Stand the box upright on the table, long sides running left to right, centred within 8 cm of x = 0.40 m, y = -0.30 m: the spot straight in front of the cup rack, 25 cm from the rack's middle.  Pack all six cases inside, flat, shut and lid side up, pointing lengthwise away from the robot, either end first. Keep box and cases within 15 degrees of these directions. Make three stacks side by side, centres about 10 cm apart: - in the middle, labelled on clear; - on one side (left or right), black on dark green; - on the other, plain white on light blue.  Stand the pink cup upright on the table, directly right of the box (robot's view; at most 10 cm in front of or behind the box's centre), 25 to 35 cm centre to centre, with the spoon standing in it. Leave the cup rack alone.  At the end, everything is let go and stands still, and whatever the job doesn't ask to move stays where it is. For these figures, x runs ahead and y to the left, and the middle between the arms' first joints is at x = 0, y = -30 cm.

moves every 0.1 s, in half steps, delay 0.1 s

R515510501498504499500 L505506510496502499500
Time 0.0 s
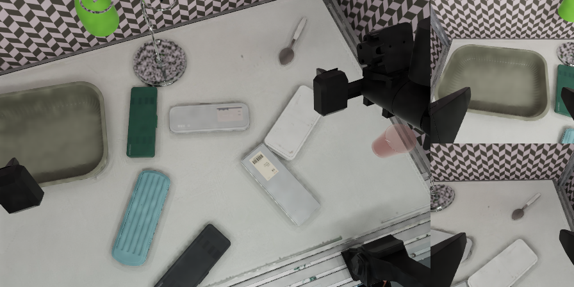C571 R556609329475562574595499532087 L412610283475561575595499532087

R529520501496510499500 L508510522492504497500
R561542495492520497500 L519524544485506495500
R585560491488526498500 L528536560477508492500
R603576482485532499500 L542554575470512490500
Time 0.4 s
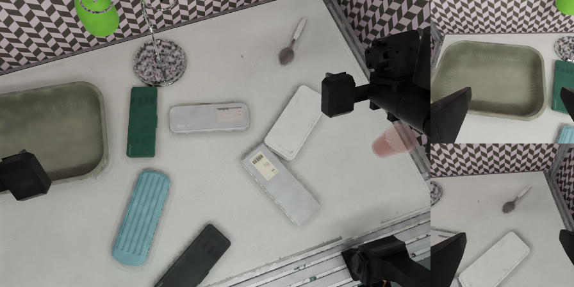C571 R565615329483566574597499523087 L415613289480567571596499529086

R608582473485536499500 L550564582467514491500
R608586462485538501500 L561576582466514493500
R604588455483538501500 L565582577466514495500
R594586445484538503500 L570590568465512497500
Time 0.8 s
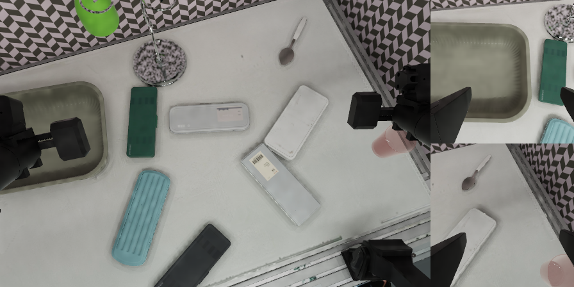C571 R586631322502573568600500498087 L426628305490583555598499520086

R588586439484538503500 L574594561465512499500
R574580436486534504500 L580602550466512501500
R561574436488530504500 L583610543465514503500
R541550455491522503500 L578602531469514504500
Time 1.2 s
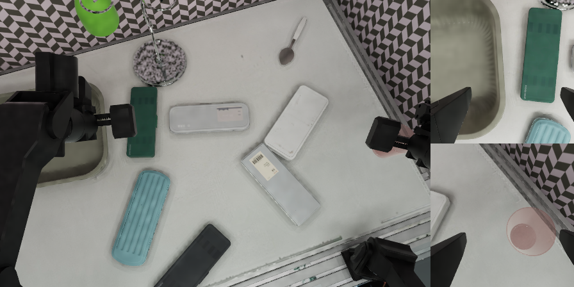C571 R603648310516580557596501473087 L441648316494594533599502511086

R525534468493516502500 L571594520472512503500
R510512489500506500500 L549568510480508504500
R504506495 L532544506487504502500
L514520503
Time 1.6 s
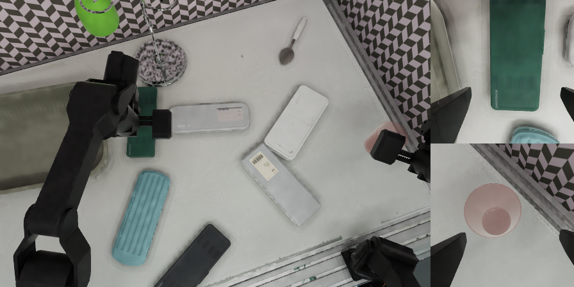C571 R607654304520583553593501464087 L454665318494599516600506502086

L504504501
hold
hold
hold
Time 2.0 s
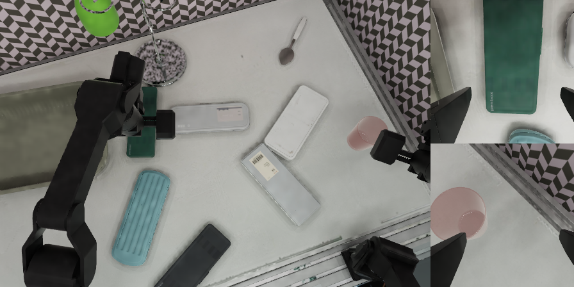C571 R607654304520582553593501464087 L455667319494599514600506502086

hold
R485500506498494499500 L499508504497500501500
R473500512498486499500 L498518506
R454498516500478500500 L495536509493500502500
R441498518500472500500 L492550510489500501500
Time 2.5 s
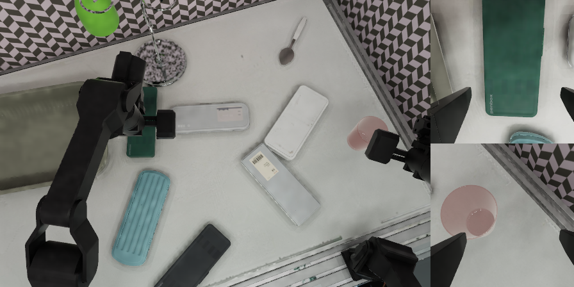C571 R603654306516583554595500470087 L455669319493599513600506502086

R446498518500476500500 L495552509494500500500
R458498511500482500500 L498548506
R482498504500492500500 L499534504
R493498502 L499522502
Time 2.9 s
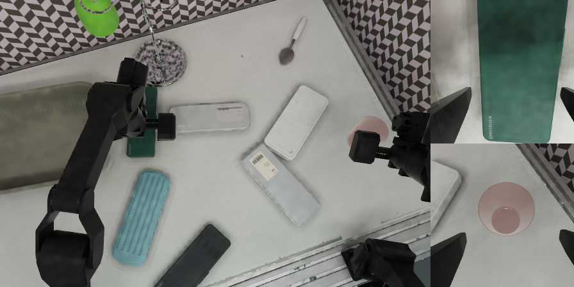C571 R594653308508583556599501485087 L454679321493599510600507503086

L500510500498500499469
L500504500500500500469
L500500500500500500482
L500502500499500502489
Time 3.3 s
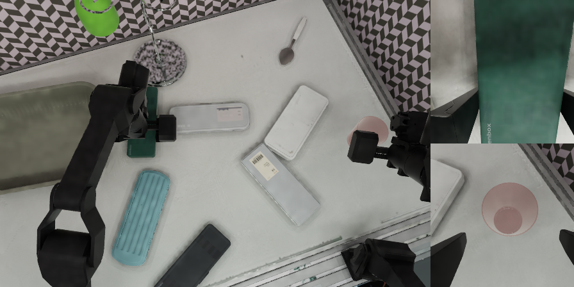C571 R594653309507583556599501486087 L454681321493599509600507503067

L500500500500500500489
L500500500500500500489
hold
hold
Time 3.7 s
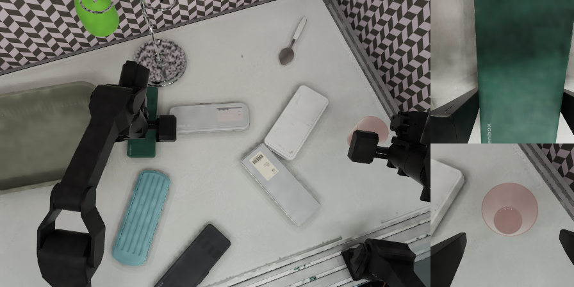C571 R594653309508583556599501486087 L454681321493599509600507502067

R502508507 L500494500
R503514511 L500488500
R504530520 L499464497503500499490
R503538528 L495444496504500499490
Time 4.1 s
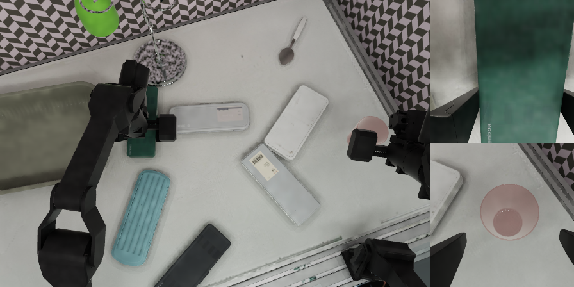C571 R594655310508583556599501485087 L454679320493599509600507502067

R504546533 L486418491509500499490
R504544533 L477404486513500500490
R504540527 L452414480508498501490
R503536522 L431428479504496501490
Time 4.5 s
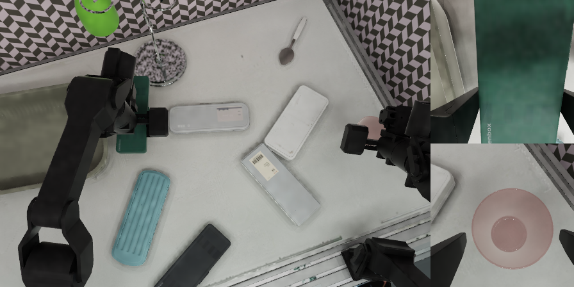C571 R595664316508583556599501485087 L450664319493599515600506503067

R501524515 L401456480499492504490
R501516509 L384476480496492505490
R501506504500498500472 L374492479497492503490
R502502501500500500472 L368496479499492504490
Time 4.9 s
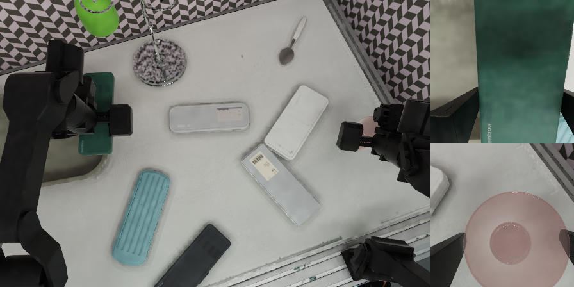C571 R595668319508583556599501485080 L431656315491599513599508508067

R501500498500500500486 L369498475503492505490
R500500500500500500493 L368496472504492506490
R498500499500498500493 L370498467504492508490
R498500499500498500493 L370498465504492508490
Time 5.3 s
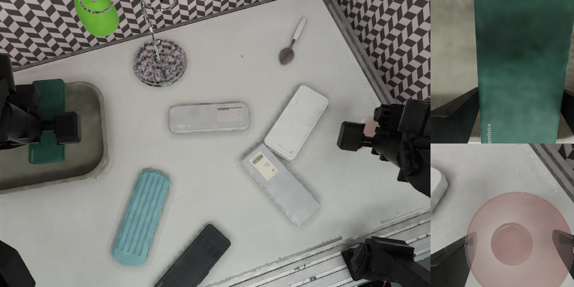C571 R595668319508583556599501485066 L404656310487598514599511513067

L374502466504492508490
L377504469504492508490
L396510476502494507490
L413516481501496504490
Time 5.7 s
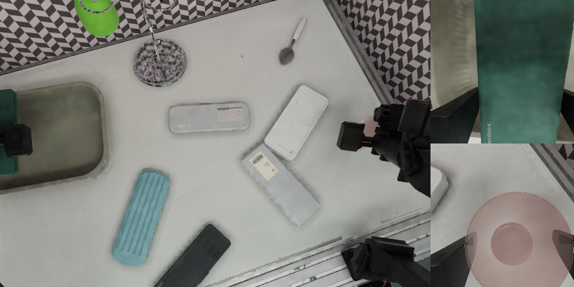C571 R595668319508583556599501486066 L379656303482597515597515519067

L444518492
L465518497501498503490
L487508502
hold
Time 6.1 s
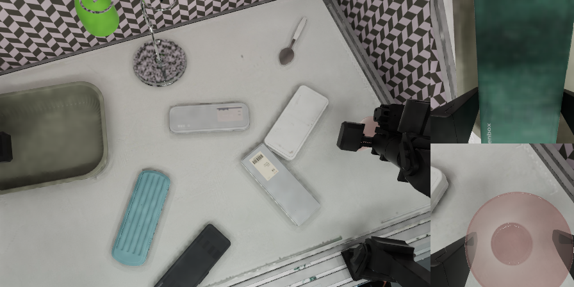C571 R595668319508583556599500486066 L369660301480597515597517520067

hold
hold
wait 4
R497492501 L500510500499500497490
R495486503 L500520500497500497490
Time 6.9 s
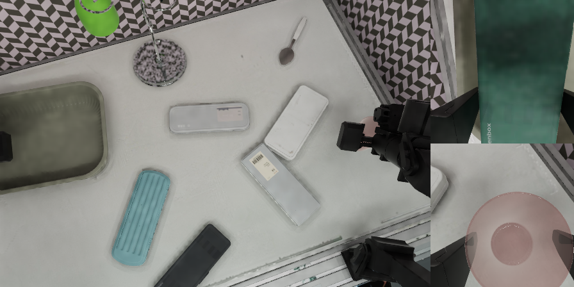C571 R595668319507583556599501486066 L369660301480597516597517520067

R475474511500492500490 L501540503491500495490
R457466521500482500490 L499558502488500492490
R435460542500474500490 L499562502490500492490
R420458557500472500504 L499558502493500496490
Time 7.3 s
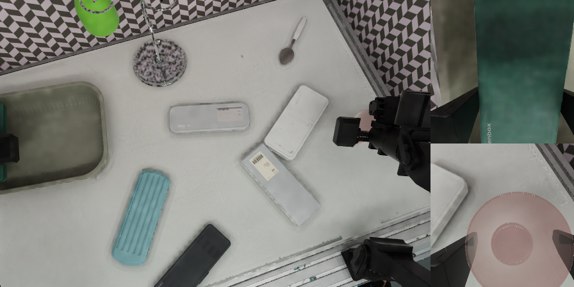C571 R589663323503583556600500494066 L369669301484598510597514519067

R407464576500470500500 L500548500
R403474588502472501500 L500538500499500497490
R394486589502472501490 L500526500499500497514
R388492587500472500490 L500514500498500499511
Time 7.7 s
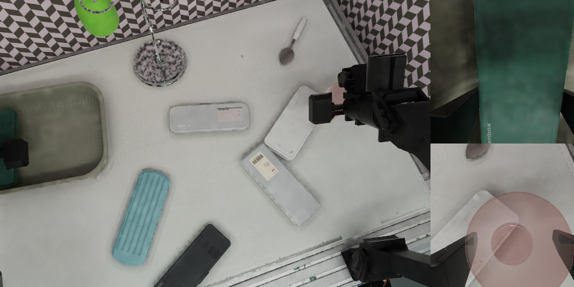C571 R571657338491583556599500515066 L369678301486599508597513519068

R378502579500472500490 L502506501500500500508
R372508573500474500504 L500502500500500500495
R382522555500476500500
R397530543500480500500
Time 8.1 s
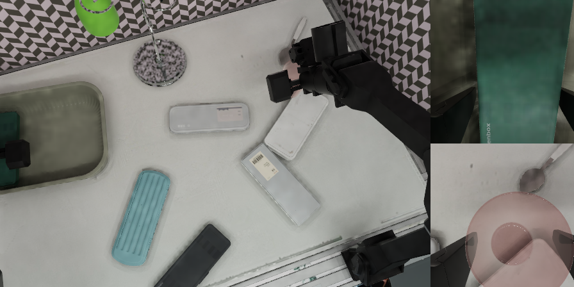C571 R546658353481583553594501533066 L369679301486599507597513519077

R430536527500486500490
R453534516500492500490
R479530506
R493524502500498500504
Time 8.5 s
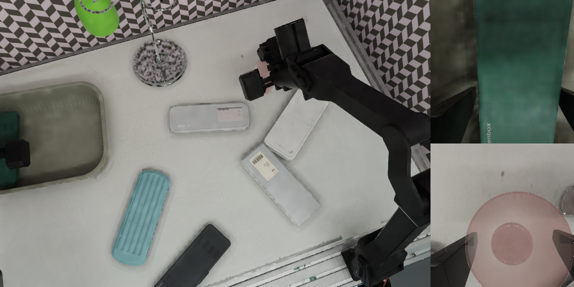C571 R533665358477583551591501541066 L369679301486599507597512519077

R500516500
R500512500
R500504500500500500521
R500502500500500500521
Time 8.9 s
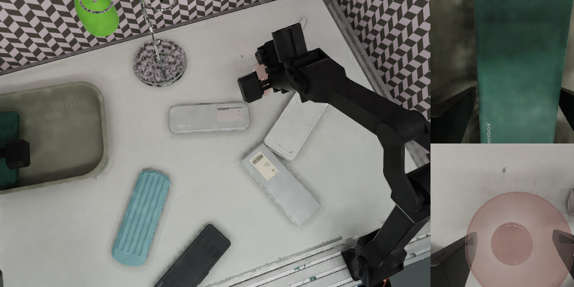C571 R533668358476583551591501541069 L369679301486599507597512519077

R500502500500500500513
hold
hold
hold
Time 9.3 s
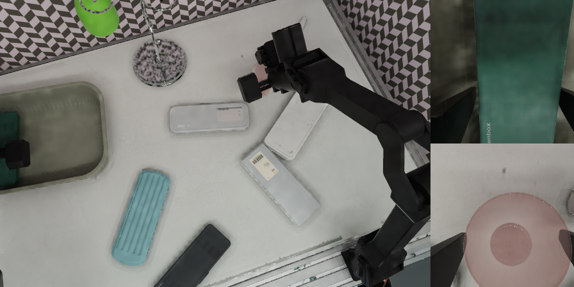C571 R533668358476583551591501541086 L369679301486599507597512519077

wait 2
R501492498 L501492498
R501484498 L501484498
R501468496 L516468501
R504454495 L534452505502504501500
R511448512498510499500 L576450507503510499500
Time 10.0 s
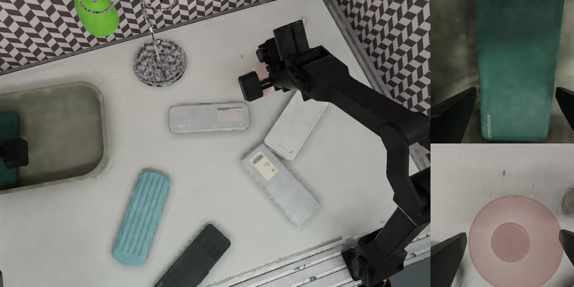C571 R533664358476583551591501541086 L371675301486599507597512519077

R518452529496518501500 L607454508503514497500
R533464560496534501460 L635464499504518495510
R545478580494546500460 L647468490504518495509
R558494591494554500468 L648478474502518494505
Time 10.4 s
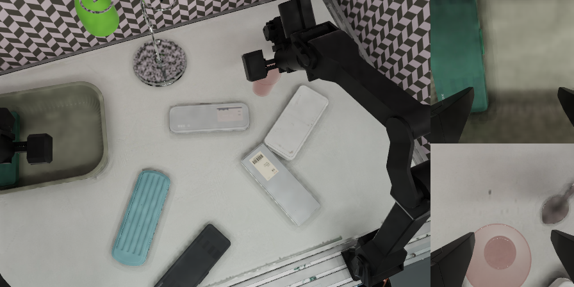C571 R538656366484584552596501527060 L393665302489599511599510509084

R565504589494556500490 L647480465502518494500
R567518577496554501508 L637488449502518494500
R564530566498550499500 L630494440502518494500
R548530546500536500500 L622502427502520494500
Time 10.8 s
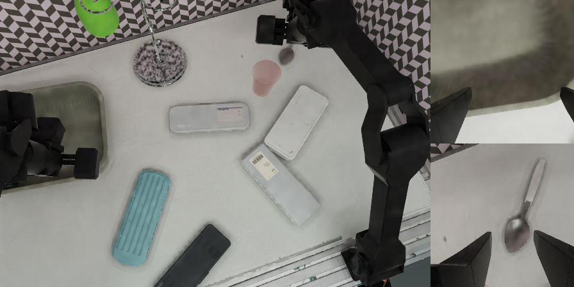C571 R550658382505586551599501489038 L421661294494599513600507497085

R533528528500522500500 L615506421502520494500
R515512513500510500500 L604514410502518494500
R505504504 L595516405502518494500
L579522404500518494500
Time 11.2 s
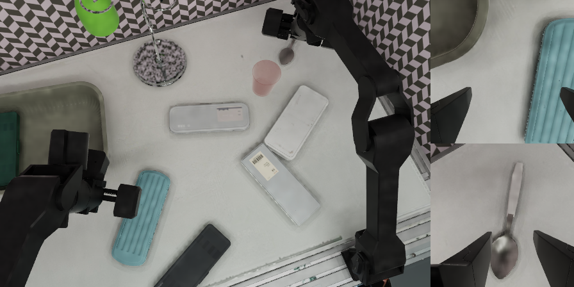C571 R556663387513586549597500475038 L443662278499599515599504484085

L566526410500516494500
L541520434499512496500
L524516455499506497500
L511506480
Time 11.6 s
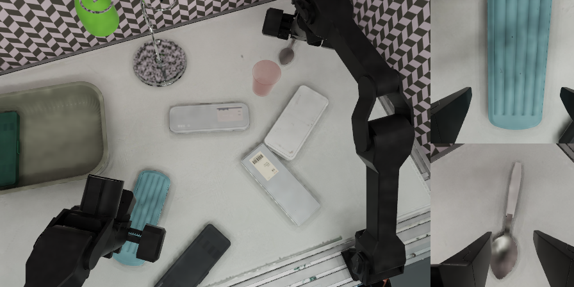C571 R556663387513586549597500475038 L455666262504599515597500474085

L504504493
hold
hold
hold
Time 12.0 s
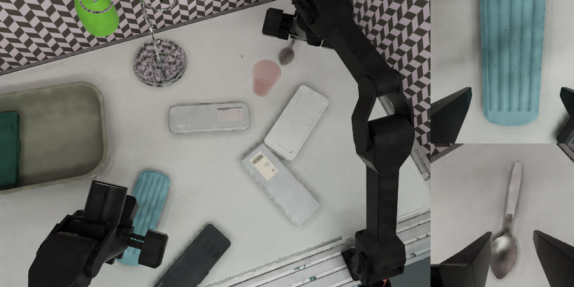C571 R556663387513586549597500475038 L456666260504599515596500474085

R499506504 L500506506
R500512506 L503510516
R501530511 L509522530
R504542514 L511532542
R503548516 L511538542503502499500
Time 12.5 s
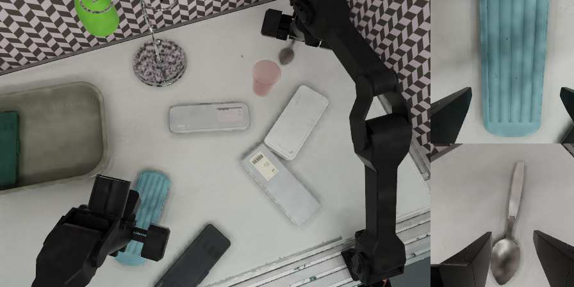C571 R556666389513586550597500475038 L457670264504599515596500474085

R504548514500498500500 L511538537
R503540511 L505538523
R503534509 L503536511
R502526507 L501528504
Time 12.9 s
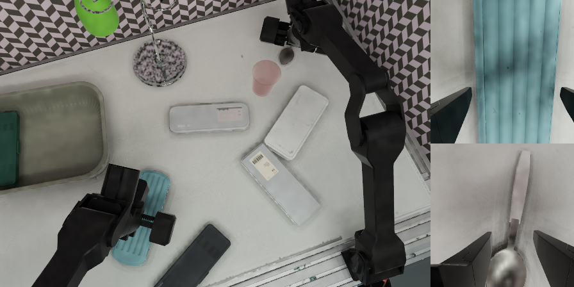C571 R557675391512586550597501475038 L458677270505599516596500473085

R502520507 L502518501
R501518503500500500462 L500508500500500500479
R499510502500500500462 L500502500500500500479
R500506500500500500477 L500500500500500500486
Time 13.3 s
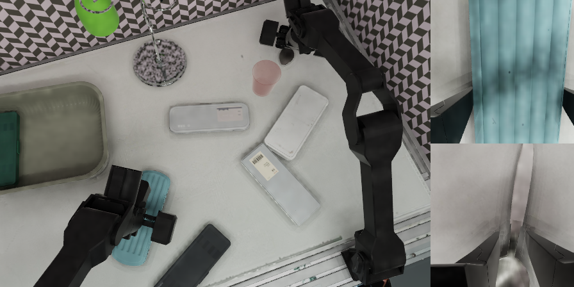C571 R557678392512586550597501475015 L458680271505599516596500473078

R500502500500498500494 L500500500500500500488
R500502500498500499495 L500500500500500500488
R502502501498500499495 L500500500500500500488
hold
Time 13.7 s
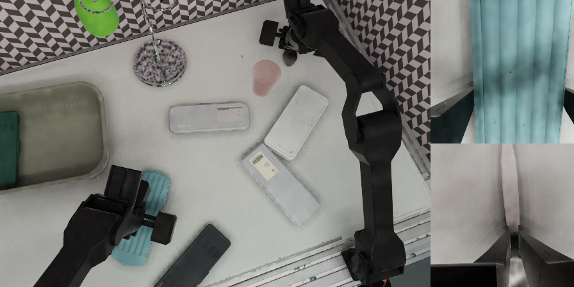C571 R557679392512586550597501476006 L458680271505599516596500473077

hold
hold
hold
R499494497 L500494500
R499488497 L500488500
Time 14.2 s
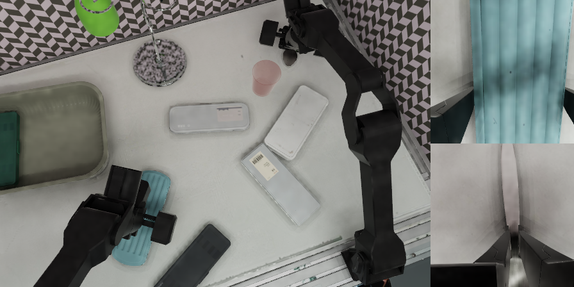C571 R557679392512586550597501476006 L458680271505599516596500473077

R496472492501504503495 L498472512500498500490
R493458489502508507495 L496458524502496501490
R482444484504524520495 L488440542502492501490
R473434480506538532495 L480428554502490501490
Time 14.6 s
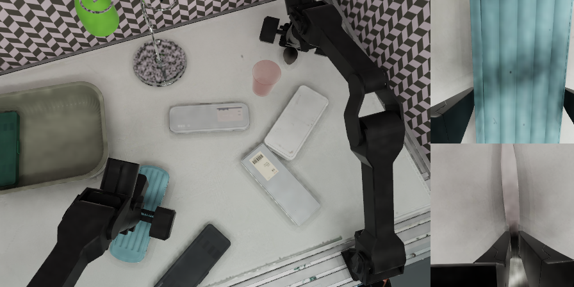C571 R556673391511586549596504471006 L458674274504599516597500475077

R462428475507556549495 L466426575503484499490
R455426472507570559495 L458430587503482499490
R452424467506578565495 L443448593503480499490
R451426464502582568495 L434460596504478499490
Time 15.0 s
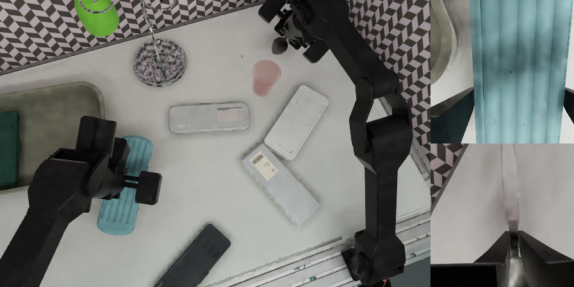C571 R548660386504587550570533437006 L450661289503598518599500486077

R454424461500582570495 L419478595504476501490
R455426459497584571495 L412488593504474501490
R458430454492582569495 L404496584504474499490
R459434452490582568495 L399502576504476499490
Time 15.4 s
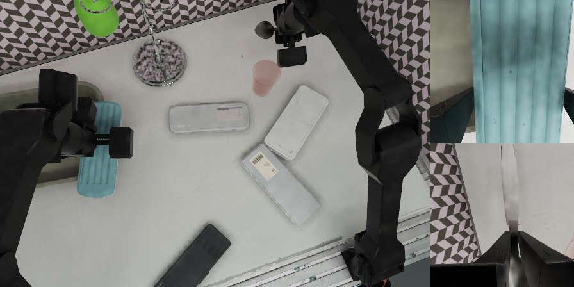C571 R539645378494586550503551414006 L434658308500598520600500503077

R462448451484582566495 L409506558502480501490
R462460451480582565495 L421508545502482501490
R470476458478572554495 L446506528502488501490
R472486463479562544495 L465504518502492501490
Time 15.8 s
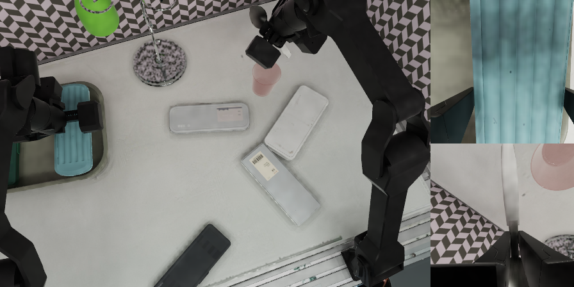C571 R531635369485587547437528428006 L417660319497598521599500516077

R481494475484542528495 L483500507
R489498484489528520495 L495500503
R494498494495512509495
R499498497499504504495
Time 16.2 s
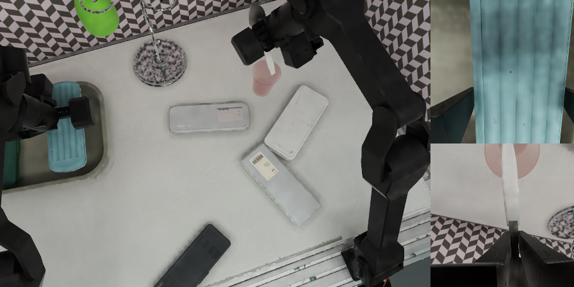C571 R527634364482588543416509446006 L414660321496598521598500519077

hold
hold
hold
hold
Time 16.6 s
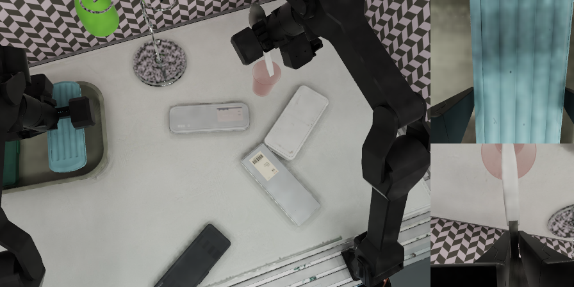C571 R527634364482588543415508447006 L414660321496598521598500519077

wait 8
R499506502 L502508501
R501514503 L500518500498500499490
R501532504 L500536500494500498490
R500546506 L501550503492500497490
R500552506 L501554503494500498490
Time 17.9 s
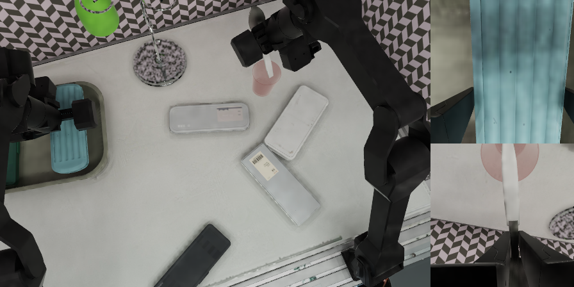C571 R527638364482588543415508447006 L414665321496598519598500519077

R499552504 L501552503496500499490
R499550504 L502540501
R499548504 L500532500
R499542502 L500520500498500499514
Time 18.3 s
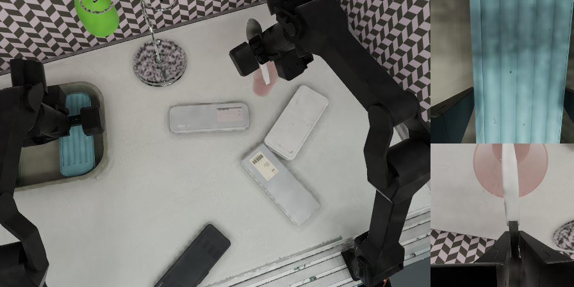C571 R527649365482588543415508447006 L414674321497599517598500519077

R499538502 L500510500500500500510
R499528504 L500504500500500500508
R501520504
R501512503
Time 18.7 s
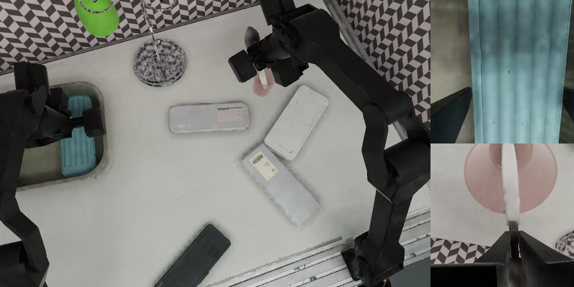C571 R527655366482588543415508447006 L414676321497599517598500519085

R500508500
R498504499500502500521
R500502500500502500521
R500502500500500500518
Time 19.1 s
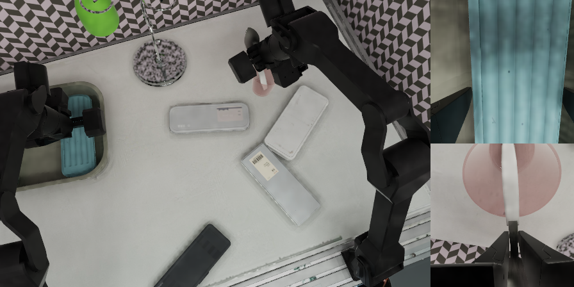C571 R527656366482588544415508447018 L414676321497599517598500519085

hold
hold
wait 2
R503498497 L500492500
R504496493 L500482500
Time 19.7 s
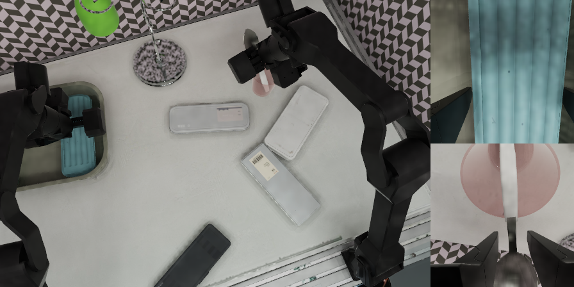C571 R527656366482588543415508448026 L414676321497599517598500519085

R508488482 L496466488501510503500
R511478474 L491454478501518504500
R517470463498498499500 L480448453501540509500
R519466456499496497500 L472448434502556513500
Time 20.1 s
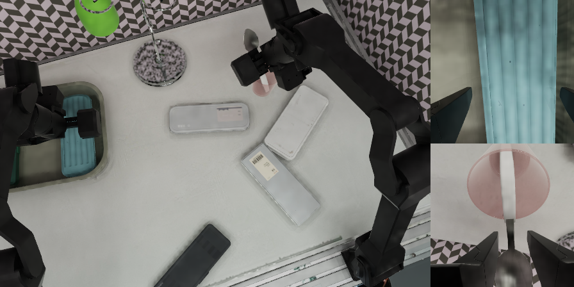C571 R529653362482588543415508448026 L413669318497598517599501510085

R514472452503480491540 L470458414504574518460
R506480451505464485540 L471468404504582520460
R496496454508440477540 L472482408503584522462
R487506458510424472524 L473490417504586525483
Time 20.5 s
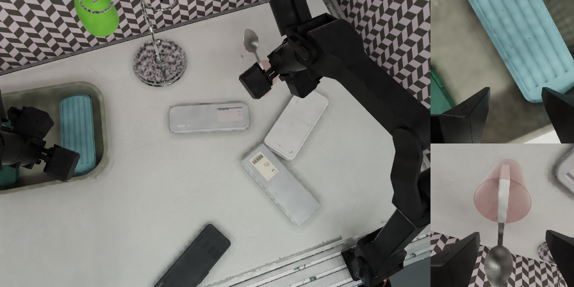C571 R531648353481589542427515434068 L407661301497598522591512460039

R482516460513416468511 L472496434504584527505
R482516460515414469500 L469498447504582527500
R480516466514412471500 L468498458502576526500
R475514473516410472500 L473500461502570526500
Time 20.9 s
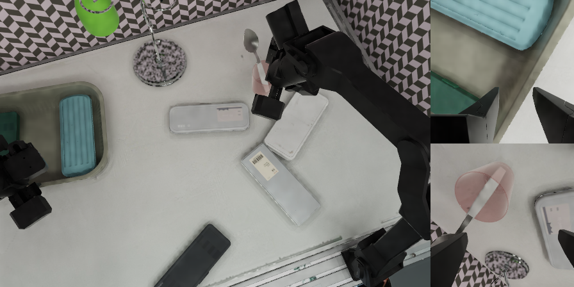C571 R528651345476590536479531407084 L401659288495596527551525418032

R473514480518410472500 L482502473502550520500
R470516482517410474500 L489502482500534513500
R470514483518412477500 L494500492501514504500
R472514484520412477500
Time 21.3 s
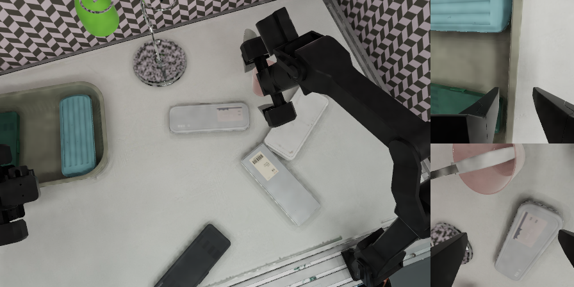C571 R522654340471591528543539418084 L397659283494595530519530407032

R472516484520410479500
R471514486522410480500
R472514484523408482500
R472514482523410482500
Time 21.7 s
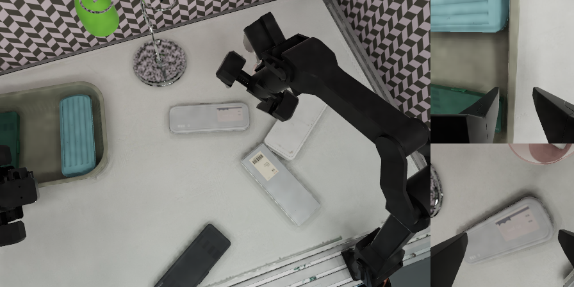C571 R517657337468592521586538465084 L397659283494595530518531407032

R472514482522410484500
R472514482523410487500
R470512483525410489500
R472512484524410491500
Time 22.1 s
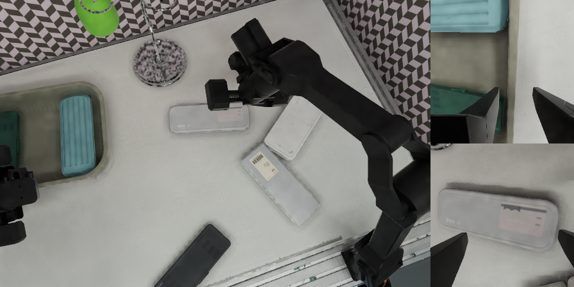C571 R511660334465593513591530529084 L397659283495595530518531407032

R467512491526410492500
R463512496525410494500
R458512501527410494500
R454510504527410496500
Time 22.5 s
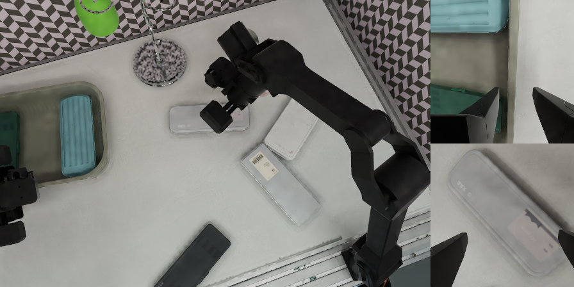C571 R505662332463593506556517581084 L397659283495595530518531407032

R458510505524418498500
R463510502521426501500
R474508502516448501500
R483506501510466501500
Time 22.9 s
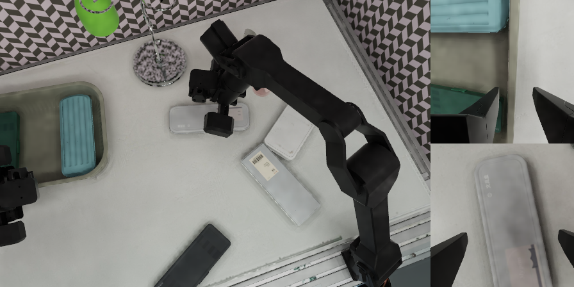C571 R497665333462593499505503600084 L397659283495595530518531407032

R494504500504486499500
hold
hold
hold
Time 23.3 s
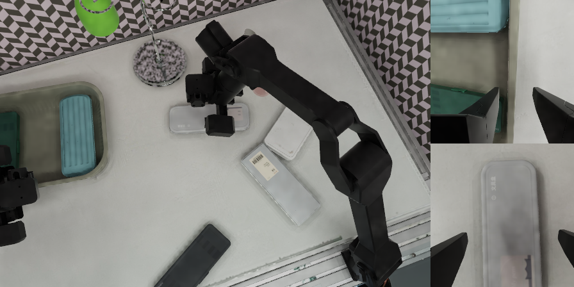C571 R495666333462593497494500600084 L397659283495595530518531407032

hold
R500508500 L499510502
R502516501 L500516506
R503534503 L498532512
R505548504 L497542516
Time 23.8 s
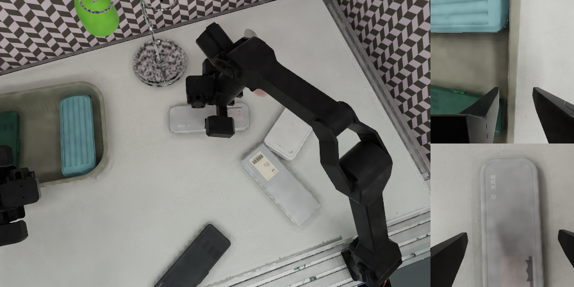C571 R495668333462592498494500600084 L397661283495595531518531407032

R506552502 L495546515
R502546501 L496542513
R500532500 L499532510500502500468
R500522500 L498520506500502500468
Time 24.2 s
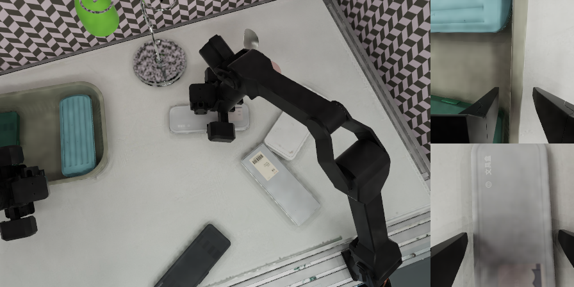C571 R496677333462593498495501600084 L396670286495595531518531407025

R499510502499498502476 L499508504499500502482
R499502502501498503476 L500506500498500499493
R497498501500500500486 L501506498498500499493
R498502499500500500489 L499504497498500499493
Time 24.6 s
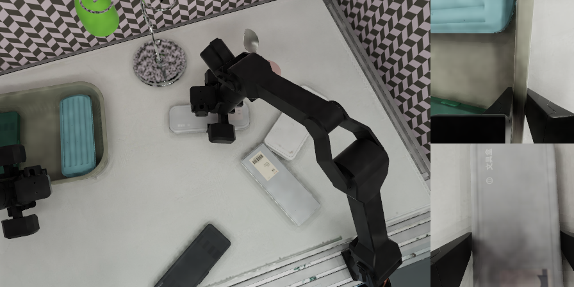C571 R496679333461592497494501600073 L396671287494595531518532407008

R500500500500500500489 L501506498
R500500500500500500489 L501504498
L501504498
L500506500
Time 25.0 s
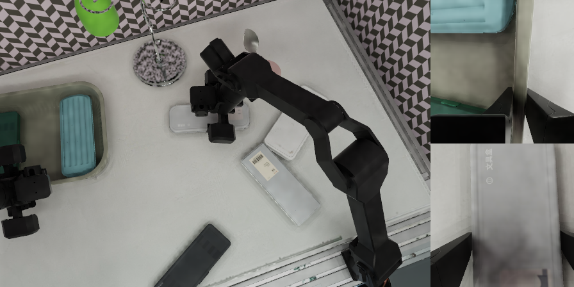C571 R496679333461592497494500600073 L396671287494595531518532407008

hold
L501504498
hold
R500492500 L501502498
R500488500 L502500501
R509476499501508498490 L509496499
R518464498501518498490 L515494499
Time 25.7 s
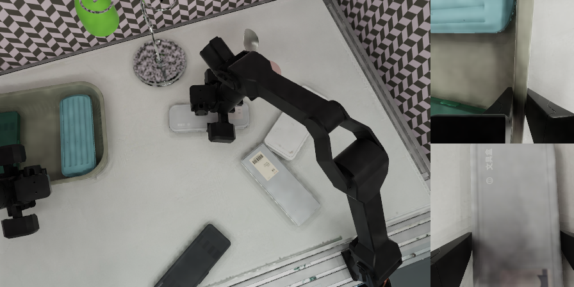C571 R496677333462592497494500600073 L396671287494595531518531407008

R535450495499536497490 L532494498
R547444493497548497490 L543492498500498500493
R565444490498562499490 L558494498500496500493
R575446485497572501490 L566496499
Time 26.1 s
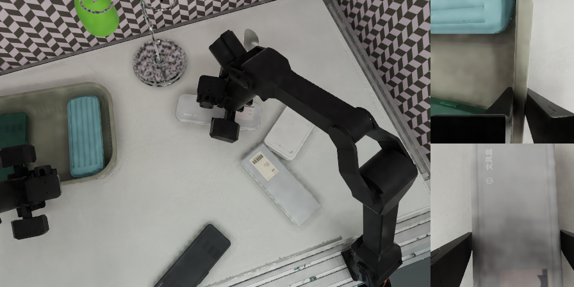C571 R504667332464593507520500598073 L403670286495595529519530406008

R571458484499568502490 L571500496500496500493
R560466484501558504490 L573498497501494498493
R542478489501538504490 L575498498
R528488491499526504490 L575498498502496501493
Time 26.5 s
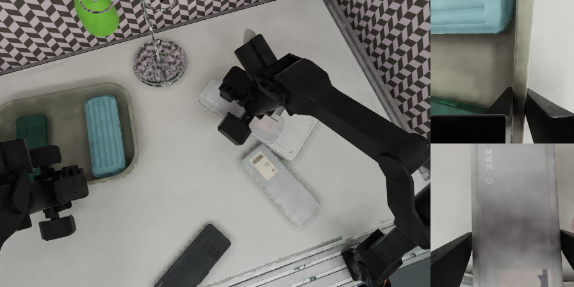C571 R516658329469592522560501580073 L417670285494596529522530407008

R514496496500512500490 L574498500502496501493
R505500497 L573498501500496500493
R502500501 L573498501501496498493
L573498501501494498493
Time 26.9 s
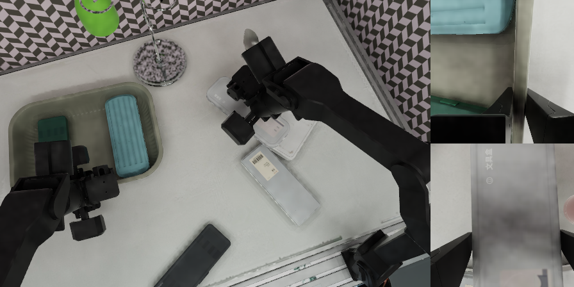C571 R519657329471592525566501575073 L432670285493595529524530408007

L573498503
L574496506500496500493
L574498506500496500493
L573496508
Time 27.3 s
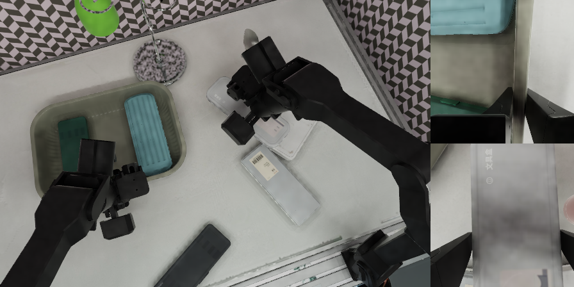C571 R519657329471592525566501575073 L447670286492595529527530408007

L575498508500496500493
L575496510501494498493
L575498510
L575498510
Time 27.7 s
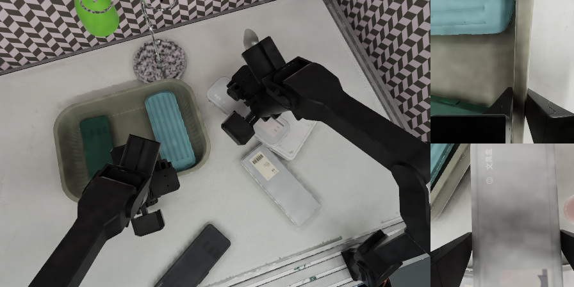C571 R519657329471592525566501575073 L461670288491596528529530409007

L566498510502498501493
L558500509
L544502508
L534504505
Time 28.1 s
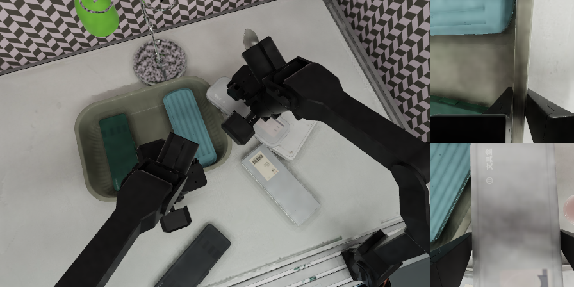C571 R519657329471592525566501575073 L474670289490595529531530410007

L520506503
L510504501
L501502503500500500524
L501500503500500500524
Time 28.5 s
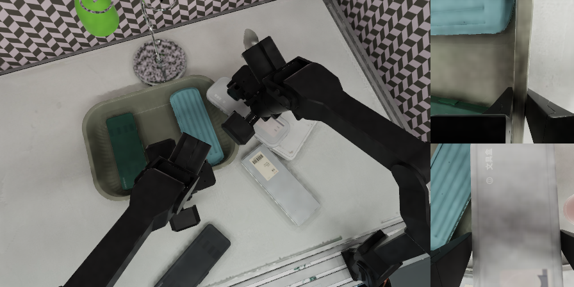C571 R519657329471592525566501575073 L477671290490595529531531410009

L501500503500500500521
hold
hold
hold
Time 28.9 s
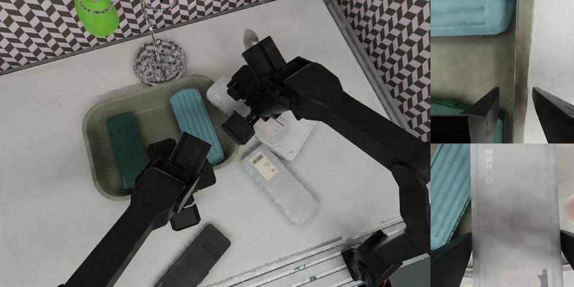C571 R519657329471592525566501575073 L477671290490595529531531410031

hold
L501492496
L502486494
R485498501499504502490 L507474479499496496500
R473498504499508502490 L511464466500494494500
R443496506498518499490 L520468435497486489500
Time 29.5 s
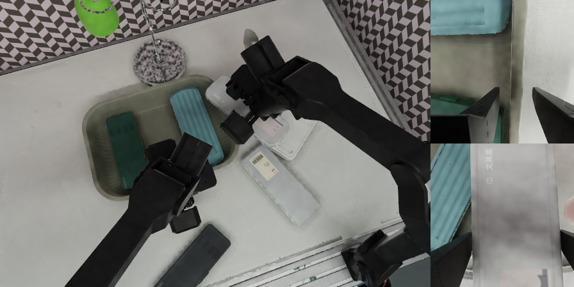C571 R517657329470592525567501574073 L478668288491595529532530410031

R420494507498524499490 L526474410496480482500
R391494497499532502490 L526490386491472476540
R375498490501538504490 L523498375488468473540
R365502476501540509490 L514510370485466476540
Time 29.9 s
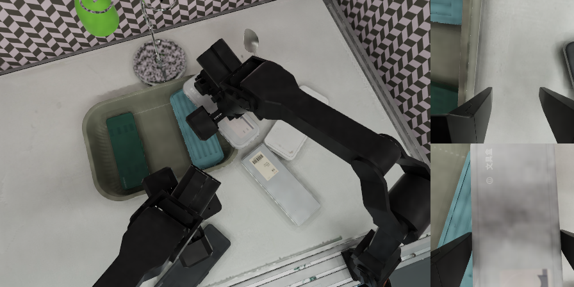C571 R500656329475592530579501561073 L483663269499597524549522415055

R366504466503538511490 L508514370484466478520
R383506459503534511490 L499518384485470482506
R401506456503528509490 L494518399484472484500
R433506467504520508490 L492514430489480490500
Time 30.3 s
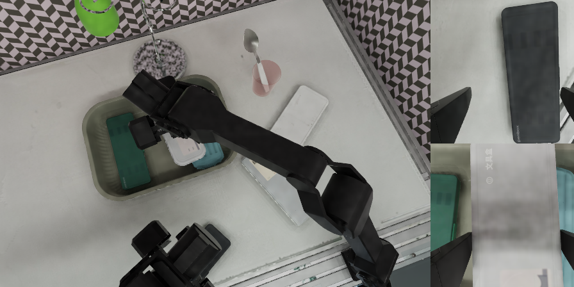C571 R474657322478590538592506540073 L484665245508598516569506428086

R457504477503514505490 L494510456492486493500
R482504492501508503490 L498504480497494497500
R494502498 L498502493
hold
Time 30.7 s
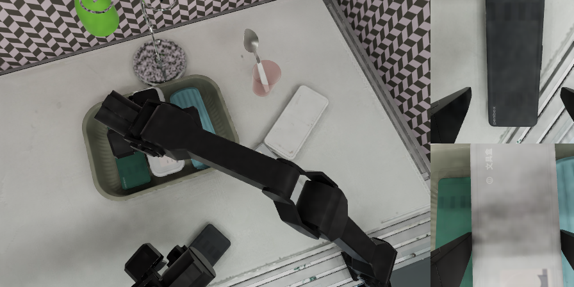C571 R467658317478588541594508532073 L483667237510599512574500433086

hold
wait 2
R501508498 L503506505
R500514500499498497490 L508512509
R500530500496498494490 L516524516
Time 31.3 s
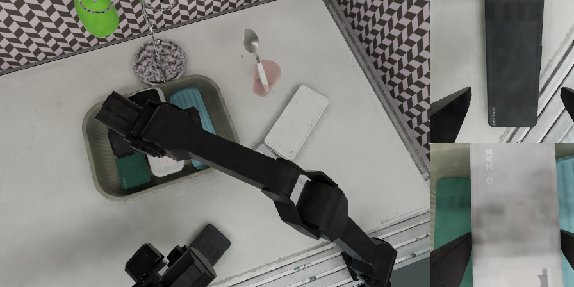C571 R467659318479589541594508532073 L484667237511599512575500433086

R499542502494500492490 L522532522
R497552501495500490490 L522538522
R497552501495500490490 L518540521
R499548502496500494490 L510540514
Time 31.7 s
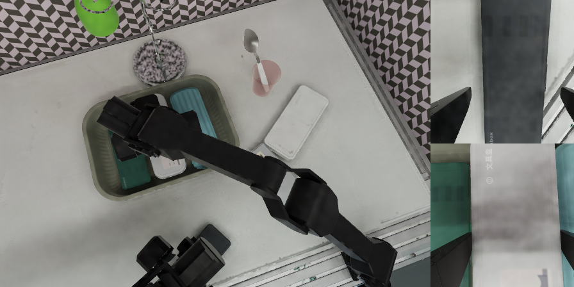C571 R467668318484591538595503532073 L488674241511599512575500434086

R500542500497500497490 L506536506
R500534500 L501526503
R500526500 L500518500
R499516502500500500514 L500510500501500498469
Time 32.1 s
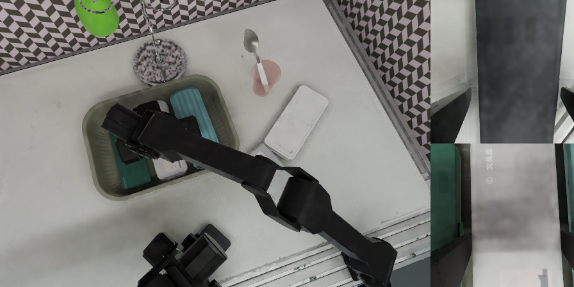C571 R467675318486592537595501532073 L488680242510599512575500434086

R499508502500500500510 L502502501501500498469
R500504500500500500507 L503500499500500500482
L503500499500502500487
L500500500500502500487
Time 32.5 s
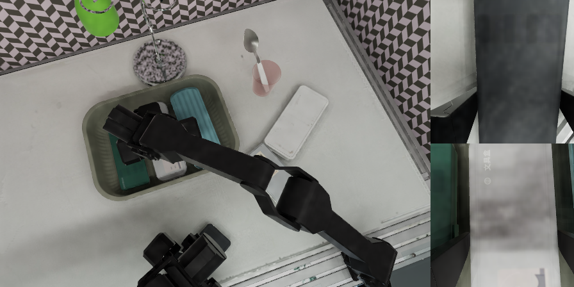C571 R467677318486592537595501532080 L489681242511599513575500434069

L500500500500500500487
hold
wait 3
R501492498
R501482496
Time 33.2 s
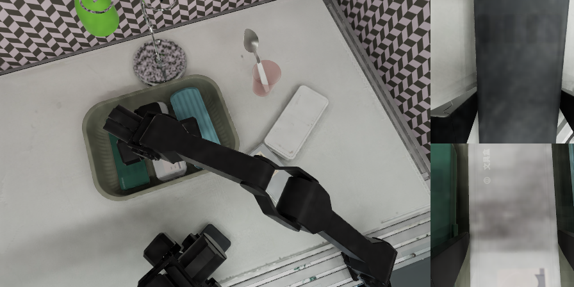C571 R467677318486592537595501532082 L489681242511599513575500433069

R512460496
R523442495500498500500
R555432493500492500500 L499494502
R578428493500490500500 L499488502
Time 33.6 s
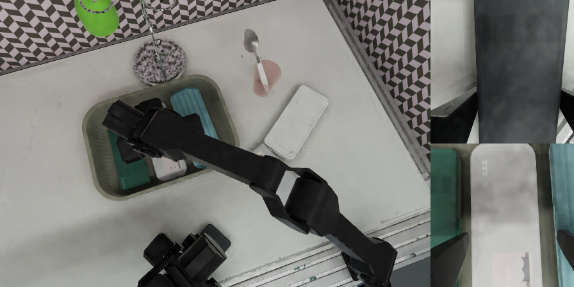C571 R471668317486592536594501533082 L489681242511599512575500434069

R606436487500488500490 L498472512500496500490
R616440480500486500490 L496460524500492500490
R626458471500484500500 L489442545502486501490
R627470462502484501500 L483430562502482501490
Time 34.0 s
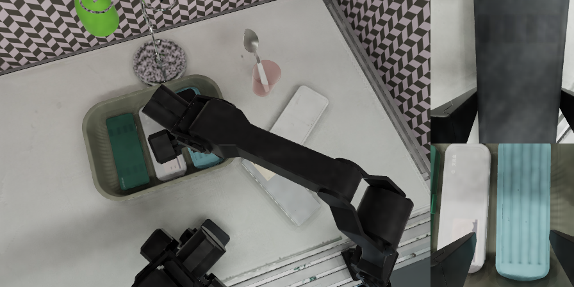C571 R491655314483592535591502542071 L488675246510599513577500437069

R630490453502486501512 L469424580502474501490
R629502444503484499515 L457426589501468503490
R626520439504484499506 L449436595501464503490
R623532436504484501500 L444446597501462503490
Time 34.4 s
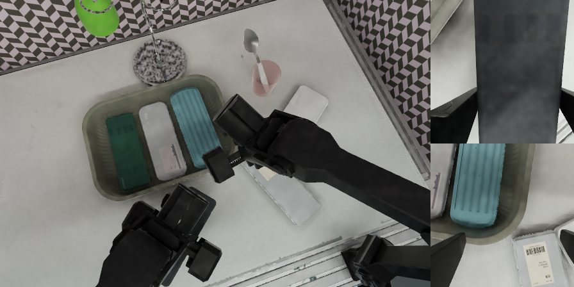C571 R517652304478592534586501551087 L481661262507599515588501452069

R606546436504486501500 L438464602501458503490
R594552441504488501500 L435478605501456503490
R563544456502490501500 L425490604501454503490
R541530472502494501500 L418496601500454500490
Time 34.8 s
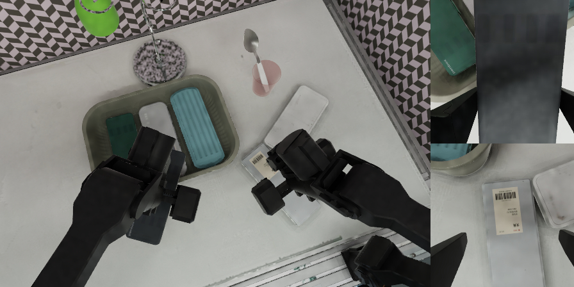C571 R538661292475591534581501559085 L469655282500599516598503479069

R515512486 L416504598502452501490
R506504496 L416512598502450501490
L432516583502454501490
L445520570500460500490
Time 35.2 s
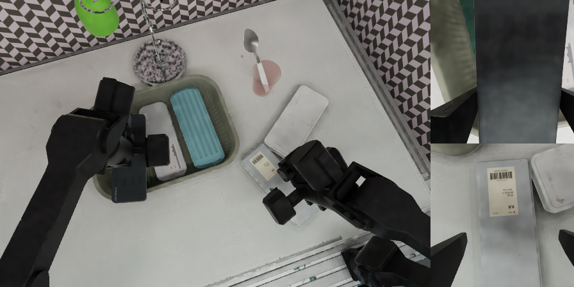C571 R542663289473590534579501561085 L453657302494599515599504513069

L467518548502470501490
L484514535503478499490
L494508517501490498490
L498502506
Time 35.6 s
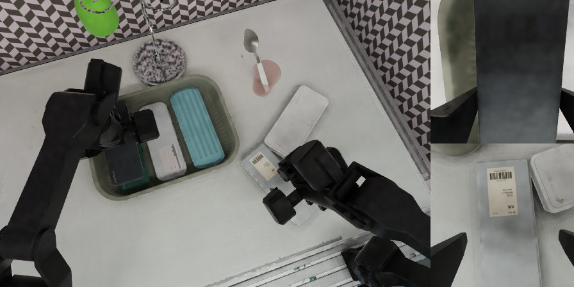C571 R542663290473590534580501561085 L446660311491599514595505532069

hold
hold
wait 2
R498506499 L499506502
R497514501501498498500 L501514503
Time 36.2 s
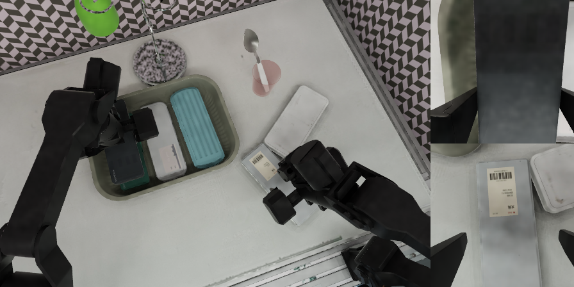C571 R542663290473590534580501561085 L446661311491599514595504532069

R495528503501494498500 L502530501
R493540502500492500500 L502542501
R495544503 L502546501
R497544501 L502542501
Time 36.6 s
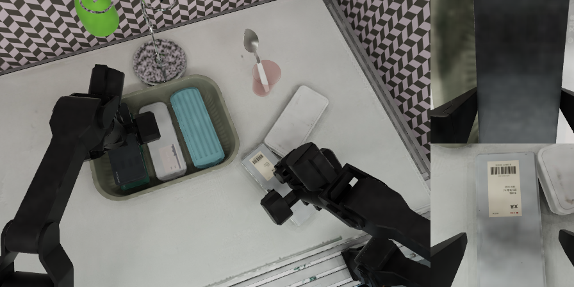C571 R541669290472590533577500563085 L446667311491599514595504532069

R497538501 L500534500
R498536499 L500526500
R500526500 L500516500502500501514
R502518501 L501510498500500500509
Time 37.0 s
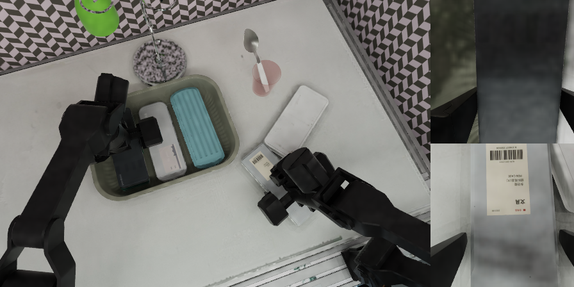C571 R541677290472590533577501564085 L446673311491599514595504532069

R500506500500500500475 L500504500500500500507
R500502500500500500475 L500498500500500500494
R500500500500500500487
R500500500500500500489
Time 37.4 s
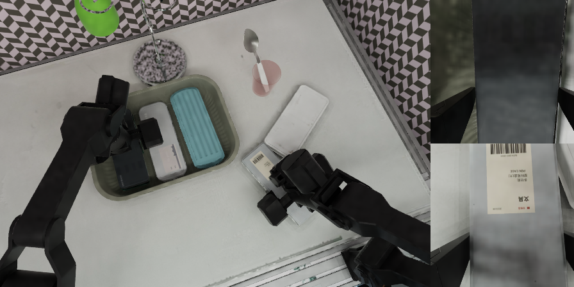C571 R541678290472590533577501564073 L446674311491599514595504532077

R500500500500500500489
R500500500500500500489
R500494500 L500492500
R499486502 L501484498
R497462503 L491462490502500501500
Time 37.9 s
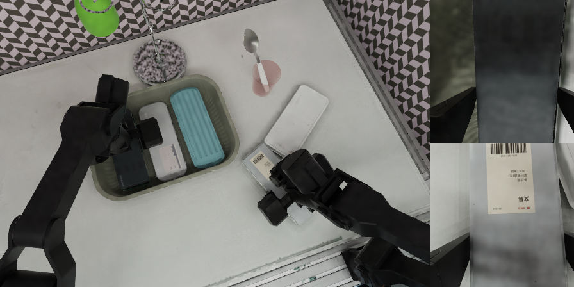C571 R541678290472590533577501564073 L446673311491599514595504532076

R494444504 L481442481506500500500
R491418508 L457424458513500500500
R490404509 L438416439515500499500
R472406520500506500490 L426422414519500500510
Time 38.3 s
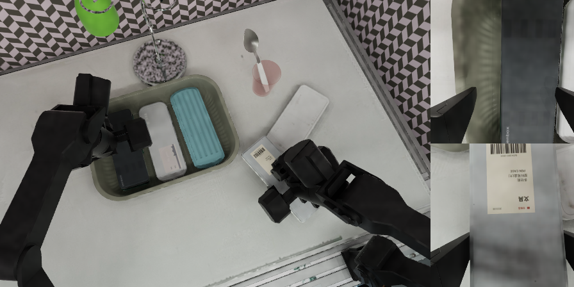C571 R539665291472590533577501564073 L441660305491598520595502533076

R456416530500508500490 L424428401522500503510
R427444549499512502490 L432448389523500506505
R408470562499516502490 L440462385523500508500
R390490564499516502490 L454482392521500507500
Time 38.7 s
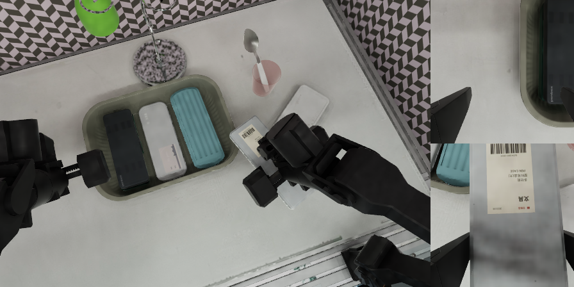C571 R529651298474590534580501559073 L426646285489593535594499533086

R382494564501518503490 L465492402518500508500
R378496556501516503490 L479500432513500506500
R380496550501516503490 L487504456509500505500
R382496543501516504490 L496504480
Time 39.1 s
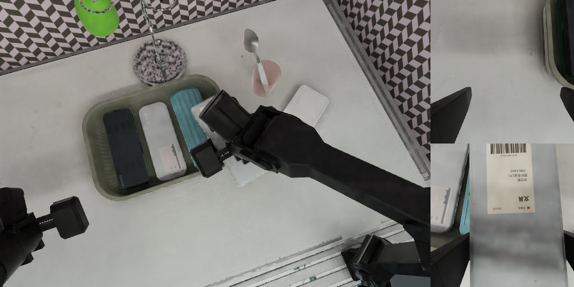C571 R505651310477590537587501550073 L420644269485588545595500533086

R383496535503516505490 L498502493
R386504525503516505490
R389512517503516505490
R408520511503514505490
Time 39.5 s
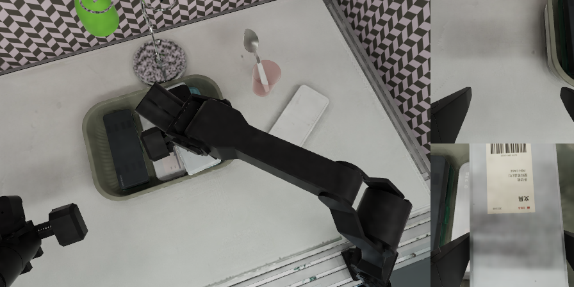C571 R482653316480589541592503540073 L420644267484587547595500532086

R422522506503512503490
R447516501501508503490
R466512499501506503490
R485504499
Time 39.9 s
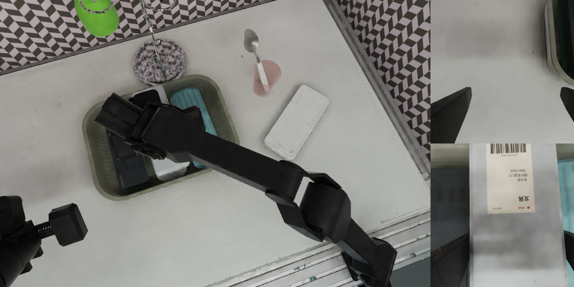C571 R468657317481588543594504533073 L419644267484587547595500532086

R496502501
hold
hold
hold
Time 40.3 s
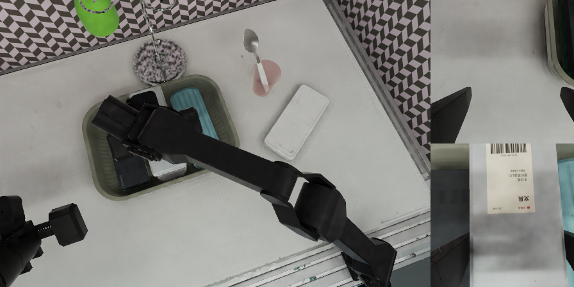C571 R467658317481588544594504533073 L419644267484587547595500532086

hold
R500504500498500499490
R497512501
R497530501497500495490
R498544499496500492490
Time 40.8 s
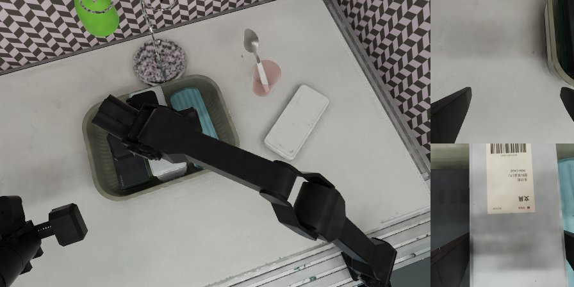C571 R467659317482588543594504533073 L419644267484587547595500532086

R498546499496500494490
R498542499
R498534499
R498528499
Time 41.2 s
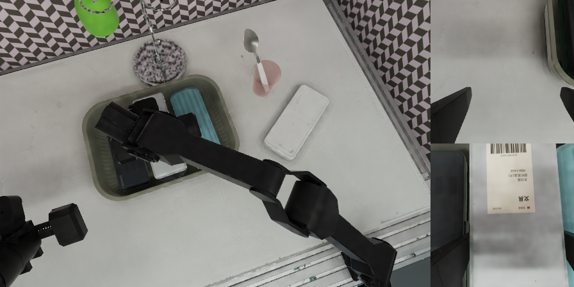C571 R467667317484590542595501533073 L419644267484587547595500532086

R500518500499500497514
R500512500499500497510
R500506500500500500507
R500504500500500500495
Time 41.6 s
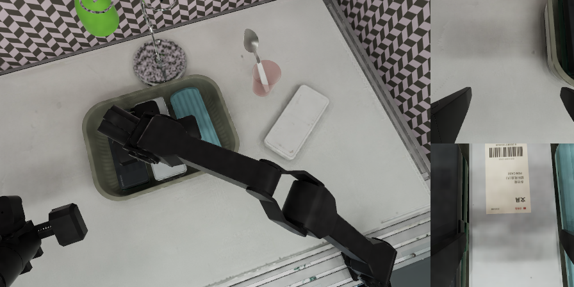C571 R467670317485590541595501532082 L419644267484587547595500532086

hold
hold
hold
hold
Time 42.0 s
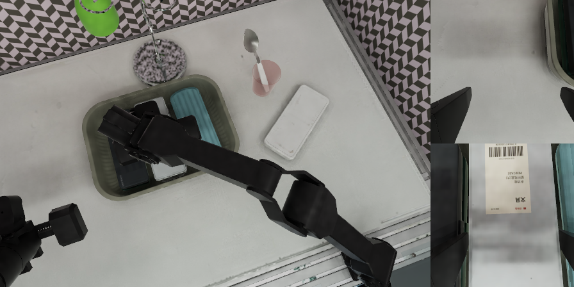C571 R467671317485590541595501532082 L419644267484587547595500532086

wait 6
R501492498
R501484498
R504462493
R510442491
R530432493497506501500
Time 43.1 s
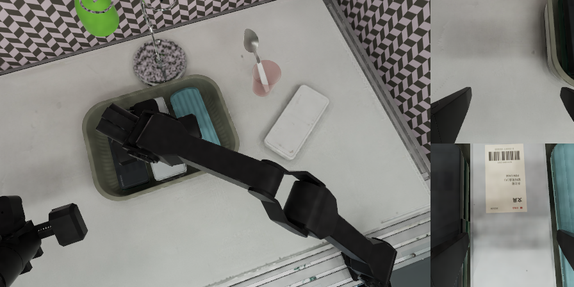C571 R467666316486590541595500532082 L419644267484587547595500532086

R549430498495510503500
R583450503487520502477
R606470504483528501477
R625492500480534502490
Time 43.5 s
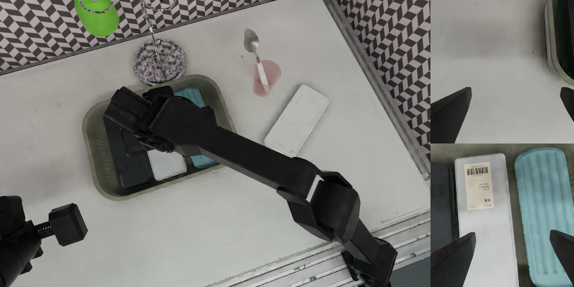C571 R479654316488592538597503523059 L419644267484587547595500532086

R633506494478538501510
R637520489474544502524
R635526486473548504528
R632534479471554505515
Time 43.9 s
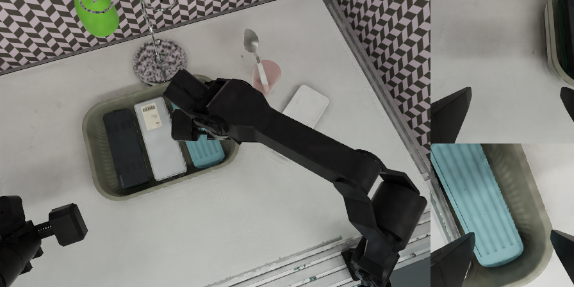C571 R506655315497597525600505494080 L419644267484587547595500532086

R628538476471558505500
R613534471473554504500
R599532468473550504500
R564520473482536502500
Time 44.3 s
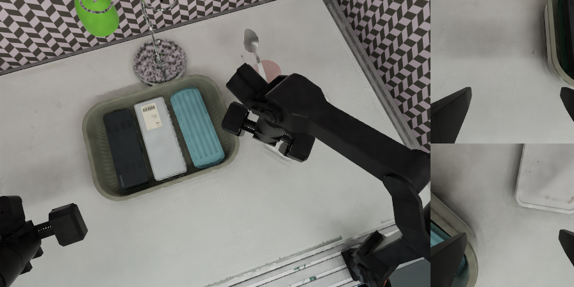C571 R530661310500600507590503456086 L419644267484587547595500532086

R541514478489524503500
R518504489496510501500
R506502496
hold
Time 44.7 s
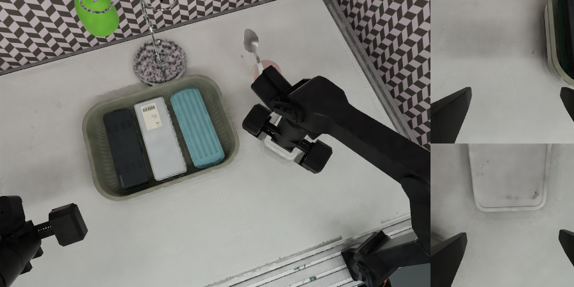C571 R538664307500600500582500443086 L419644267484587547595500532086

hold
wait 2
R500508500
R501516503
R503536503
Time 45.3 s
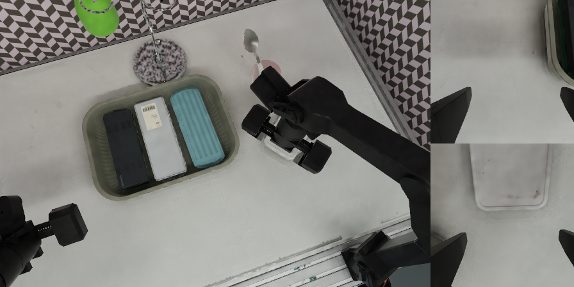C571 R538664307500600500582500443086 L419644267484587547595500532086

R506548502
R504552501
R502550501
R501538503
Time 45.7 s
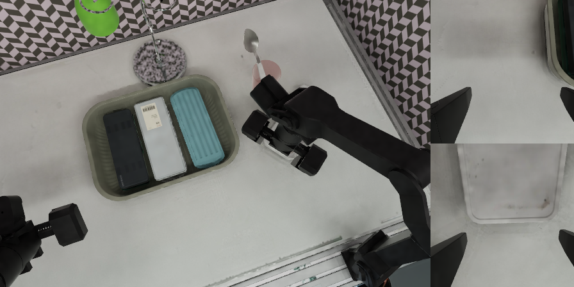C571 R539673307500600500582500443086 L420644267484587547595500532086

R503530505
R507516511
R509508511
R508502509
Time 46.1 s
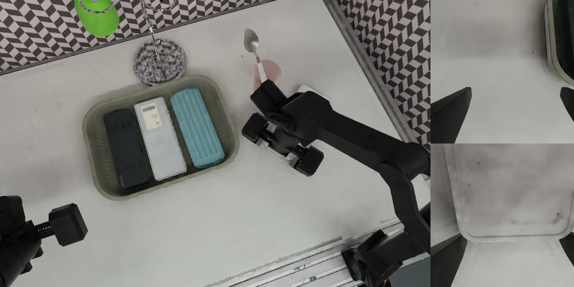C571 R540678309500600500582500443086 L420644267484587547595500532086

R504500506
R501500503500500500485
R500500500500500500485
R500500500500500500488
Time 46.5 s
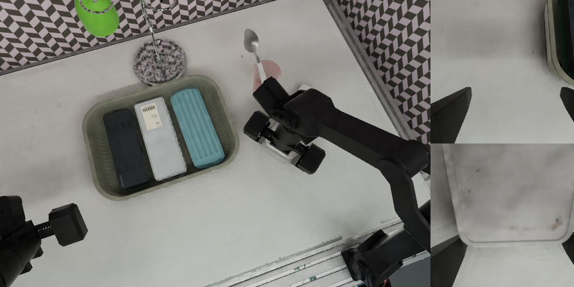C571 R540678310500600500582500443082 L420644267484587547595500532086

R500500500500500500490
R500500500500500500490
R500500500500500500490
hold
R500494500
R500488500
R497470501
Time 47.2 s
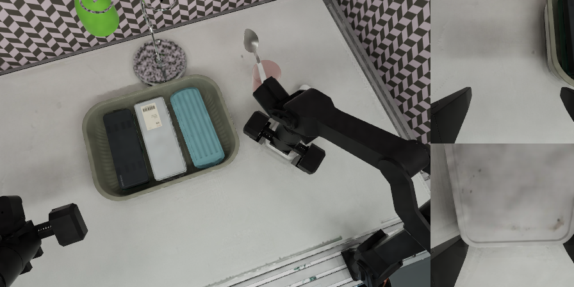C571 R540678309500600500582500443081 L420644267484587547595500532086

R496456499500496500490
R495434496502494501490
R495422490500492500490
R489418482502482501490
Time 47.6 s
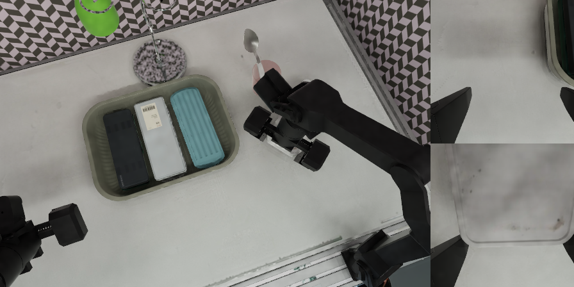C571 R540668309500600499583500445081 L420644267484587547595500532086

R487424470500474500490
R473442468502462501490
R461458470502456501490
R440476478502448501490
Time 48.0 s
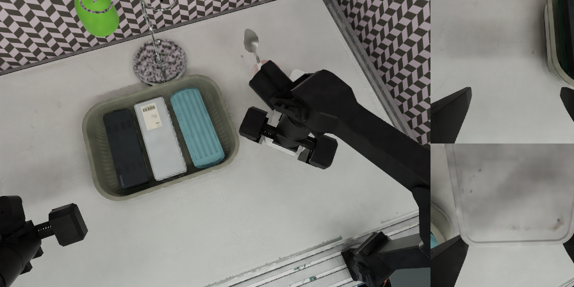C571 R536655303500600500593500463081 L420644267484587547595500532086

R427486484500446500490
R411496495500446500490
R401498507502448501490
R396506507502454501490
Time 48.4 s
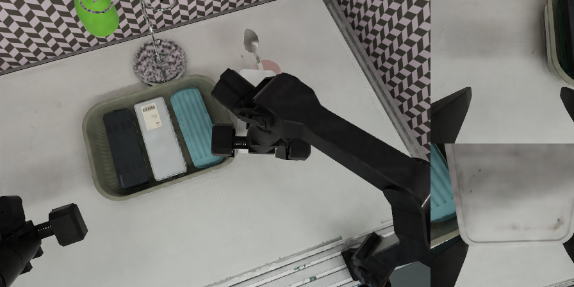C571 R520653301500600499600500499081 L420644267484587547595500532086

R397510505502458501490
R415514503502466501490
R430516502502474501490
R455512502500482500490
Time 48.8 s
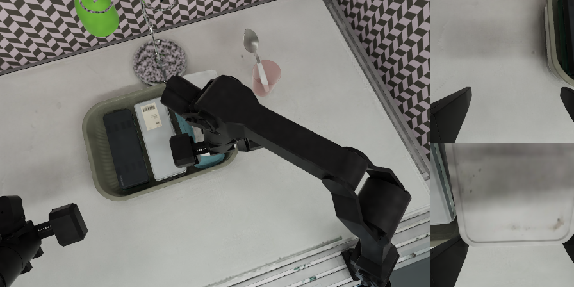C571 R502656302499600500596501526081 L420644267484587547595500532086

R468508500500488500490
R485502501
R494498500
hold
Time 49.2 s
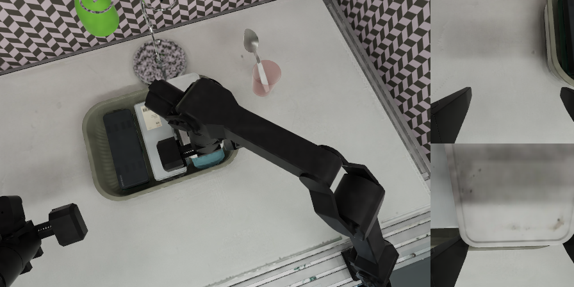C571 R496658302500600499594500533081 L420644267484587547595500532086

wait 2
R499508502
R499516502
R500530500
R500538500
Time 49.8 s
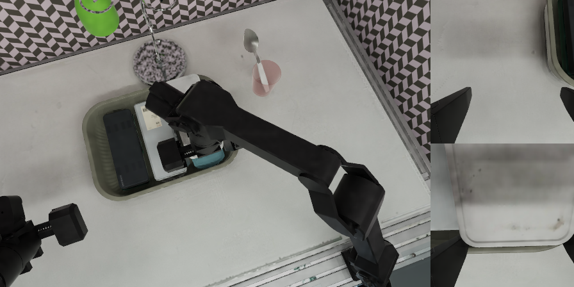C571 R496660302500600499594500533081 L420644267484587547595500532086

R497536501
R497528501
R500518500500500500514
R500512500500500500506
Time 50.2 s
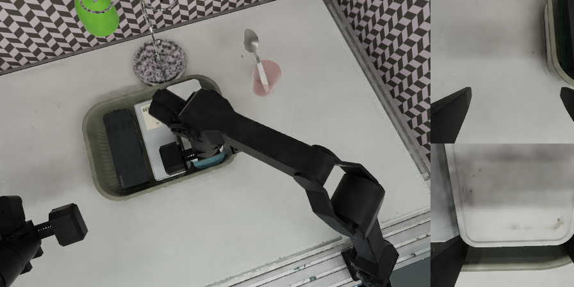C571 R496666302500600499594501533081 L420644267484587547595500532086

R500506500
hold
hold
hold
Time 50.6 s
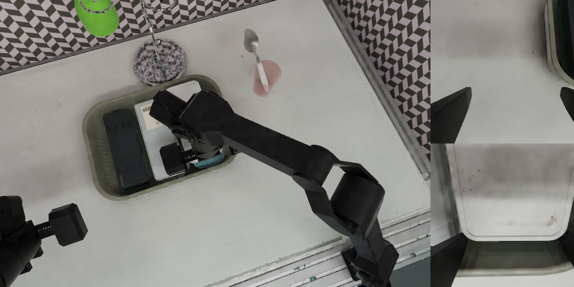C571 R496667302500600499594501533085 L420644267484587547595500532086

hold
R501494498
R501490498
R503472499
R509460499
R532444513504500506500
R552434528507500511500
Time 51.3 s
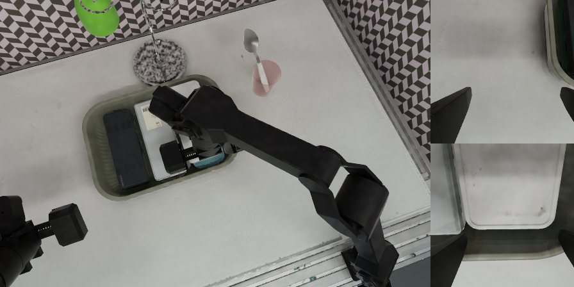C571 R498661302499600500594501533085 L420644267484587547595500532086

R585434543512502515500
R608438549516502516500
R626448545520500515500
R630452535523500514500
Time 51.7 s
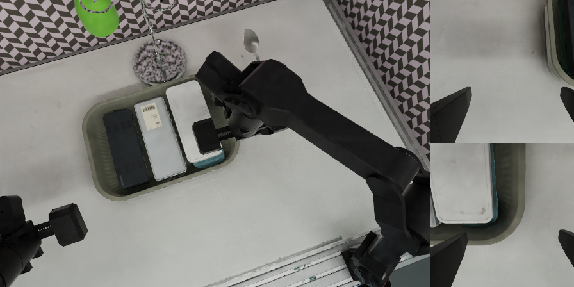C571 R516648311489599509594507532085 L420644267484587547595500532086

R628462520526500511500
R629470512527502507500
R625482498528502503500
R622488488531502502500
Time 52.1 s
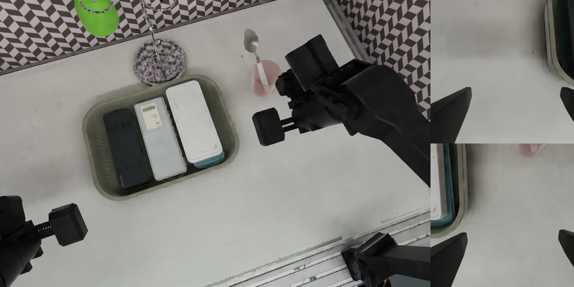C571 R542641315482595526594508533085 L420644267484587547595500532086

R606496481528502499500
R591504480524502498500
R561506482518502498500
R538504487511502497500
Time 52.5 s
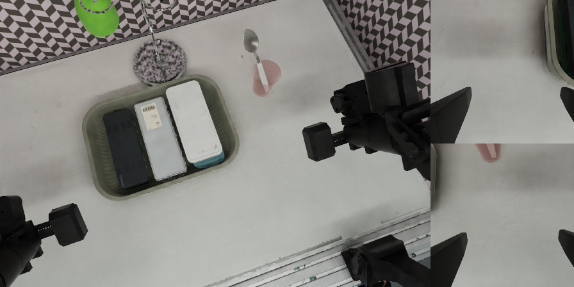C571 R562640311483589543594502533085 L420644267484587547595500532086

R515502494
R505500497
hold
hold
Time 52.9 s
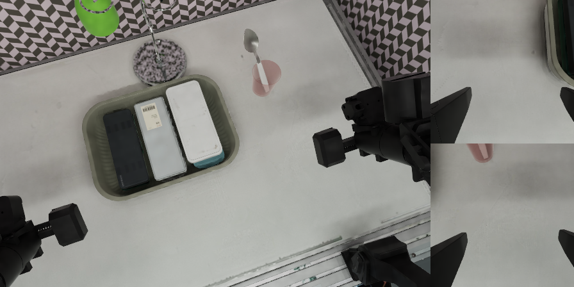C571 R565640310484587546595501532085 L420644267484587547595500532086

hold
hold
hold
hold
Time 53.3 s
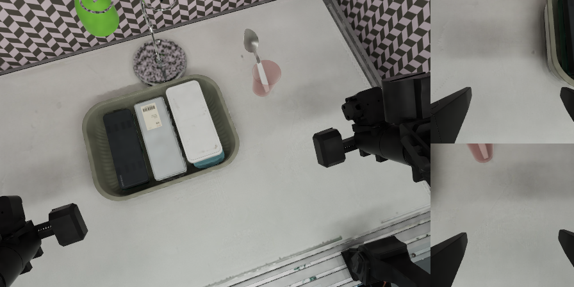C571 R565640310484587546595501532085 L420644267484587547595500532086

hold
hold
hold
hold
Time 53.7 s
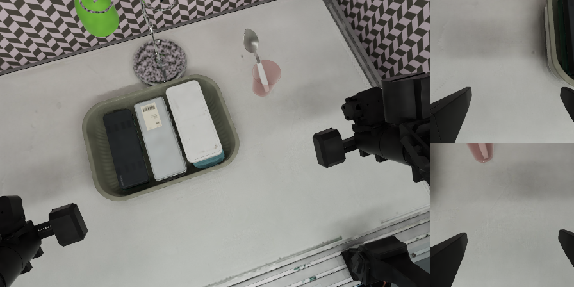C571 R565640310484587546595501532085 L420644267484587547595500532086

hold
hold
hold
hold
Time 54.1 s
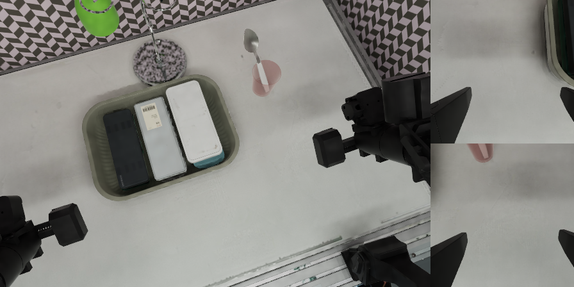C571 R565640310484587546595501532085 L420644267484587547595500532086

done
